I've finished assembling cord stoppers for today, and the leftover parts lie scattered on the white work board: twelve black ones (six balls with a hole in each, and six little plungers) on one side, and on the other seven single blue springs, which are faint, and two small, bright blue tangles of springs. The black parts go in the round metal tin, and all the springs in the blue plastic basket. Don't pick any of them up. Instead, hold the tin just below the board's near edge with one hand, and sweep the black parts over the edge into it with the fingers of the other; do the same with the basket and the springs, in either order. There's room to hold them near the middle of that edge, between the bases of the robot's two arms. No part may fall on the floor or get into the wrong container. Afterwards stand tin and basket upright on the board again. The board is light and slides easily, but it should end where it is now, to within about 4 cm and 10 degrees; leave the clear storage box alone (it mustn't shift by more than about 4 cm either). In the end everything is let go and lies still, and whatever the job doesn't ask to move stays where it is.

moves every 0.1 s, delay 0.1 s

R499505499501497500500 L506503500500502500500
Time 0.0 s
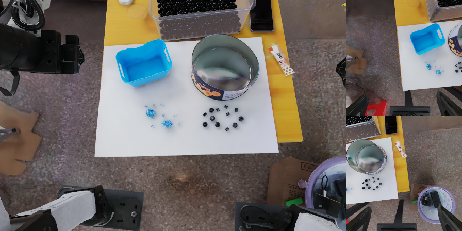C571 R576603303505586550599501488092 L438607316504590543600499492092

R499510497502494501500 L512506501499505501500
R497521493506485502500 L528515501498511501491
R494527490510476502500 L541521502499516502491
R488536486513466503500 L554528501498520503490
R483541486516458504500 L560529500498522503494
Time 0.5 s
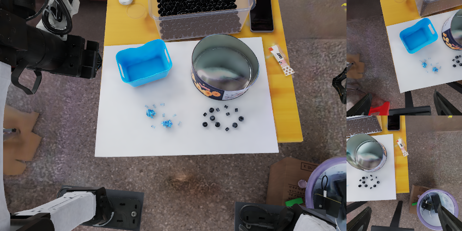C571 R578613301499585553600503498092 L449614318509591540597500477082

R481544487518454504500 L563530499498523503491
R479542490521451504500 L563532500497523504493
R479539490523455502500 L564537502496523504491
R481538490523460501500 L564539503495524505494
R485533490519470500500 L563538502496525505491
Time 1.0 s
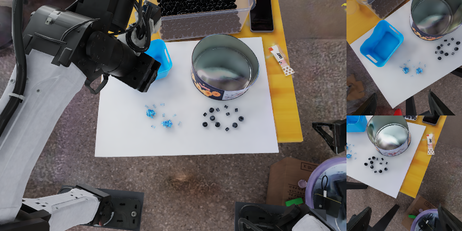C571 R574636292465576555590510543092 L478626319520593532582502443068

R489528491516479499500 L564538502496526505494
R492518494513487498500 L565537501497527505491
R494512496510492498500 L566535502497528504494
R496504500508495499500 L569529505499529502491
R497500501506497500500 L571526506499529501494
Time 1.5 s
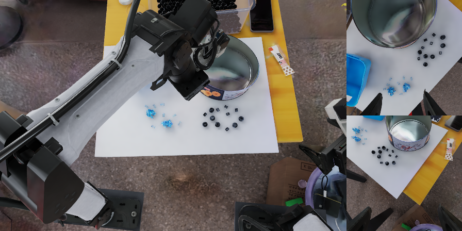C571 R571647288454570555579504562092 L505644319520596517557502418053

R498497502505498500500 L569527507498527500494
R498497502505499501500 L565529508498525499500
R499497503504499501500 L553526510499519499500
R498496503504499501500 L544523511499514498500
R499497502503499501500 L532515510500509498500
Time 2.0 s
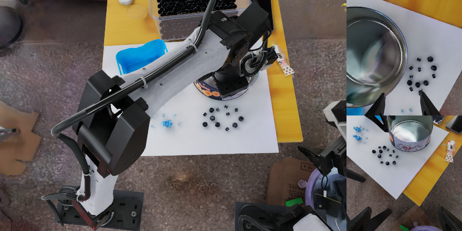C571 R570647288453569556578502563092 L529658323521598508530501405046

R499498501 L522510507500506498500
L514503503500504498500
L510499500500503497500
L509498499500503497500
L508499498500502498500
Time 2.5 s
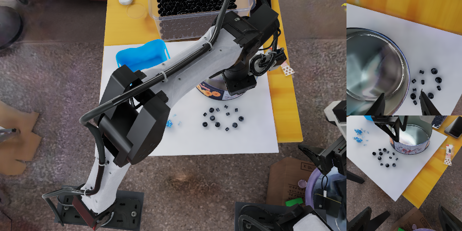C571 R570647288452567557577501564092 L534662326521598507526501403046

L508499499500502498500
L508499499500502498500
L507499499
L504500500
L502501500
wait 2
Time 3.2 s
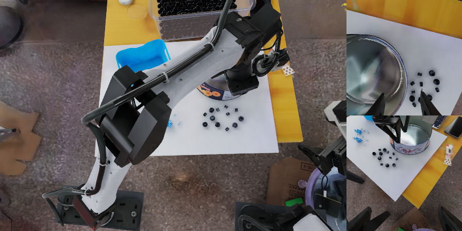C571 R570647288452567557577501564092 L536662325523597506524500403046

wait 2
L501505500
L503511499
L503523497499499501500
L502534493498498502500
L497539491496497504500
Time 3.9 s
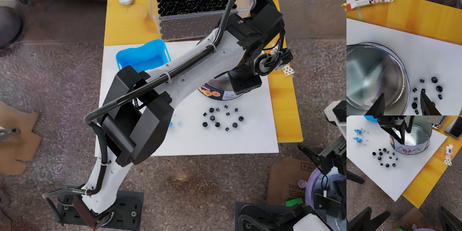C571 R570647288452567557577501564092 L539664327527596509524503403046

L494537490496497504500
L493528493497497503500
L492521494497497503500
L492515494497497503474
L492513494497497503474
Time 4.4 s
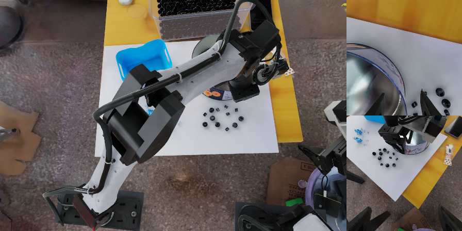C571 R570647288452567557577501564092 L540673326526596508524502403039

L492511494497497503468
L492510495497497503479
L492509495497497503494
L492508495497498503494
L493508495497498503493
L493507495497498503493
L493503495497498503493
L493500494497498503493
L494492494498498502493
L494484494498498502493
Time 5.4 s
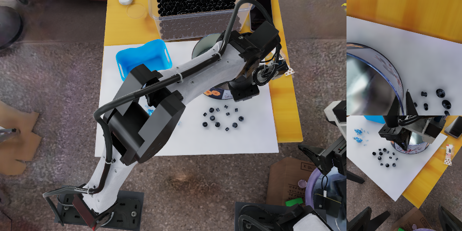C571 R570647288452567557577501564092 L540674326526596508524502403007

L494472489498498502493
L496461487
L500457488
L503453492503498496493
L505457498505498494493
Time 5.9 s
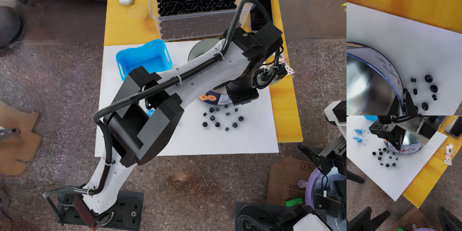C571 R570647288452567557577501564092 L536671320518598501525497403007

L506460504507499493493
L505462506507499493493
L505464506507499494493
L505465506507499494493
L505465506507500494493
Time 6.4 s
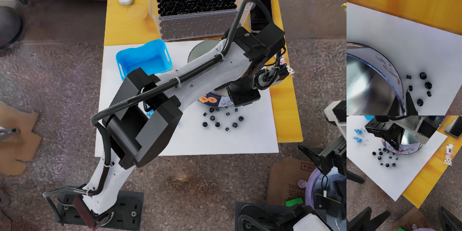C571 R570647288452567557577501564092 L537669319518598501526496403007

L504467506506500495494
L503476505505500496494
L501489503503500498494
hold
L499505500
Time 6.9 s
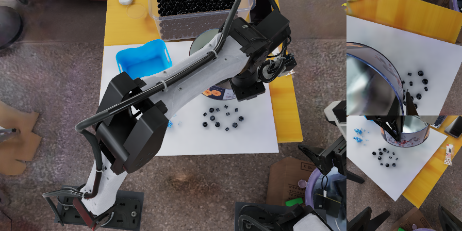C571 R570647288452567557577501564092 L538659320524597506526499403007

L499505500
L499505500
L499505500
L499505500
L499505499
L499505499
L499505499
L499505499
L499505499
L499504499
L499504499
L499504500
L499503500
L500502500
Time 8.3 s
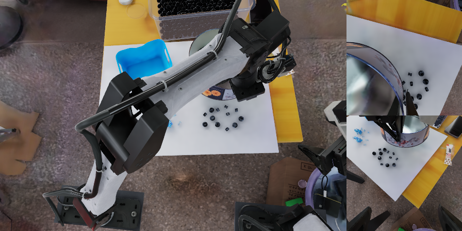C571 R570647288452567557577501564092 L538660320524597506526500403007

L500502500
L497502494
L495502488499502501494
L488500472500504501494
L485491461501506498494
L479482447502508497494
L478475442503509495494
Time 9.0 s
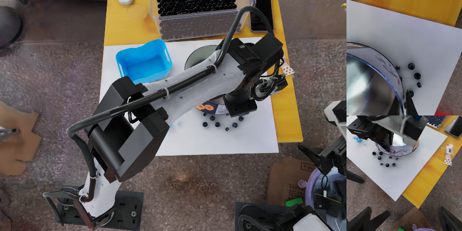C571 R570647288452567557577501564092 L533666309519598502522497402007

L476477437503509495494
L475482437503509495494
L474486437502509496494
L474488438501508497494
L474489438501507497494
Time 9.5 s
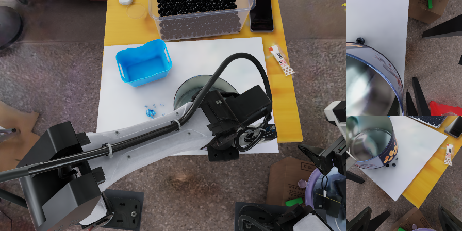C571 R570647288452567557577501564092 L522662281521598500505499400007

L475491438501506497494
L475492439501505497494
L475493440501504497494
L476496443501502497494
L477498446500499498494
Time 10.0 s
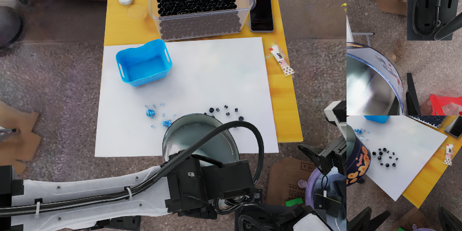C571 R570647288452567557577501564092 L511661252523597497489500401007

L481504453500496499494
L484508459500494499494
L489517471501492499494
L493522481501492498494
L495530493501492499494
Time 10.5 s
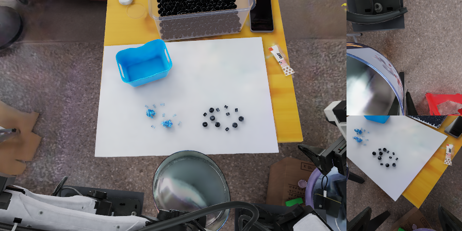C571 R570647288452567557577501564092 L504666232523597496484500401007

L496538500501493500494
R496502503501498501500 L495544504502495502494
R492504505502495502500 L494545504502497503494
R480511510504487506500 L494544504502498503494
R469514515506479509500 L494543505502498503494
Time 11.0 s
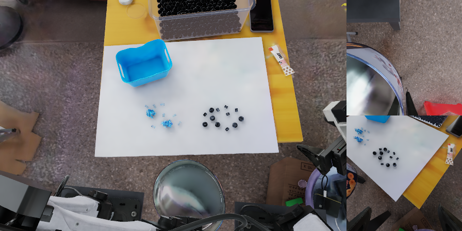C571 R569648289450567555576502565092 L504682230526596497489499401007

R458518520509472512500 L494537508502498502494
R453519524512468514500 L494531511502498502494
R450520525514467515500 L496520516
R451519525515468516500 L498512521
R458518528516473513500 L499505525
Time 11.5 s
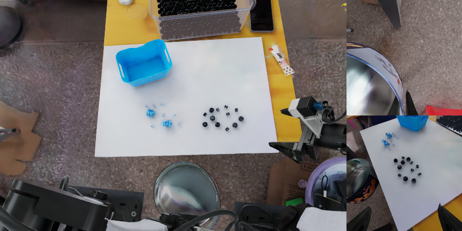C571 R552660295421553531544512589092 L503695232525597498491500400007

R464518533517479510500 L500502525
R473517531514487507500 L500500522
R478517526509493506500 L501499518499503501494
R485511520506497504500 L500499513499504501494
R489506516503499504500 L500499509499503501494
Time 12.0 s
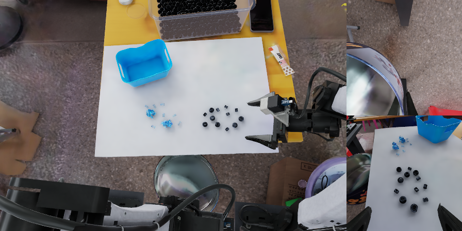C571 R540672304411542517520501598092 L504696241525597499493501400007

R493499511501500504500 L500499504499503500494
R495497509500501503500 L500498502
R497495508 L500499502
R497494508 L500499502
R497494507 L500499502
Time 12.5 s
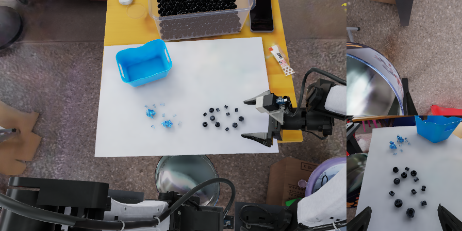C571 R538674306411541517520502598092 L504696243524597499490501401007

R497494507503500502500 L500499502
R497495506502500502500
R498496504
R499498503
R500499502
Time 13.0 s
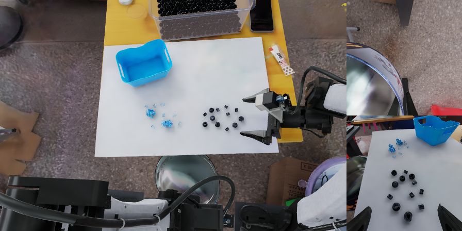C571 R538673307410539518520502598092 L504696243524597498490500401007

hold
hold
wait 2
R495503500500503500500
R489506501500506500500
R479508494496511501500
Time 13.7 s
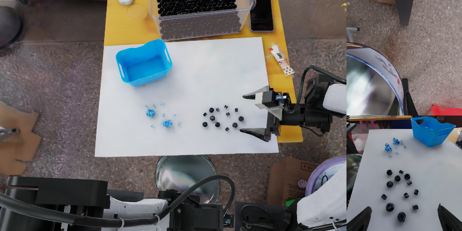C571 R537674310411539521521495598092 L504696243524597498490500401007

R474507491492514503500
R480509488486513505500
R489515486480511506500
R497518489483508503500
R499520491488505501500
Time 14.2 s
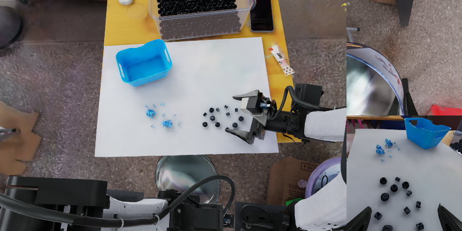C571 R530677310413537532531492595092 L504696243524597498490500401007

R500520491490503500500
R500517491493502499500
R501512492495501498500
R501510493496501498500
R501509493496501498500
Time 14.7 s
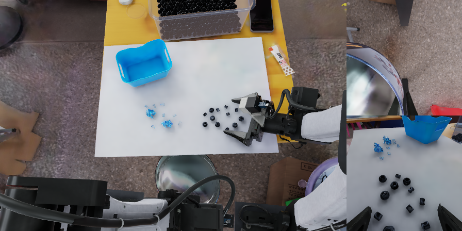C571 R530680310413537532534498594092 L504696243524597498490500401007

R501509493497501498500
R501508494497501498500
R501508494497501498500
R501507494497501498500
R501505495
R501504497
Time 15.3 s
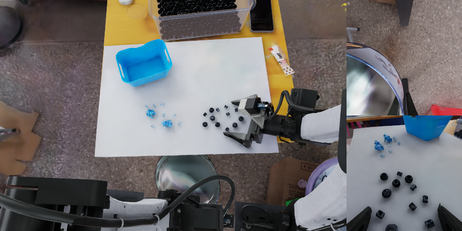C571 R530682309413538531534500594092 L504696243524597498490500401007

R501504497
R501503498
R501503498
R501503499
R501503499
R494502502
R488501504
R483501507
R482502508497501499500
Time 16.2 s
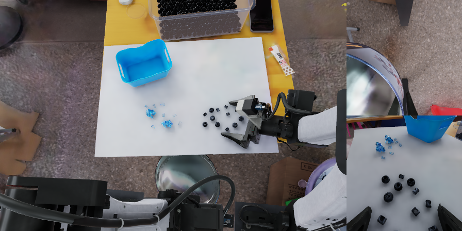C571 R527681309413537531533499594092 L504696243524597498490500401007

R486502508496502499493
R489503506496502500493
R491502507497502500486
R491502507497502500486
R491502507498502499486
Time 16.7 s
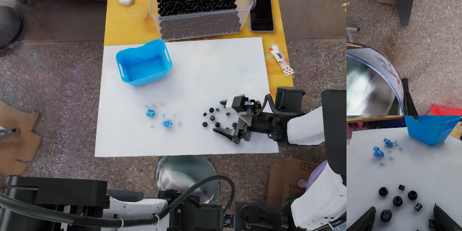C571 R521682311413538531533500594077 L504696243524597498490500401007

R491501507498502499487
R491501507498502499486
R491501508499502499487
R491501508499501500486
R491501508498501500489
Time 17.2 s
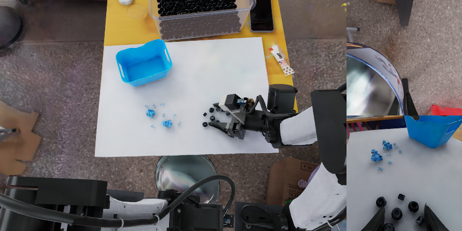C571 R517682312413538530533500594050 L504696243524597498490500401007

R487501505499499500493
R482501502500496499500
R478501496500493499500
R477501491500491499500
R477501487500490500500
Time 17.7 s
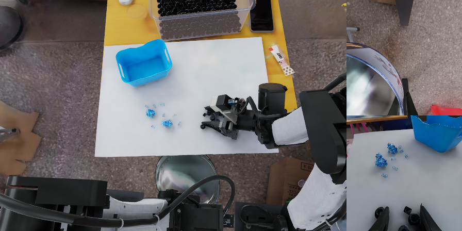C571 R511682310411539525528501596041 L504696243524597498490500401007

R477501485500489500500
R478501483501489499500
R478500482502488499500
R479500480502488499500
R479500479502488499500
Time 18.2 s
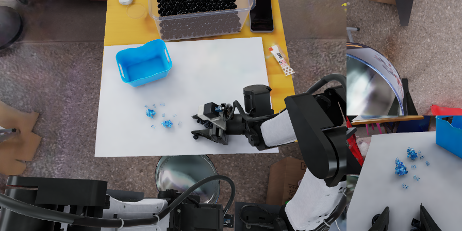C571 R503682303408538512514503599040 L504696243524597498490500401007

R480500479503488499500
R481500478503488499500
R483500478503488499500
R483500477503488499500
R485499478503489499500
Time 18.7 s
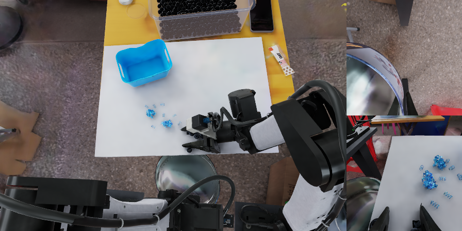C571 R496682294407538497498503600040 L504696243524597498490500401007

R486499479503489499500
R487499479503489499500
R488498479504489499500
R488498479503490500500
R489498479503490500500
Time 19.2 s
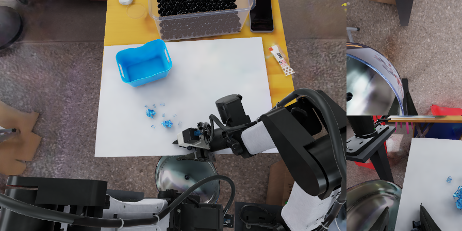C571 R491682284409538484483502599040 L504696243524597498490500401007

R490498477502490500500
R491499476501490500500
R492499475500490500500
R493499474500490500500
R494499473500490500500
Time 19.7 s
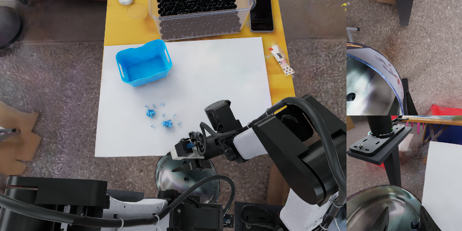C571 R487682276412539473471500596040 L504696243524597498490500401007

R495498473500490500500
R496494483500493500518
R496490493500496500518
R496487503501500500512
R496484510502502501500
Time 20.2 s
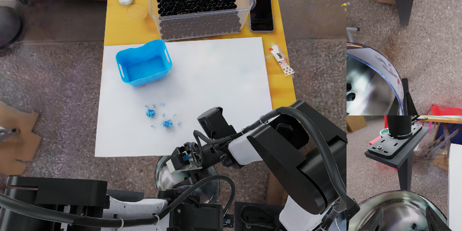C571 R487682268416540464462503592059 L504696243524597498490500401007

R497475519503506501508
R498465528504509501506
R505456536505513501508
R511452541505516501505
R523452541505519500506
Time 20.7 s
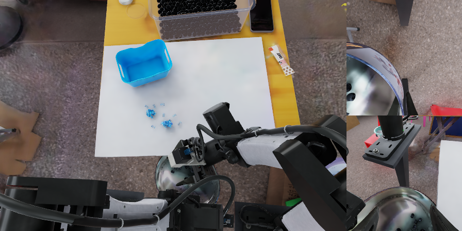C571 R490676272416546472472507596070 L504696243524597498490500401007

R534455538505521499500
R546459535506524498506
R554462531506524498500
R559466527507524497506
R561468526508523496500
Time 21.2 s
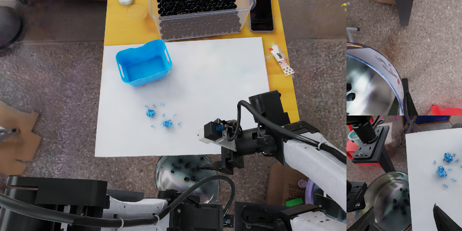C571 R510665282416554499507513599080 L504696243524597498490500401007

R561466528511522495505
R563463531513521493500
R565463532513520492506
R567464531513520490500
R566467530512519490500
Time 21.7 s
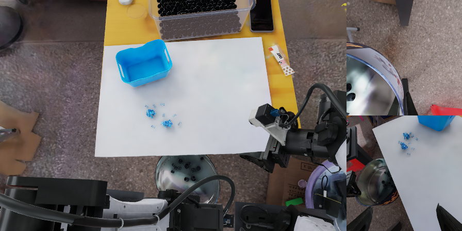C571 R538656288427563527545514588089 L504696243524597498490500401007

R565470529510518490500
R556475528508513492500
R548479527507509494500
R532482523507504496500
R522484520507502497500
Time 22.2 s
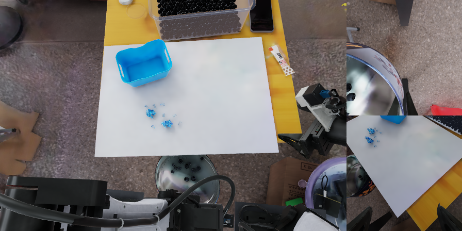C571 R561651297442569544564506576090 L504696243524597498490500401007

R512485514507500498500
R508485511506500499500
R506485510506500499500
R506485510507501499500
R505485510507501499500
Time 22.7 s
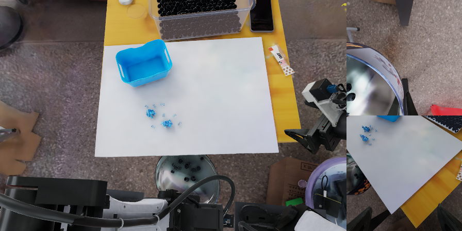C571 R564651299443569544565505576090 L504696243524597498490500401007

R505485509506501500500
R503486508506500500500
R501489506505500501500
R499493504503500501500
R499495502
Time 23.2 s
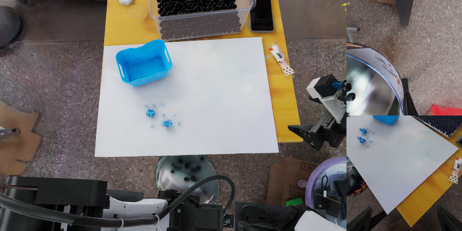C571 R565648301444568547565501576090 L504696243524597498490500401007

R499497501
R499498500
hold
hold
hold
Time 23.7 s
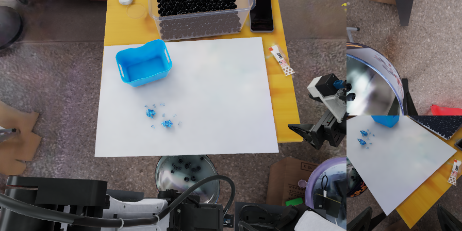C571 R565647301444567548565501576090 L504696243524597498490500401007

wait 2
L499500497
L499500495
L499500488
L498501482
L497500475
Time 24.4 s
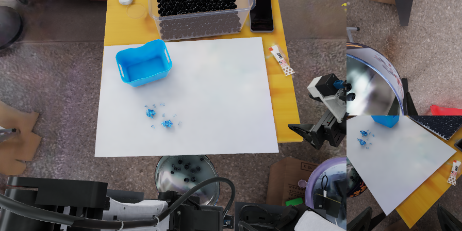C571 R565647301444567548565500576090 L504696242524597498489500401007

L497500474
L498493477
L499486481500497500494
L505470487500497498494
L513456489499497496494
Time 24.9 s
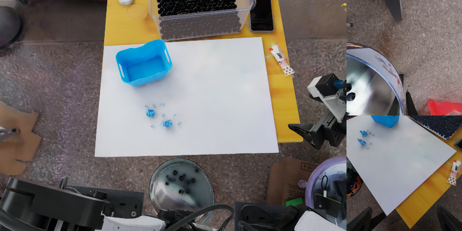C571 R565647301444567548565501576090 L499695233520598498488501401007

L515448492499498494494
L515445493499499494494
L513445493499500495494
L513445493499500495494
L515448498499500495494
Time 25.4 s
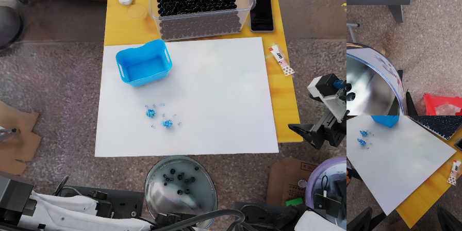C571 R565647301444567548565501576090 L499675233520598499491501400007

L516451503499499495494
L522461517500497495494
L528470530500495496494
L533482545500494497494
L535491552500495499494
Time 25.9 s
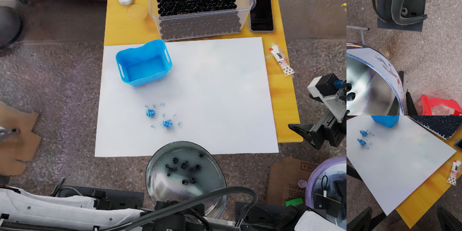C571 R565647301444567548565501576090 L506659240524597501500501400007

L536498557499496500494
L540498557499497499494
L542497558499497498494
L542497558499496498494
L542499559499496498494
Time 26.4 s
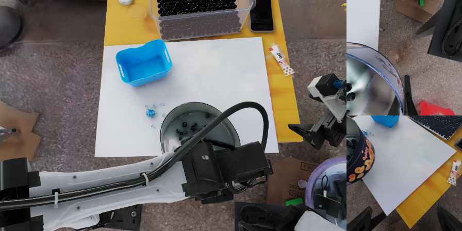C571 R565647301444567548565501576090 L518659267522597505516501401007

L542500559499495498494
L539504556499496498494
L536507552499498498494
L532514545
L530518541498502499494
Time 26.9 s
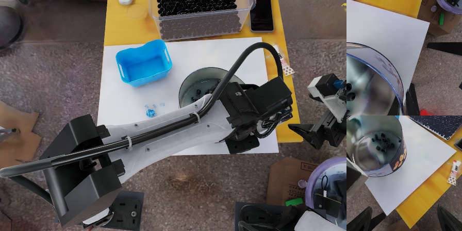C571 R565647301444567548565501576090 L532660292522597508527502404007

L526523533498503499494
L523525527499503499494
L518525517499503498494
L515524510499503498494
L511520505499503498494
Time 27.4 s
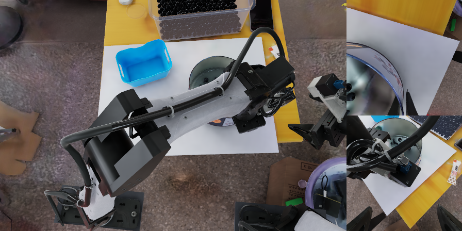C571 R565647301444567548565501576090 L539669304521597508528502404007

L508519501498503499494
L505517499498503500494
L503517498497502501494
L502516497497502501494
L502514497497502501494
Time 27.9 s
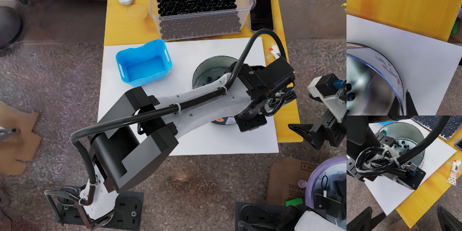C571 R565647301444567548565501576090 L541672306523597509527502404007

L502513497498502500494
L502512497498502500494
L501512497497502501494
L501510497498502501494
L501507498
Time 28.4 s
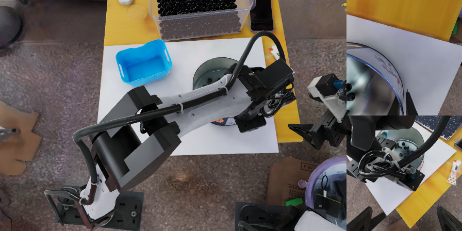C571 R565647301444567548565501576090 L541673306523597508526502404007

L501507498
L500507497
L500507497
R502500496500501500500 L500503498498500501514
R503500492500502500500 L500501499498500501512
R507500483501506500500 L500499499498500500526
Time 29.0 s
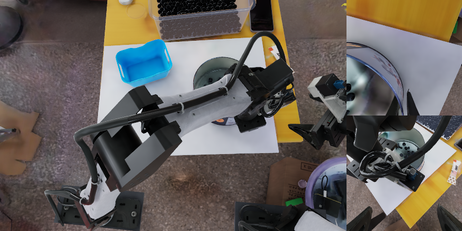C571 R565647301444567548566501575090 L541675306523597508526502403014

R510502476501508500500 L503491501500500498517
R510502473501509500500 L504484502501500497508
R510502474502508499500 L504480502
R507502480502506499500 L504468503
R505502487502503499500 L506457504502499497500
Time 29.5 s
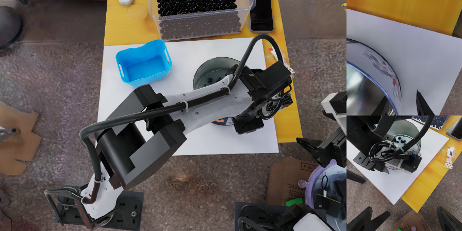C571 R570646291452568556576502565090 L539676304520598505525500403035

R501502494 L504449508503495495500
R500503497 L501445512505491494500
R499503498 L489450521507482495500
R499503498 L481451530511473494500
R498503498 L471457538513464495505
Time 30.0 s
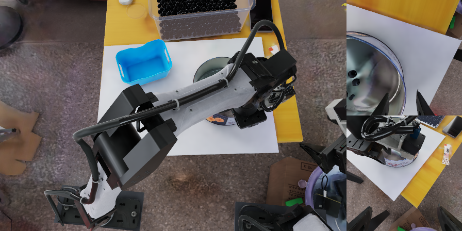C571 R571646289454568557578500563090 L537667307518598505532499405035

R498503498 L462465541514458497500
R499501499 L456474542514454498500
L454479542514453499500
L453478541514452499500
L453475542516451498500
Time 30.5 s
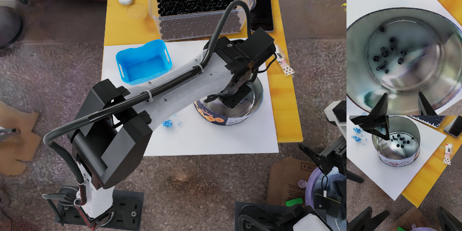C571 R571647288453568557577500564090 L523663322509597524572511432039

L453474542516451498500
L452474541517451498500
L453475542517452499506
L455475544518452499506
L457484544516456500500
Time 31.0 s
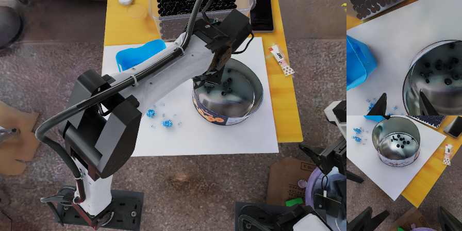C571 R570647288453567557577499564090 L506659337488592537597519483044

L457493541514459500500
L463499536512469500500
L469501532511477500500
L480499524509486500500
L487496519508492500500
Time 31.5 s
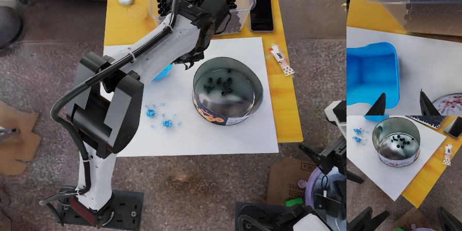C571 R570647288453567557577500564090 L491663351472589537595520524045

L493492513507495500500
L496489508506496501500
L496490505505497501500
L497490505505497501500
L497490505504497501500
L496490504504497501500
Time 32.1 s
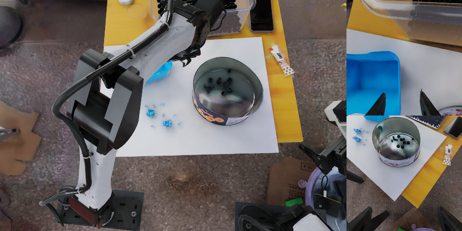C571 R570647288453567557577500564090 L490664354471588538594519528045

L497490504504497501500
L498492503503498501500
L499493502
L500495501
L500497500
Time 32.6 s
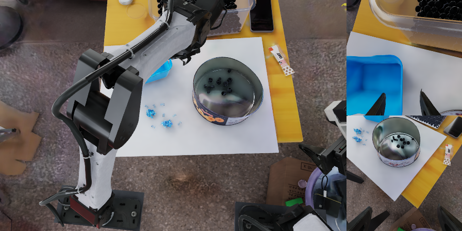C571 R570647288453567557577500564090 L489662355469586540593519530045

L501497500
L501498500
L501498500
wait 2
L500504499
L499510499
L496520498
L493531495
L491532493
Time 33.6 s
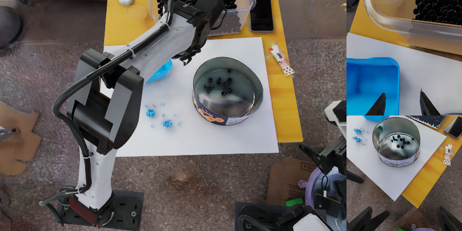C571 R570647288453567557577500564090 L489664356470585543593517531045

L491530493497500501500
L492525493497501501500
L492522493496501502500
L494518493496501502475
L495515495497501501475
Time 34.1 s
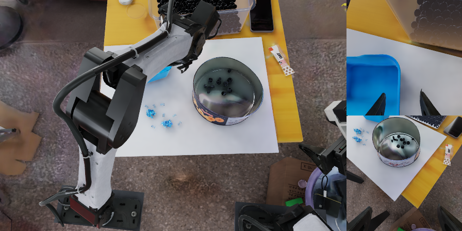C571 R570647288453567557577500564090 L488671356470585543593517532039

L495514494497501501468
L495513494496501502479
L496511494496501502500
L497511494497501501500
L497510495497501501500
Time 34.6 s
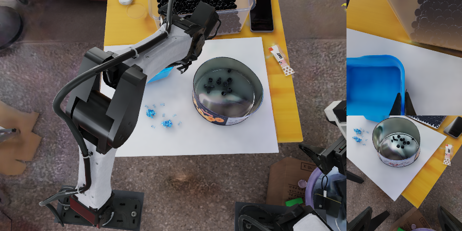C571 R570647288453567557577500564090 L487671356470585543593516532004

L497509494496501501500
L497506494496501501497
L497502494497501501497
L497494493497501501497
L498486493497501501497
L499474490
L502462491
L505456494504501496497
L508452499507501495497
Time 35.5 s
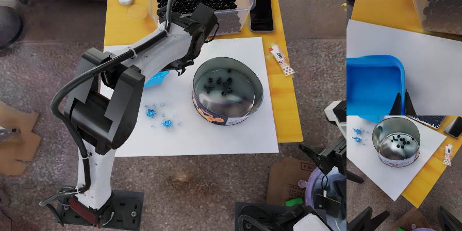C571 R570647288453567557577500564090 L484670350465587535592525530004

L508462501507501495497
L508473502506501496497
L507481502504501497497
L507483502504501497497
L507483502504501497497
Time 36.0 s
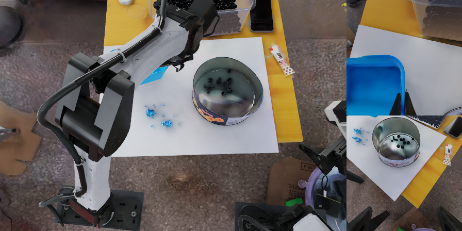C571 R570647288453567557577500564090 L484663350467587537593522531004

L508483502504501497497
L507484502504501497497
L506487501503500498497
L503494501
hold
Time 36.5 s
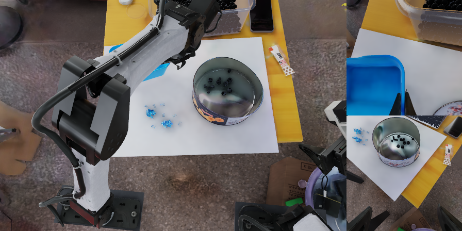C571 R570647288453567557577500564090 L486658350469586541593519531004

L499502499
L499502499
L499502499
L500502499
L500502499
L500502500
L499502500
L499502500
L499502500
L499502500
hold
L499502500
L499502500
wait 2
L499502499500504500497
L499502498500507500497
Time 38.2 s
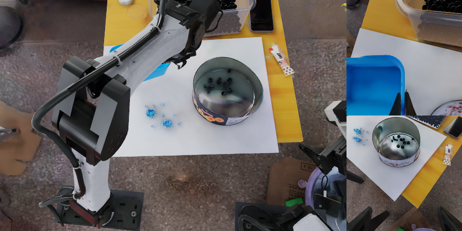C571 R570647288453567557577500564090 L486658350470586541593518531004

L498501493499516501497
L497496489499524501497
L498492486499533500497
L498492484498539501497
L495496482497543502497
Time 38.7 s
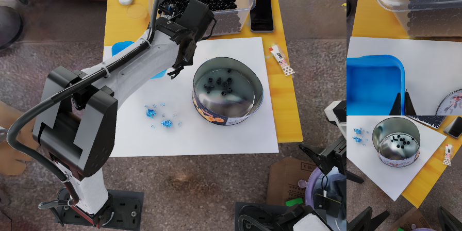C571 R570647288453567557577500564090 L486659348481585549598516509004

L494500481497545503497
L495502480497546503497
L498503479497548502497
L499502479497548501497
L501502478498549500497
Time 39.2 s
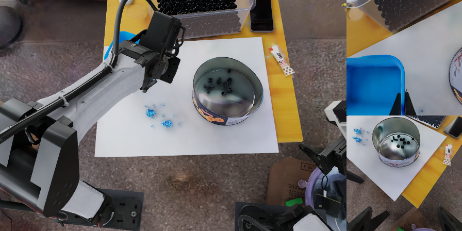C571 R570647288453567557577500564090 L482659341505586551590518460004

L503500479500549499497
L504500478501550498497
L505499478501550497497
L505499476501551497497
L505499477501550496497
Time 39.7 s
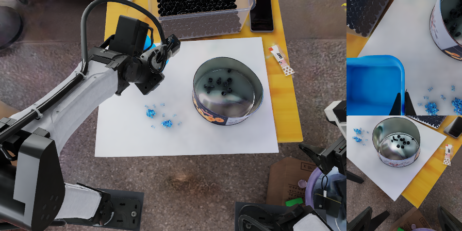C571 R570647288453567557577500564090 L479661334528588537557516419004

L506498480503549494497
L507499494504542493497
L508503506505536493497
L508512515504525493497
L506518517503517493497
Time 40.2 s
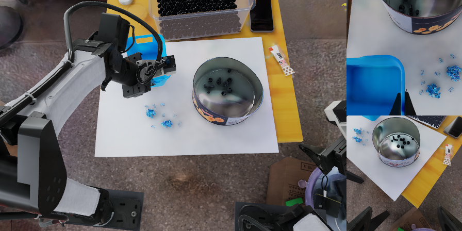C571 R570647288453567557577500564090 L477663329542589518513514402004

L506519514502511494497
L506518511502507494497
L506514507502505494497
L505513503500503494497
L504512497498502494497
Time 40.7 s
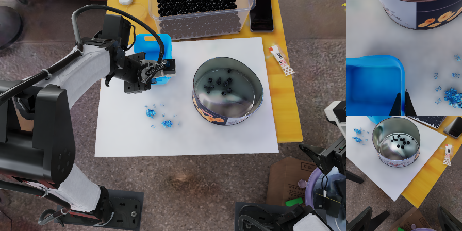C571 R570647288453567557577500564090 L478670335545588517503518402004

L503512495497502494497
L503511494496502495497
L503510493496502496497
L503510493496502496497
L503510493496502496497
L503510493496502496497
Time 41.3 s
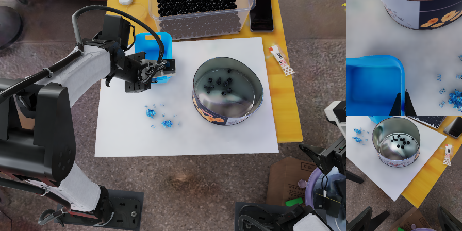C571 R570647288453567557577500564090 L478671335546587518502519402004

L502510493496502496497
L502509493496501498497
L501509493497501499497
L501508493497500500497
L500508493497500501497
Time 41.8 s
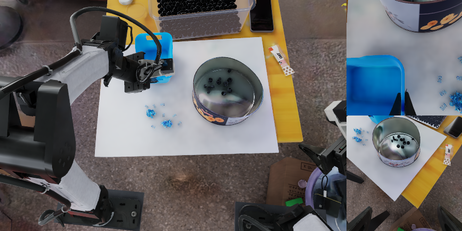C571 R570647288453567557577500564090 L478671336550585517502519402004

L500508493497500501497
L499505496497500501515
L500501498497500501515
L500501499497500501528
L499499502499500502518
R494501503500499499500 L499495504500499502509
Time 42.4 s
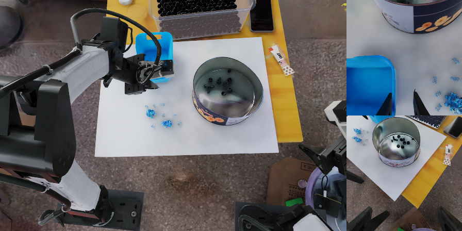C571 R570647288453567557577500564090 L479672334551585514502515401031

R488502505500497498500 L498491504501499503500
R472503511499493495493 L498480503501499503500
R458505514497490493493 L498469503502499503500
R445508517495489491491 L498459502505498500507
R440511518492490490494 L498451502508497497507
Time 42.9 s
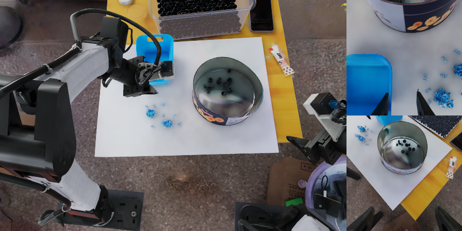C571 R561646294451569554567490574082 L478671330550586507502508400037

R438514518490492489491 L495453493510493490522
R442516519490494488494 L491460483509490483519
R445516522491495486491 L485477467505485476525
R447512528493494484494 L485488459502484471517
R447505534498492483491 L487497459501483467511
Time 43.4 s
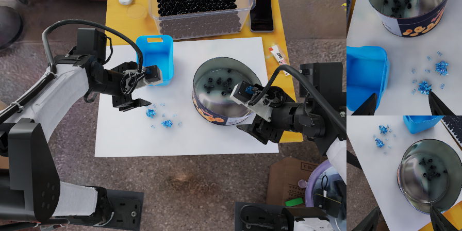C571 R531651302450579534543489589068 L473664321560577519514513402073

R446504536500491483494 L489500464502484466500
R445503536502490483491 L492503472502486467500
R443503535502488483493 L495503480502487469500
R443503534502487483491 L498499489503491476500
R441504535503486484494 L500498492500494481500
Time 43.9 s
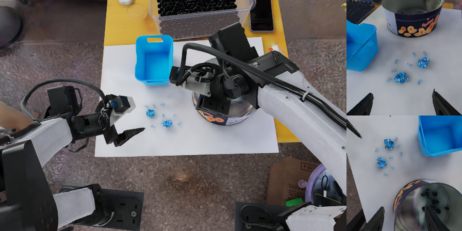C571 R505653315461590520521487597053 L466671308578551536540504408080

R445507535504486486495 L501493499501497488500
R448510534505487488500 L500491502501499493500
R460513531505490491500 L500490504502499496500
R468515528505492493500 L499491505502499497500
R480513521504495495500 L498492505502499498500
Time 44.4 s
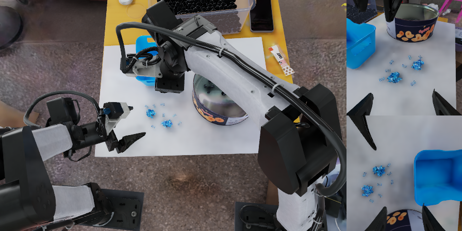C571 R483658327472595514503487599047 L467672305583542538543498410080

R487510515504497496500 L498492505
R493506508503498497500 L498493505
R495502504503498498500 L498494505
R496501502503498498500 L498495505
R496501502502498498500 L498495505
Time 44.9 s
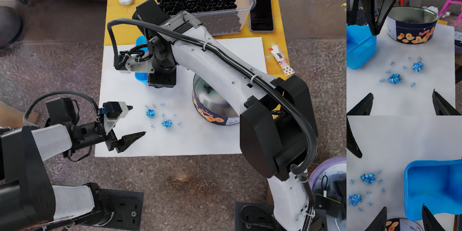C571 R480661332473595514502486599047 L467671305583540539544497410080

R496501502502498498500 L499496504
R496501502503498498500 L499498502
R497502501502498498500
R498502500
R500501501
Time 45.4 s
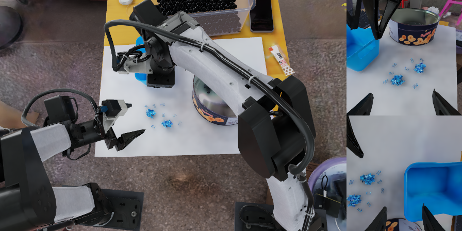C571 R479661332474595515500484599047 L466670306583540540544498410080

hold
hold
hold
R498506502
R497512503
R495525503
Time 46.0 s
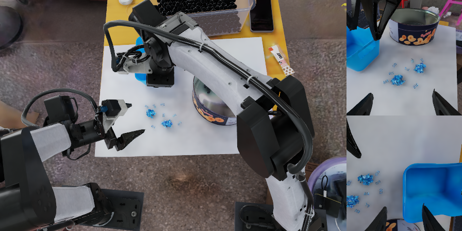C571 R478662333474595517499482598047 L466670307583540540544498410080

R495536502
R498540499497500498500
R502541495496500497500
R504532494496500497500
R504524494496500498500
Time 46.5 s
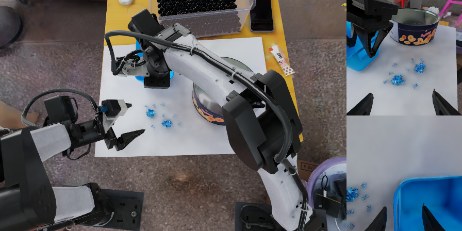C571 R475672336473594518499481598047 L466670307583540540544498410080

R504517494497500498474
R505513494497500498474
R505511493497500498467
R505510493497500498479
R505510493497500498500
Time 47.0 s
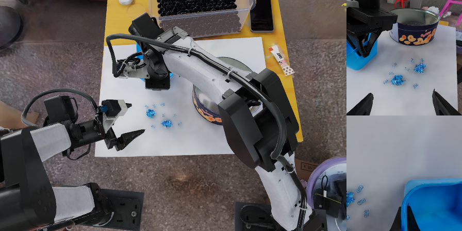C571 R475674337473594519499480598004 L466670307583540540544498410080

R505511490495500498500
R505510490495500499500
R505510490495500499500
R505507489495500499498
R505503488495501499498
R505495487495501499498
R505487487495501499498
R503476483496500499498
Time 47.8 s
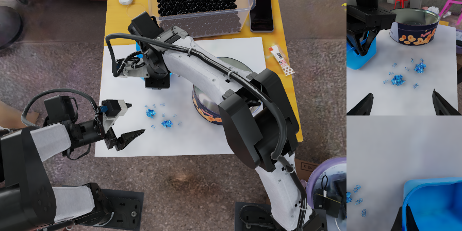C571 R475673337474595519499480598003 L466670307583540540544498410080

R501465481497501500498
R499461482
R496458487501501504498
R495462495503502505498
R496466500504502506498
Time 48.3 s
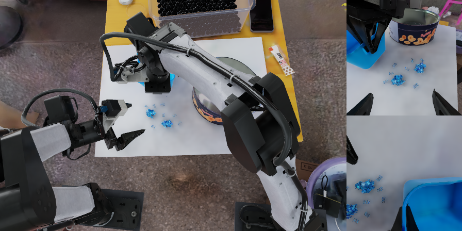C571 R477669330479597512496487599003 L466670307583540540544498410080

R497470501504502506498
R497473500503502505498
R497474500503502505498
R497474500503502505498
R498477500502502504498
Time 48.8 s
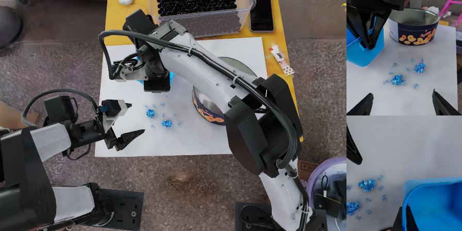C571 R476666331478597514497485599003 L466670307583540540544498410080

R498485499501501503498
R498495499
R499502498
R500503499
R500503499
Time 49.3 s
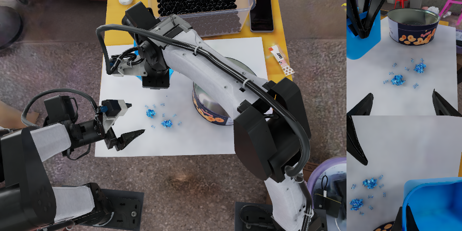C571 R476661331475595516499483599003 L466670307583540540544498410080

R500503499
R501503499
R500503499
R501503499
R501503499
R501503499
R501503499
R501503499
R501503499
R501503499
R501502499
R501502499
R500502500
hold
R503499497
R506496494
R514488486502500500498
R520475481505500501498
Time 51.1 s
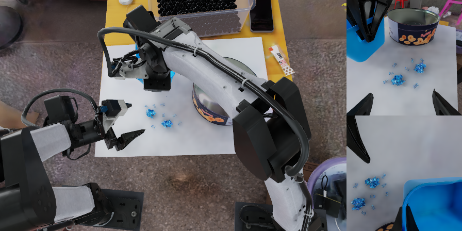C571 R477663328476596514499486599003 L466670307583540540544498410080

R525461476508500502498
R528456475509500502498
R531463470509500501498
R531472468509500500498
R528487460508500499498
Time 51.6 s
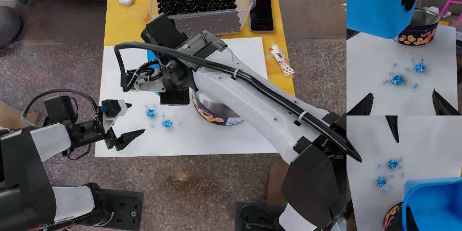C571 R488651315473594519499480598003 L466670307583540540544498410080

R525497455508501499498
R521509448507502498498
R520517444507503498498
R519522443507504498498
R520523443507505499498
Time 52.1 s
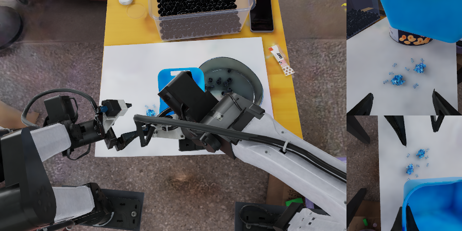C571 R496653290472593525494472596003 L466670307583540540544498410080

R519523445508507499498
R519523446508508499498
R516521450508509500498
R513518453508511500498
R507515459507512501498
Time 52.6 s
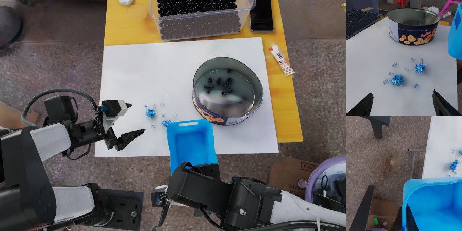C571 R502664261472592529489467594003 L466670307583540540544498410080

R505514463506513502498
R503519474506513502498
R502525483505513501498
R501533496505512501498
R501538503505509501498
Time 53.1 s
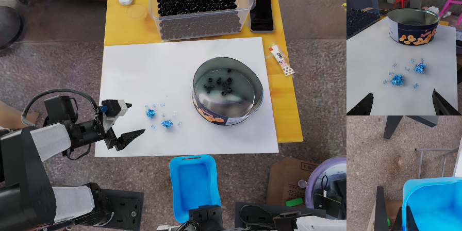C571 R503673243472591531492466594003 L466670307583540540544498410080

R504542508505507500498 L505503500
R506544509506505498498 L509506501500501500500
R507544509506504497498 L516513497498502499500
R507544509506503497498 L522520492494503498500
R508540511506502497498 L518522490492502498500
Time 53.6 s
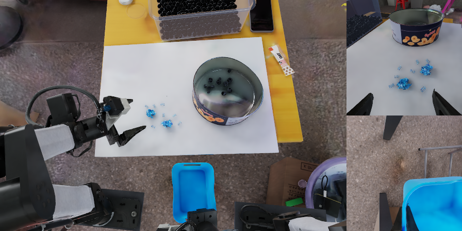C571 R501691242471590532498466594003 L468671310582538542542507410080

R508537513506502497498 L511523490491501497500
R508528518506502496498 L506521490492500498500
R508520522506502496498 L506520490494500498500
R508510528505501496498 L506516491496500499500
R507504529505500497498 L506515491495501499500
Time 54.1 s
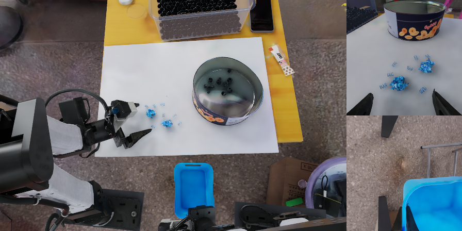C571 R502704245472590534501465594003 L470679310583539540542503409080

R507502527504498496498 L506511491495501499500
R505502523503497496498 L505509492497501499500
R503501517503497497498 L505506493
R503501512503497497498 L504506491497501500500
R503501508502498497498 L504506491496501501500
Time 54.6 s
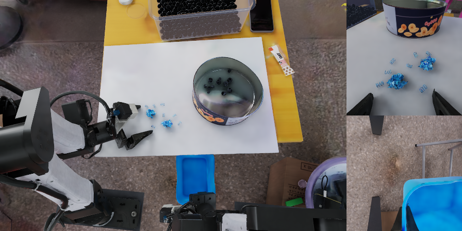C571 R503704253473589536501463593003 L470681309584538539542501409080

R502501507502499498498 L504506491496501501500
R502500506 L504505492497500501500
R501500505 L503505492
R502500505 L504506491496501501500
R501500505 L503505493497500501500
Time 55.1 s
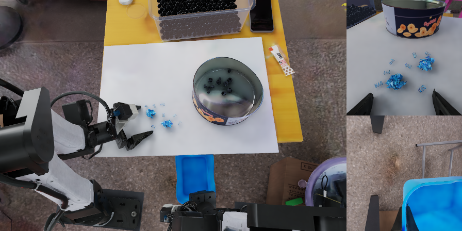C571 R503704254473590535498463593003 L471681309584538539542501409080

R501500505 L502505494
R501500504 L501505495497500501500
R501500504 L500504497
R501500503 L500504498
R501500502 L500504497
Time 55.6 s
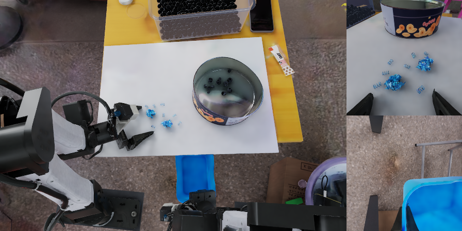C571 R503704255474590536498463593003 L471681309584538539541501409080

L500504497
L500503498
L500503498
L500503498
L500503497
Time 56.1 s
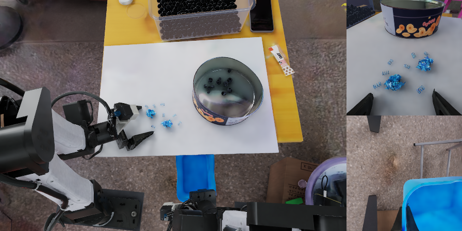C571 R504704255474589537499461592003 L471681309584538538541501409080

L500503497
L506502501
L512502505
L513502506497499500493
L509503507496497500493
L505503507496497500486
L503503507496497501486
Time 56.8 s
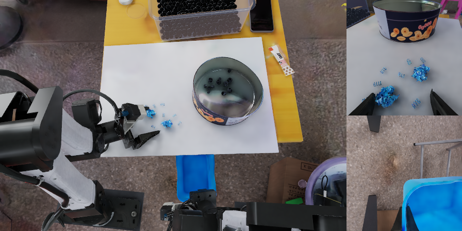C571 R504704255474589537499461592003 L476681309585538536539502408071

L503503507496497500486
L504503507496497500488
L504503506496497500486
L504503506496498500489
L510504501496501500493
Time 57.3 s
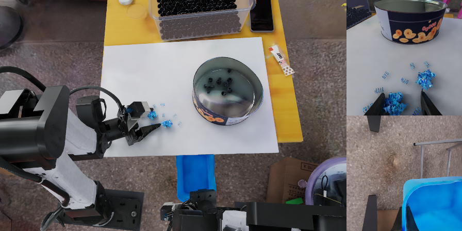C571 R504704255474589537498461592003 L478681311584539538540502408045

L517503498496504500500
L521503493496507500500
L522503491497508500500
L522503490497509500500
L523503487497509499500
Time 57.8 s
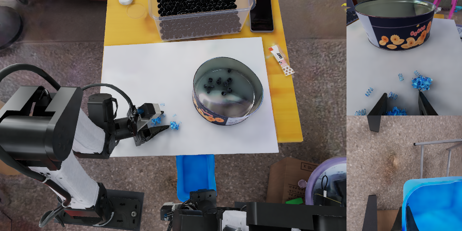C571 R504704255474589537498461592003 L486681308587539529530502405041

L523503487497510499500
L522504484496510500500
L522503484496510500500
L521503483497510500500
L520503482497510500500
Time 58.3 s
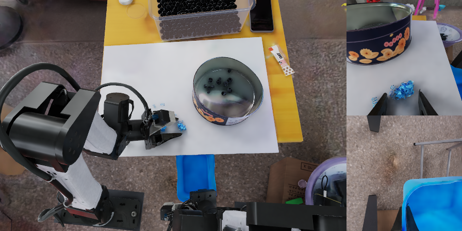C571 R504704255474589537499461592003 L496681302591539515515503401041

L520502481497510500500
L519503480497510500500
L519503480497510500500
L518502480496510500500
L517502480496510500500
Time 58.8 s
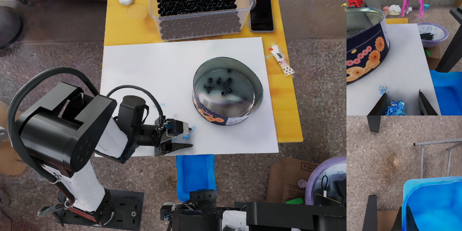C571 R504704255474589537499461592003 L504681294592539501500503400041

L515501480497509500500
L514500480497509501500
L513501480497509501500
L513500480498509500500
L512500479498508500500
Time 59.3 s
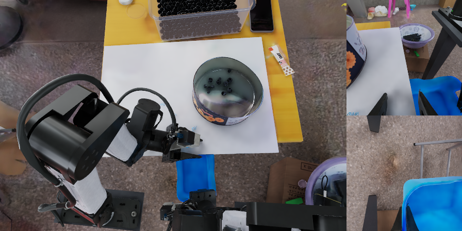C571 R504704255474589537499461592003 L510681285591539488486502401041

L512501479498508501500
L511502479497508501500
L510501479497508501500
L510501479498508501500
L510501480498509500500
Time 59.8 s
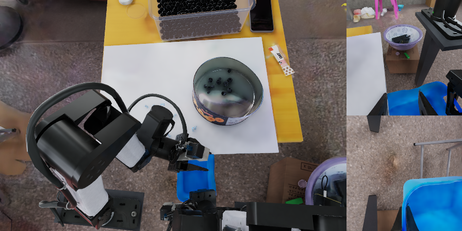C571 R504704255474589537499461592003 L515681276589540476473501404041

L509500480498508500500
L509500480498508500500
L508497489498506500517
L507492498498503500517
L505488508500499499512
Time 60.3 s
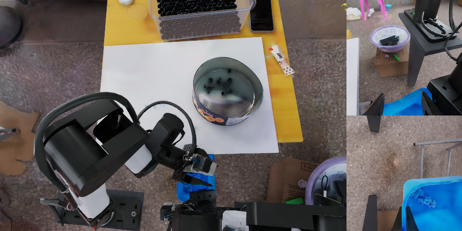C571 R504704255474589537499462592003 L517682267584540465462499408053

L504486514502497499500
L501478521503493499508
L498469527503491499506
L494460536505488497508
L491454544507487495506
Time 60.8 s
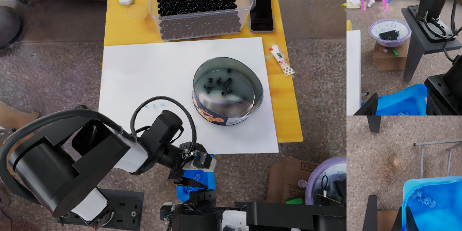C571 R504704255474589537499462592003 L514679269583547468469491405067

L484457550508486493508
L477461553509486492505
L468468553510486491508
L463469553511487489506
L460470554512488489508
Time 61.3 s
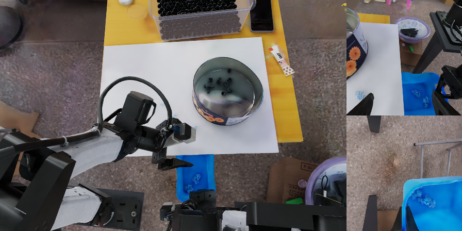C571 R504704255474589537499462592003 L501672286586550489495488401080

L459470554514489488505
L461475554515491489500
L462481551514493490500
L469487546514496492500
L474491542515498492500
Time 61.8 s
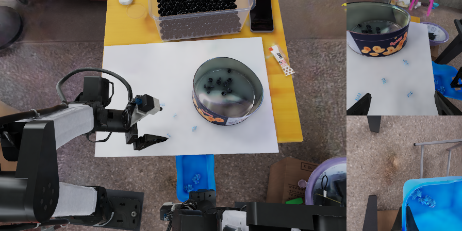C571 R504704255474589537499462592003 L483670303588547507515487402086

L483492533514500493500
L488491526513501494500
L494487519511501494500
L496485517510501494500
L498485515509500494500
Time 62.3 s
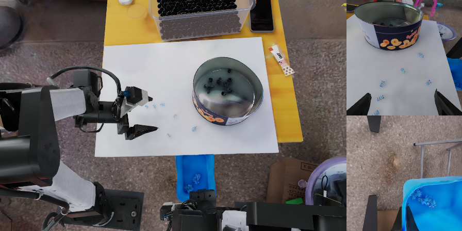C571 R504704255474589537499462592003 L477673310589545510515492401086

L498485515509499494500
L498485514507499494500
L498485513507499494500
L498487512506499495500
L500491507504500497500
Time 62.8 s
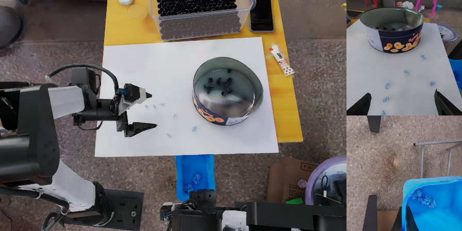C571 R504704255474589537499462592003 L477671312590542512515496401086

L500495504502500498500
L500497503
hold
hold
hold
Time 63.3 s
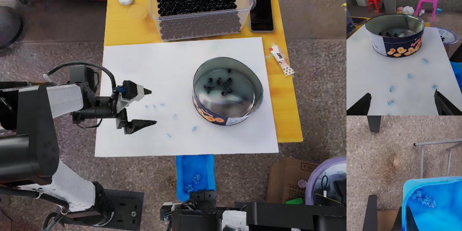C571 R504704255474589537499462592003 L477669314591539513515498401086

hold
L504500494500501501493
L508499488500501501493
L517498476499503501486
L524495465498505501486
L529497462496506501486
L528500463495505501486
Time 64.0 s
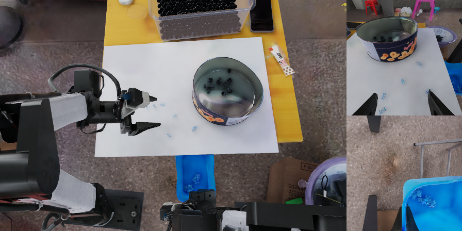C571 R504704255474589537499462592003 L482667308592538511511503401065

L527511468493504501486
L526518473492504502486
L523524477490503502490
L520528478489502503500
L512529481488500504500
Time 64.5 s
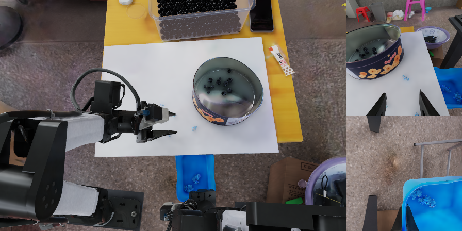C571 R504704255474589537499462592003 L493670301593536505501509400043

L505527484488499504500
L501524489490498503500
L500523489493499503500
L500521489494499503500
L500520489494500503500
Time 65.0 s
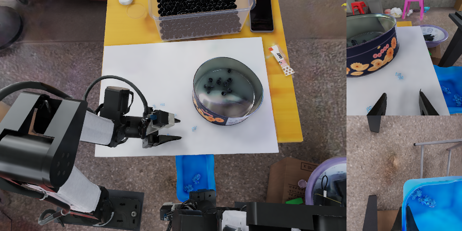C571 R504704255474589537499462592003 L495677299593537503502504400042

L500517489494500503500
L500514490495500503500
L501510491497500502500
L501508491497500502500
L500508489496500503500
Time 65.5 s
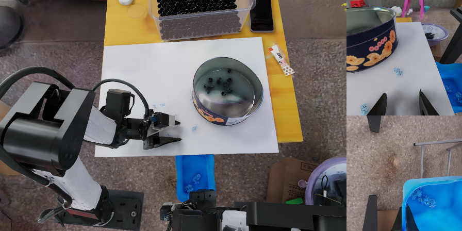C571 R504704255474589537499462592003 L495681299593538503502503400042

L500507489495500503500
L500507489495500503500
L500507490495500503500
L500505492496500502500
L500505494497500502500
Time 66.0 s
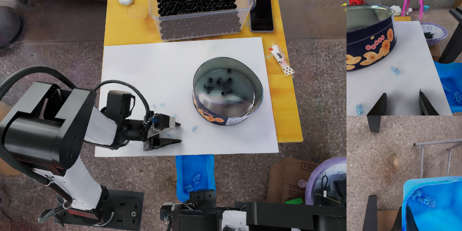C571 R504704255474589537499462592003 L495681298592538502501502400042

L500505494497499502500
L499505496498499502500
L499504498498499502500
L499504499
L499504499
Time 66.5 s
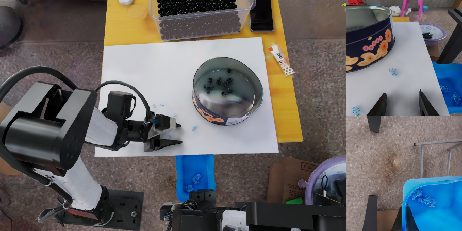C571 R504704255474589537499462592003 L496681297593538501501501400042

L505503497499500502494
L510502496499501502494
L515503491498503502500
L517503489498504502500
L517503487498505502500
L516503487498506502500
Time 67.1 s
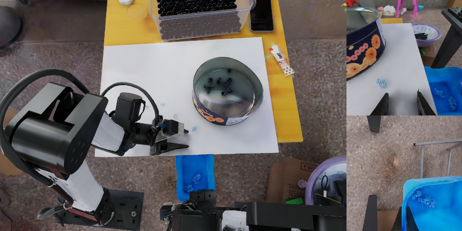C571 R504704255474589537499462592003 L501681293592539495494500400037

L515502487499506501500
L515502487500506501500
L515501487499506501500
L514501487499506501500
L514501487500506501500
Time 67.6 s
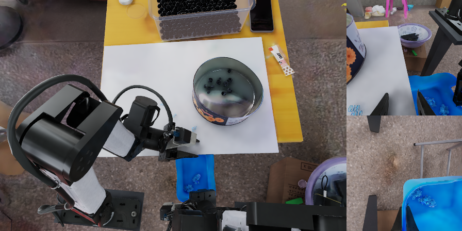C571 R504704255474589537499462592003 L508681286591539485484499401037

L514501487500506501500
L514501487500506500500
L513501487500505500500
L513501486500505500500
L512501485500506500500
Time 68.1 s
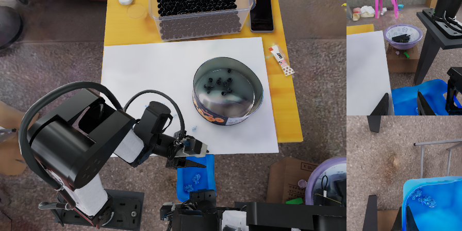C571 R504704255474589537499462592003 L514681278588540476474499404037

L511501484500506500500
L511501484500506500500
L511501483499507500500
L511500483500506499500
L510496493500504499517
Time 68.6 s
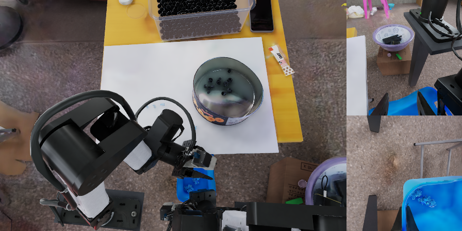C571 R504704255474589537499462592003 L518682270585541467464499407037

L508492501500502499517
L505488510501498499512
L504485516503496499500
L499476524504492499509
L496466532506490498507
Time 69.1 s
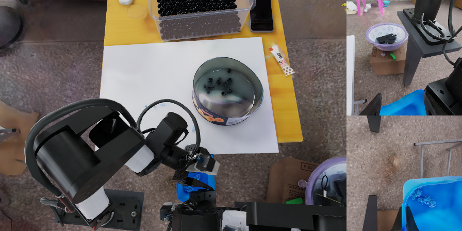C571 R504704255474589537499462592003 L517681267582543463463492407058

L489457543508487496511
L483455550509485495508
L473459557511484493511
L466464560513484492508
L458470561513485491512
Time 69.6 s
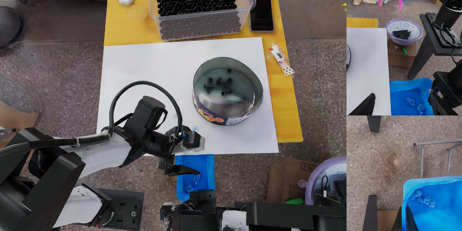C571 R504704255474589537499462592003 L506672280586549482487486402076

L454472561514486490508
L454475561516489489508
L455480560517491490505
L463488553517495491500
L469492547518498493500
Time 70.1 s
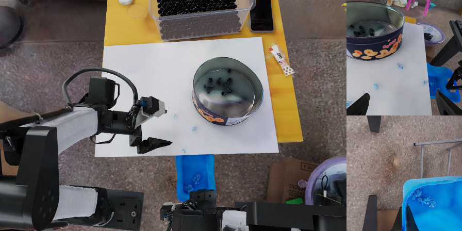C571 R504704255474589537499462592003 L486670301588546504513485402090

L479493536516501494500
L486493529515502495500
L493490522514502495500
L496489517512501495500
L497488515511500495500
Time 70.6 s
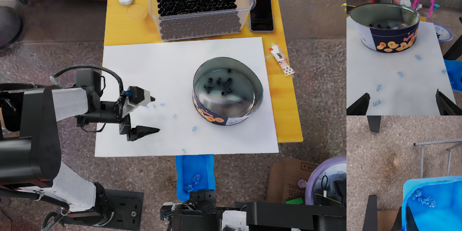C571 R504704255474589537499462592003 L479672309589544508513491401090

L497488514509500495500
L497488513508500496500
L497488513508500496500
L498490511507500496500
L499493507504500497500
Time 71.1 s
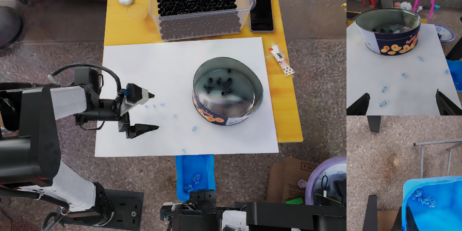C571 R504704255474589537499462592003 L479670311590542510513496401090

L500497503
L500498502
hold
hold
hold
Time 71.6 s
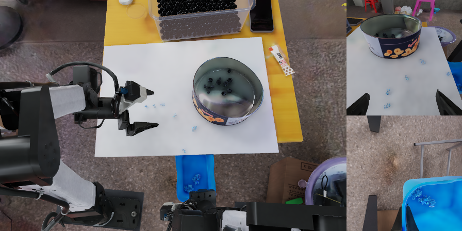C571 R504704255474589537499462592003 L479669312591539511512498401090

L505500492500501501493
L510499484500503501493
L521498467499507500486
L530495453499510500486
L534494448498511500486
L533495448497511500486
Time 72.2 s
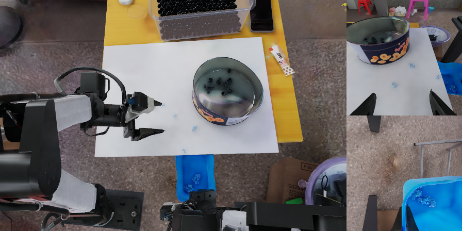C571 R504704255474589537499462592003 L485668304592539505504502400070

L530502455495510501486
L527509462494510501486
L524515468493509502486
L522519470492509503489
L518523472491507504495
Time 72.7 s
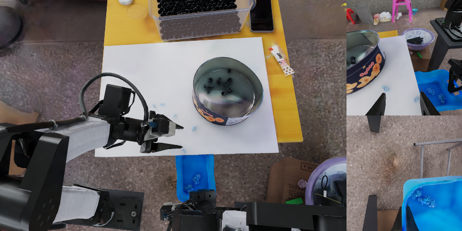C571 R504704255474589537499462592003 L498668290593537490487507401043

L514525475491506504500
L507524482492503504500
L501523486493501505500
L499521489494500504500
L499520490496500504500
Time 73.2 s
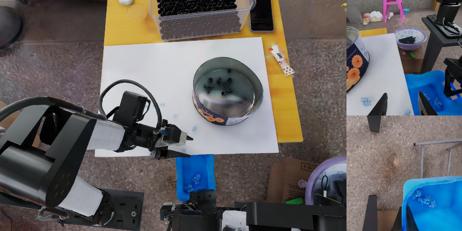C571 R504704255474589537499462592003 L502675286591536482480503402040

L498519489496500504500
L498518489496500504500
L498516490496500504500
L498514490496500504500
L499510490497500503500
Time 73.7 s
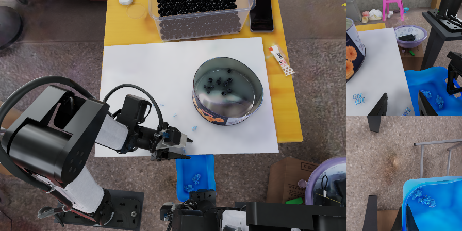C571 R504704255474589537499462592003 L502680286591537482480502402040

L499507490497500503500
L498506490496500503500
L498506490496500503500
L499506490496500503500
L499505492497500503500
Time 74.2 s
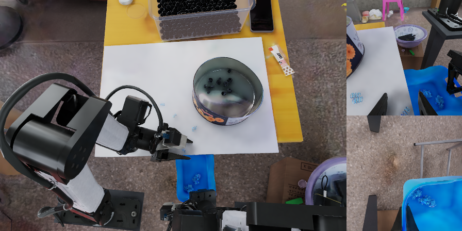C571 R504704255474589537499462592003 L502681285591537482480501402040

L499504496498499502500
L499504497
L499504497
L499504498
L499504498
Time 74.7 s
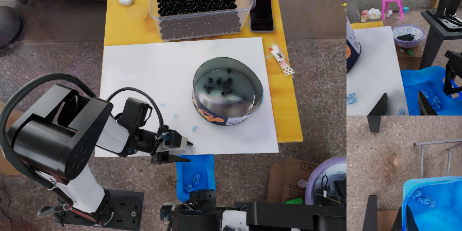C571 R504704255474589537499462592003 L502681284591537481480500402040

L499504498
L502503493499503502493
L505502487499505502493
L508501484501507502491
L509501483502508502494
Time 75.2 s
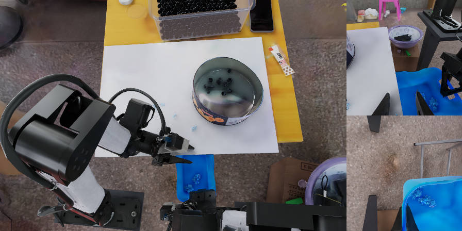C571 R504704255474589537499462592003 L504681281590537477476499403032

L509500483502508502500
L508500484502507501500
L509500485502507501500
L508501485501507501500
L508500485501506501500
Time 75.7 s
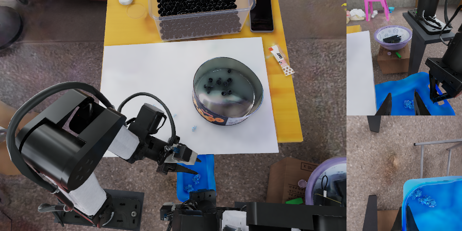C571 R504704255474589537499462592003 L508681273586537466464498407028

L508500485501506501500
L508497492501504501518
L507493500501501501518
L504489509502498501512
L502486514503496500500
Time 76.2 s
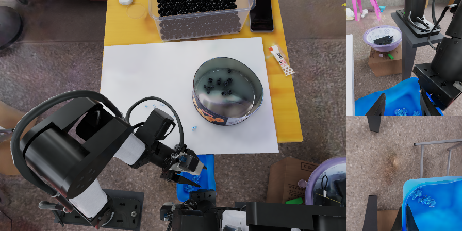C571 R504704255474589537499462592003 L510681267582539459457496410046

L498477523505493499508
L495467530506491498506
L490459543509488497508
L487456552512487495505
L479462560514487493507
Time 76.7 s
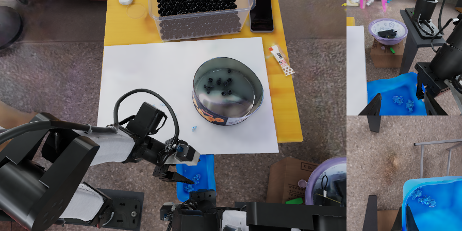C571 R504704255474589537499462592003 L504675272583545466470485406058

L473468564514487492505
L467474568515488491506
L464478570516489490500
L463484569516491489500
L463488566517493490500
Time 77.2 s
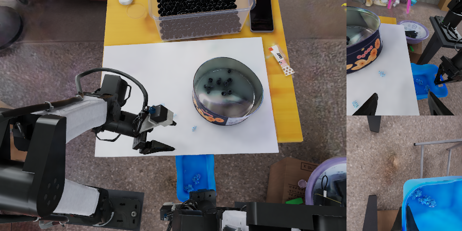C571 R504704255474589537499462592003 L490668295588545486493484401067

L468493558517495491500
L473497550517497492500
L481497537515499494500
L487497529514500495500
L492494521513500495500
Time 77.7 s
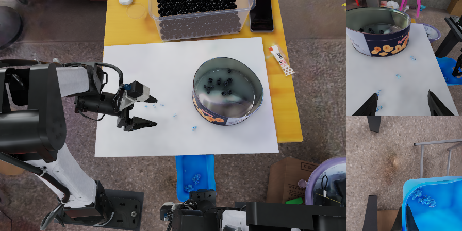C571 R504704255474589537499462592003 L479671311591542494498489401067

L495492517511499496500
L496491514509498496500
L497490514508498496500
L497490514508498496500
L497490514508498496500
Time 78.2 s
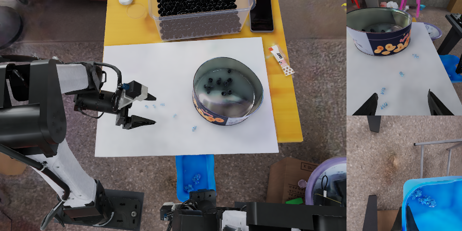C571 R504704255474589537499462592003 L478671312591541494497493400067

L497492512507498496500
L498494508505499497500
L499496504503499499500
L500498502
hold
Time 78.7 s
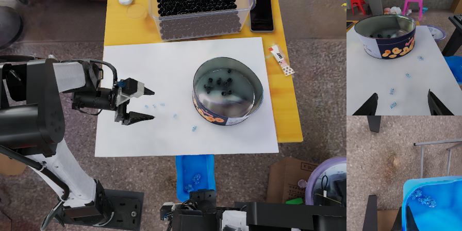C571 R504704255474589537499462592003 L477669315592538498499499400067

hold
hold
R501500500 L505502499
R501500500 L510505499
R503500500 L519509496497500500500
R505500500 L527512493495501499500
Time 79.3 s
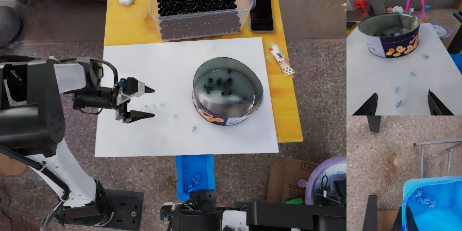C571 R504704255474589537499462592003 L478671317592539501500504400067

R506500500 L524513491493500499500
R505499501 L517514490491499499500
R504498501 L510516491490499500500
R504497501 L506519491491500500500
R502496501 L505522490492500500500
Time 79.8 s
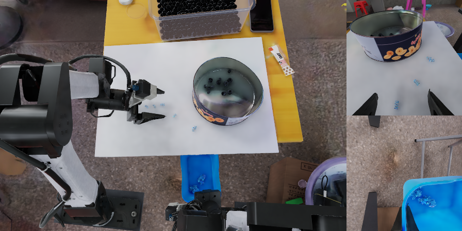C571 R508705255476590537498462592003 L484675318592539502500505400067

R501496501 L504522490493501500500
R499496501 L504517490494501500500
R498496501 L504515490495501500500
R497496501 L504511491496501500500
R496497501 L504509490494501500500
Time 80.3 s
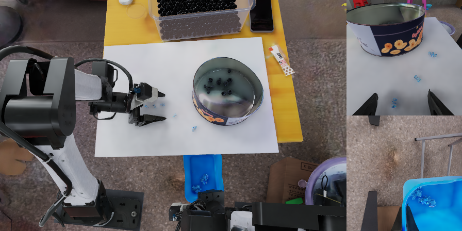C571 R510705255476590537498462592003 L484680318592539502501503400067

R496497501 L504508490494501500500
R496497501 L504508491495502500500
R497497501 L504508491495502500500
R498498501 L504508491496502500500
L503505494
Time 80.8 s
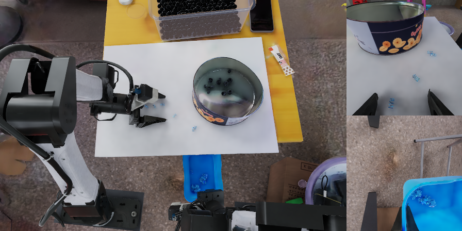C571 R509704255475589537499461592003 L485681317592539501501501400067

L502504495
L501504496
L500504497
L500504497
L500503498
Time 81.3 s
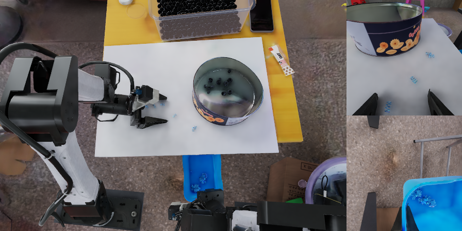C571 R509704255474589537498461592003 L485681316593537500500500400067

L499503498
L499503498
L499503499
L499503499
L499503499
L499503499
L499503499
L499503499
L499503499
L500502499
L500502499
L500502499
L500502499
L501502498499500501493
L502502497499500501493
L503502496499501501487
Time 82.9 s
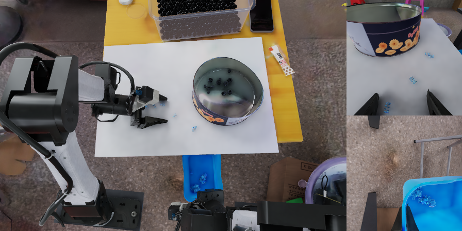C571 R509704255474589537498462592003 L486681316593537499499501400063

L503501496498501501491
L503501497499501501487
L503502497499501501490
L503502497499501501486
L503502497499501502490
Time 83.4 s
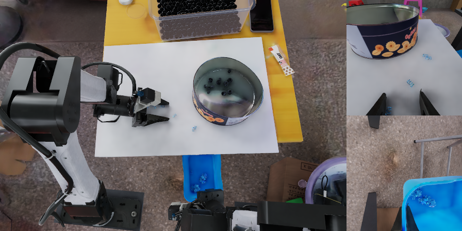C571 R509704255474589537498462592003 L487681315593536498497500400041

L508502494499503502493
L513502490499505502500
L517501487499507502500
L518501486499508502500
L518502486500508502500
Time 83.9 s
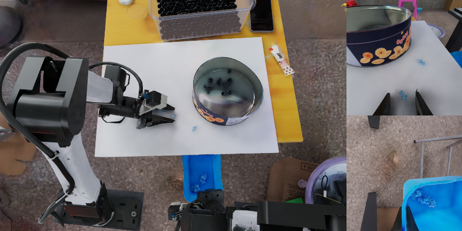C571 R509704255474589537498462592003 L491681311593536491491500400032

L518501486500508502500
L518501487500509502500
L518501487500509502500
L518501489501509501500
L518501490501508501500
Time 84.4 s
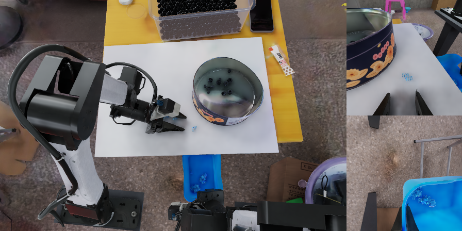C571 R509704255474589537498462592003 L499681304591537479478499403032

L519501494501506501500
L520501496501504501500
L521501497
L520500496498501502500
L518500493496500503500
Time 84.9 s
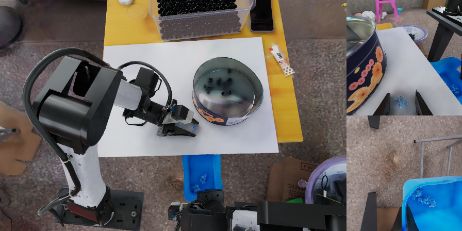C571 R509704255474589537498462592003 L508681300589536472469502405032

L518500491497501503500
L516500487497501503500
L515500485497502503500
L514500483497502504495
L513500481497503503494
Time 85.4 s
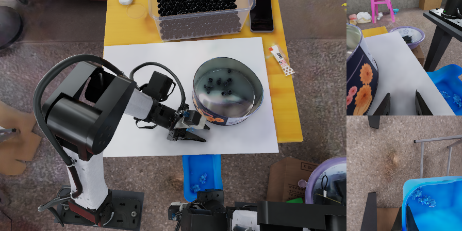C571 R509704255474589537498462592003 L515681296587536468465502407031

L512500480497503503500
L512500481498503503500
L511500480498503503500
L511500479498503503500
L509500480498503503500
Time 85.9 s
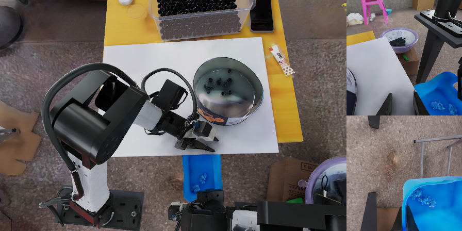C571 R509704255474589537498462592003 L520681287585536461458502409027

L509500480498502503500
L508500481498502503500
L507499481498502503500
L506499482498502503500
L506498482498502503500
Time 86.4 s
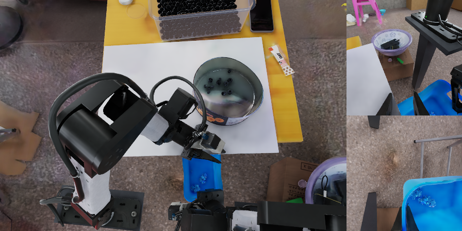C571 R509704255474589537498462592003 L524681279582537456453501412027

L505498482498503502500
L505498481498503502500
L504498481498503502500
L504497479498503501500
L503497480498503501500
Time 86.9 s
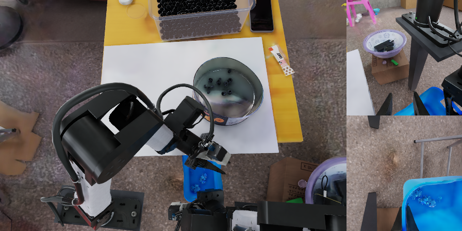C571 R509704255474589537498462592003 L526681272579538452448501415027

L503497479497503502500
L504493487497502502517
L505489495497501501517
L504485504497498500512
L504482510499496499500
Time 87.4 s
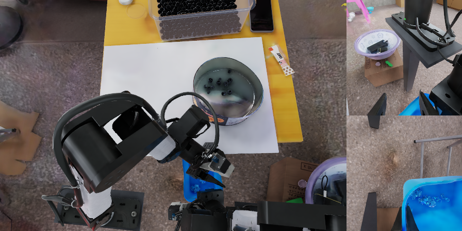C571 R509704255474589537498462592003 L527682266576540449444499417044

L502472520500493500508
L500463528502490500507
L495452539504486498509
L492444546507483495507
L479443545507481495509
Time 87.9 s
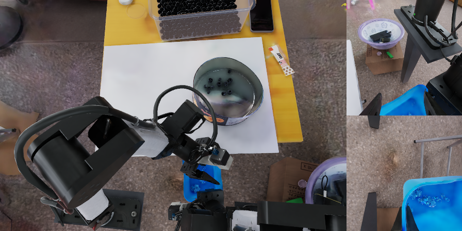C571 R509704255474589537498462592003 L522678271576549457456490411057

L466447542506480496506
L453454537505478498509
L446458535507478498506
L443460534509479498509
L442461535511479498506
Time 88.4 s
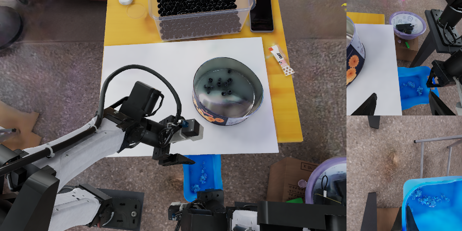C571 R509704255474589537498462592003 L502666284580558484491485402072

L442460536513480499509
L443457540516481500506
L442455544519481501509
L440456544519481503506
L440459543518483504507
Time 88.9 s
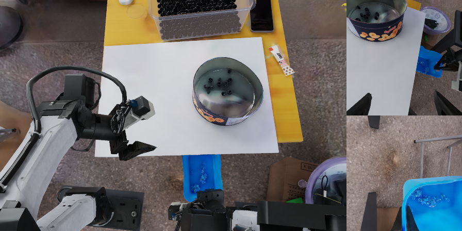C571 R509704255474589537498462592003 L474659294574566509528482406086

L440461544518484505500
L448467542516489504500
L457471538514492502500
L472475531513496501500
L482477526512499499500
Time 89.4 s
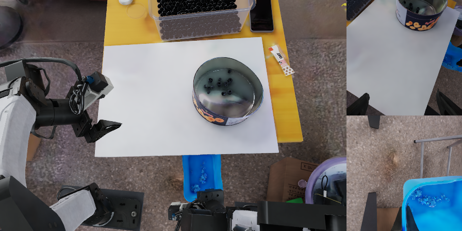C571 R509704255474589537498462592003 L452652307564571528549491413091

L491478520512500498500
L494479517512500498500
L496478514512500498500
L497478513511500498500
L497477513511500498500
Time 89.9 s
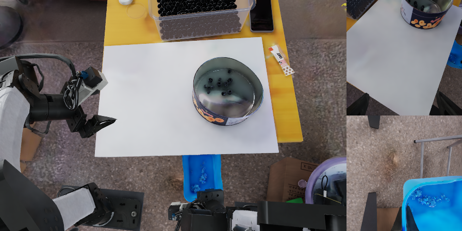C571 R509704255474589537498462592003 L449652309563572529549492413091

L497477514511499497500
L499481511510500497500
L502485507507500496500
L503489504505500497500
L502492502503500499500
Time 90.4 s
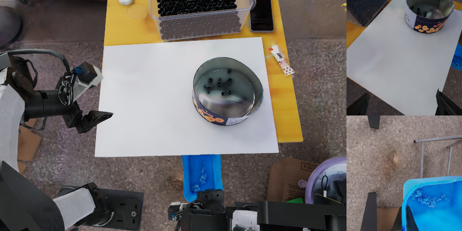C571 R509704255474589537498462592003 L448649312564569534549497413091

L501496501
hold
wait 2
R499501497 L495499499499497500500
R498501495 L489498498499494501500
R495501490 L474494497498486502500
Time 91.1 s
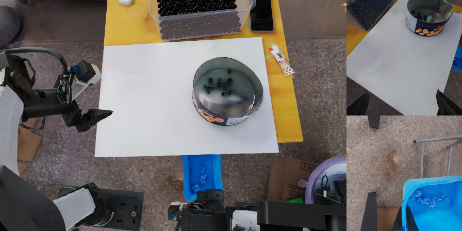C571 R509704255474589537499462592003 L448647312564567536550499413091

R493501485 L463492495496479504500
R489501481 L450490493494472505500
R485500479501503501498 L443490492492467506500
R486493482502504501498 L444492491491467505500
R488485486502504502498 L448494491490469504500
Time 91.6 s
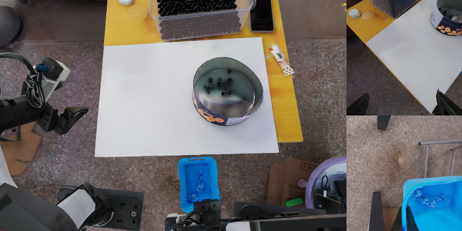C571 R506704247475590535495463593003 L431641311547571553575501434091

R489471492502504503498 L461497492491476503500
R485458495501504506498 L472500494492482502500
R483450497501503507498 L484502495494489501500
R483447498501502507498 L490503497496493501500
R485446498501501506498 L493503498497496501500
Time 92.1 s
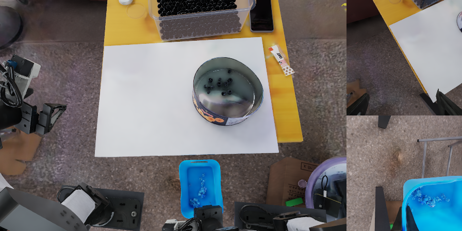C571 R507692245479591536497463593003 L419639309531576558589499454091

R485445498501500506498 L495503498498497501500
R485445500501500506498 L495502498498497501500
R485446502501500505498 L495502499498497501500
R482453514500500504498 L496502499
R479461525498500504498 L497502500
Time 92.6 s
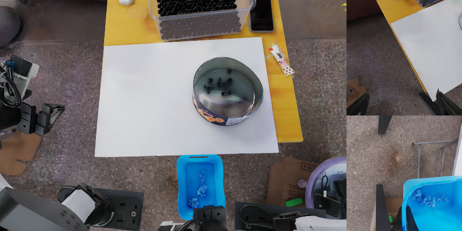C571 R505672245477590536499463593003 L418639308529577557590498456091

R476472541496498502498 L498501500
R474481549493495500498
R469487555492492499498
R467491555490489498498
R465493555489487499498
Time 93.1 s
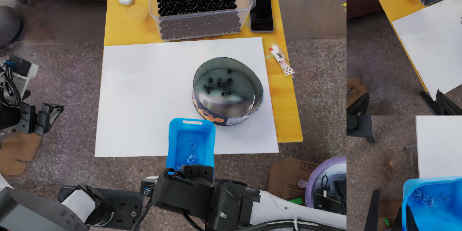C571 R497663267477592533509469595003 L417640308528577557590499457091

R463492556489488501498
R463495554490488502498
R466499551491490502498
R470508544493491502498
R472514541494492502498
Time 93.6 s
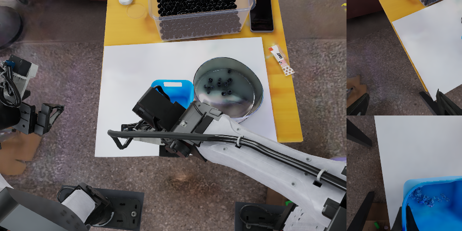C571 R486662293478595522505479598003 L417640308528577557590499457091

R477521532496493502498
R479524527498494503498
R484524515498495502498
R487523509498496502498
R490518504498497502498
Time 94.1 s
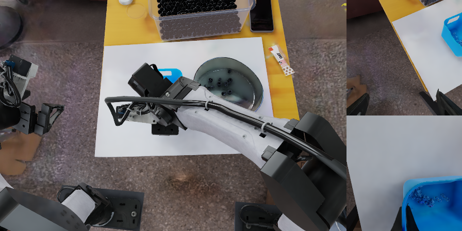C571 R481671305477596518501482598003 L417640308528577557590499457091

R493516502498497502498
R496514498497498501498
R498515496496498499498
R499514494496498499498
R499513494496498499498
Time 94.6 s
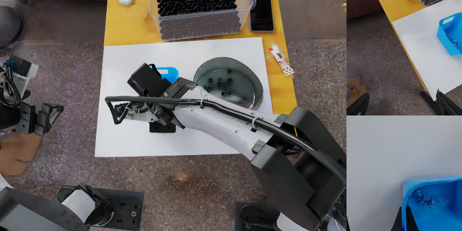C571 R479673308474595520501480598003 L417640308528577557590499457091

R499513494496498499498
R500513494496498499498
R500513494496498499498
R500513494496498499498
R501512493495498498498
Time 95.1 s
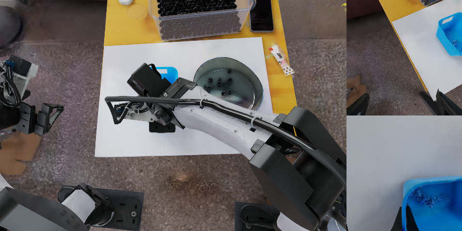C571 R478673308474594520500479598003 L417640308528577557590499457091

R501511493495499498498
R501511493495499499498
R501507496495499499516
R500502498495499499516
R500499500497499499529
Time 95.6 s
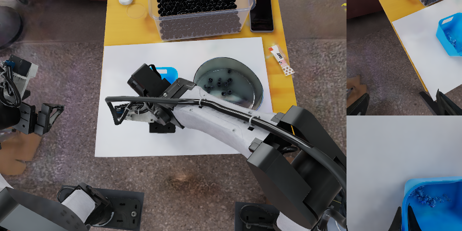C571 R479675307475595517499482598012 L417640308528577557590499457091

R495489505500500502519
R492483506502500503509
R493480505502500503500
R493469503502500503500
R493458502503500503500
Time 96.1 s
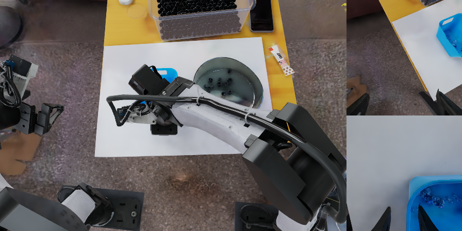C571 R481676305478597513498486599036 L417640308528577557590499457091

R498446502504500505510
R504437501506500506510
R520434501507500507520
R535438503507500508516
R553447501506500506523
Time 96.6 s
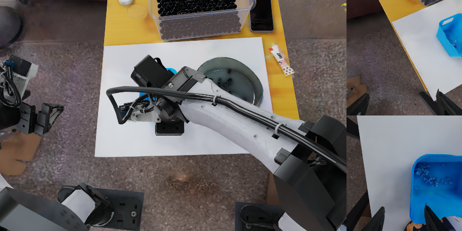C571 R487663303479597512499487599057 L417640308528577557590499457091

R565458494503499504517
R567464491503497503521
R566466491503496503514
R557470491504495503508
R549475491504494503500
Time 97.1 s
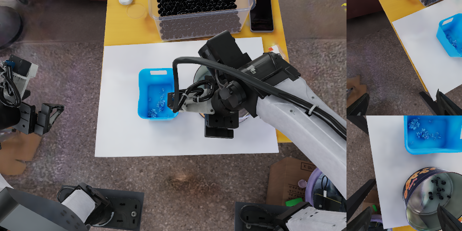C571 R515649301477596514504487599090 L417640308528577557590499457091

R533483492504494503500
R521488494503494502500
R508491494503495502500
R503492495502496502500
R500492496503498502500
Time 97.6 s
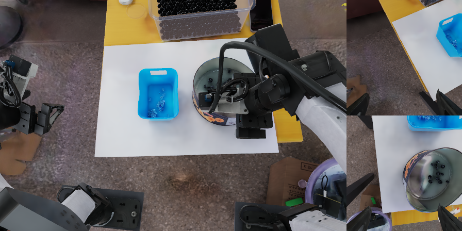C571 R527645300476596514500485599091 L417640308528577557590499457091

R500491497503499502500
R500491497
R500491497
R500493497
R501497498
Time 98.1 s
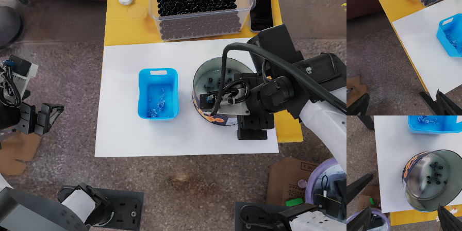C571 R527644299474595516499483599091 L417640308528577557590499457091

hold
hold
hold
hold
hold
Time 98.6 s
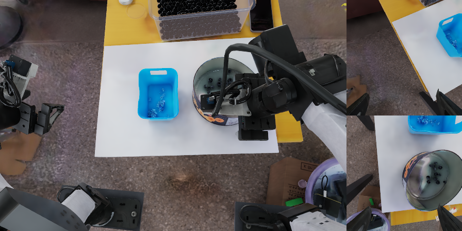C571 R528643299474595516499483599091 L417640308528577557590499457091

hold
hold
hold
hold
hold
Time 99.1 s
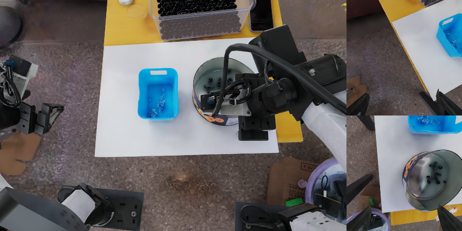C571 R528643299474595516499483599091 L417640308528577557590499457091

hold
hold
hold
hold
hold
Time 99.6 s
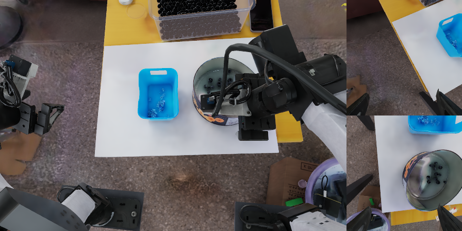C571 R528643299474595516499483599091 L417640308528577557590499457091

done
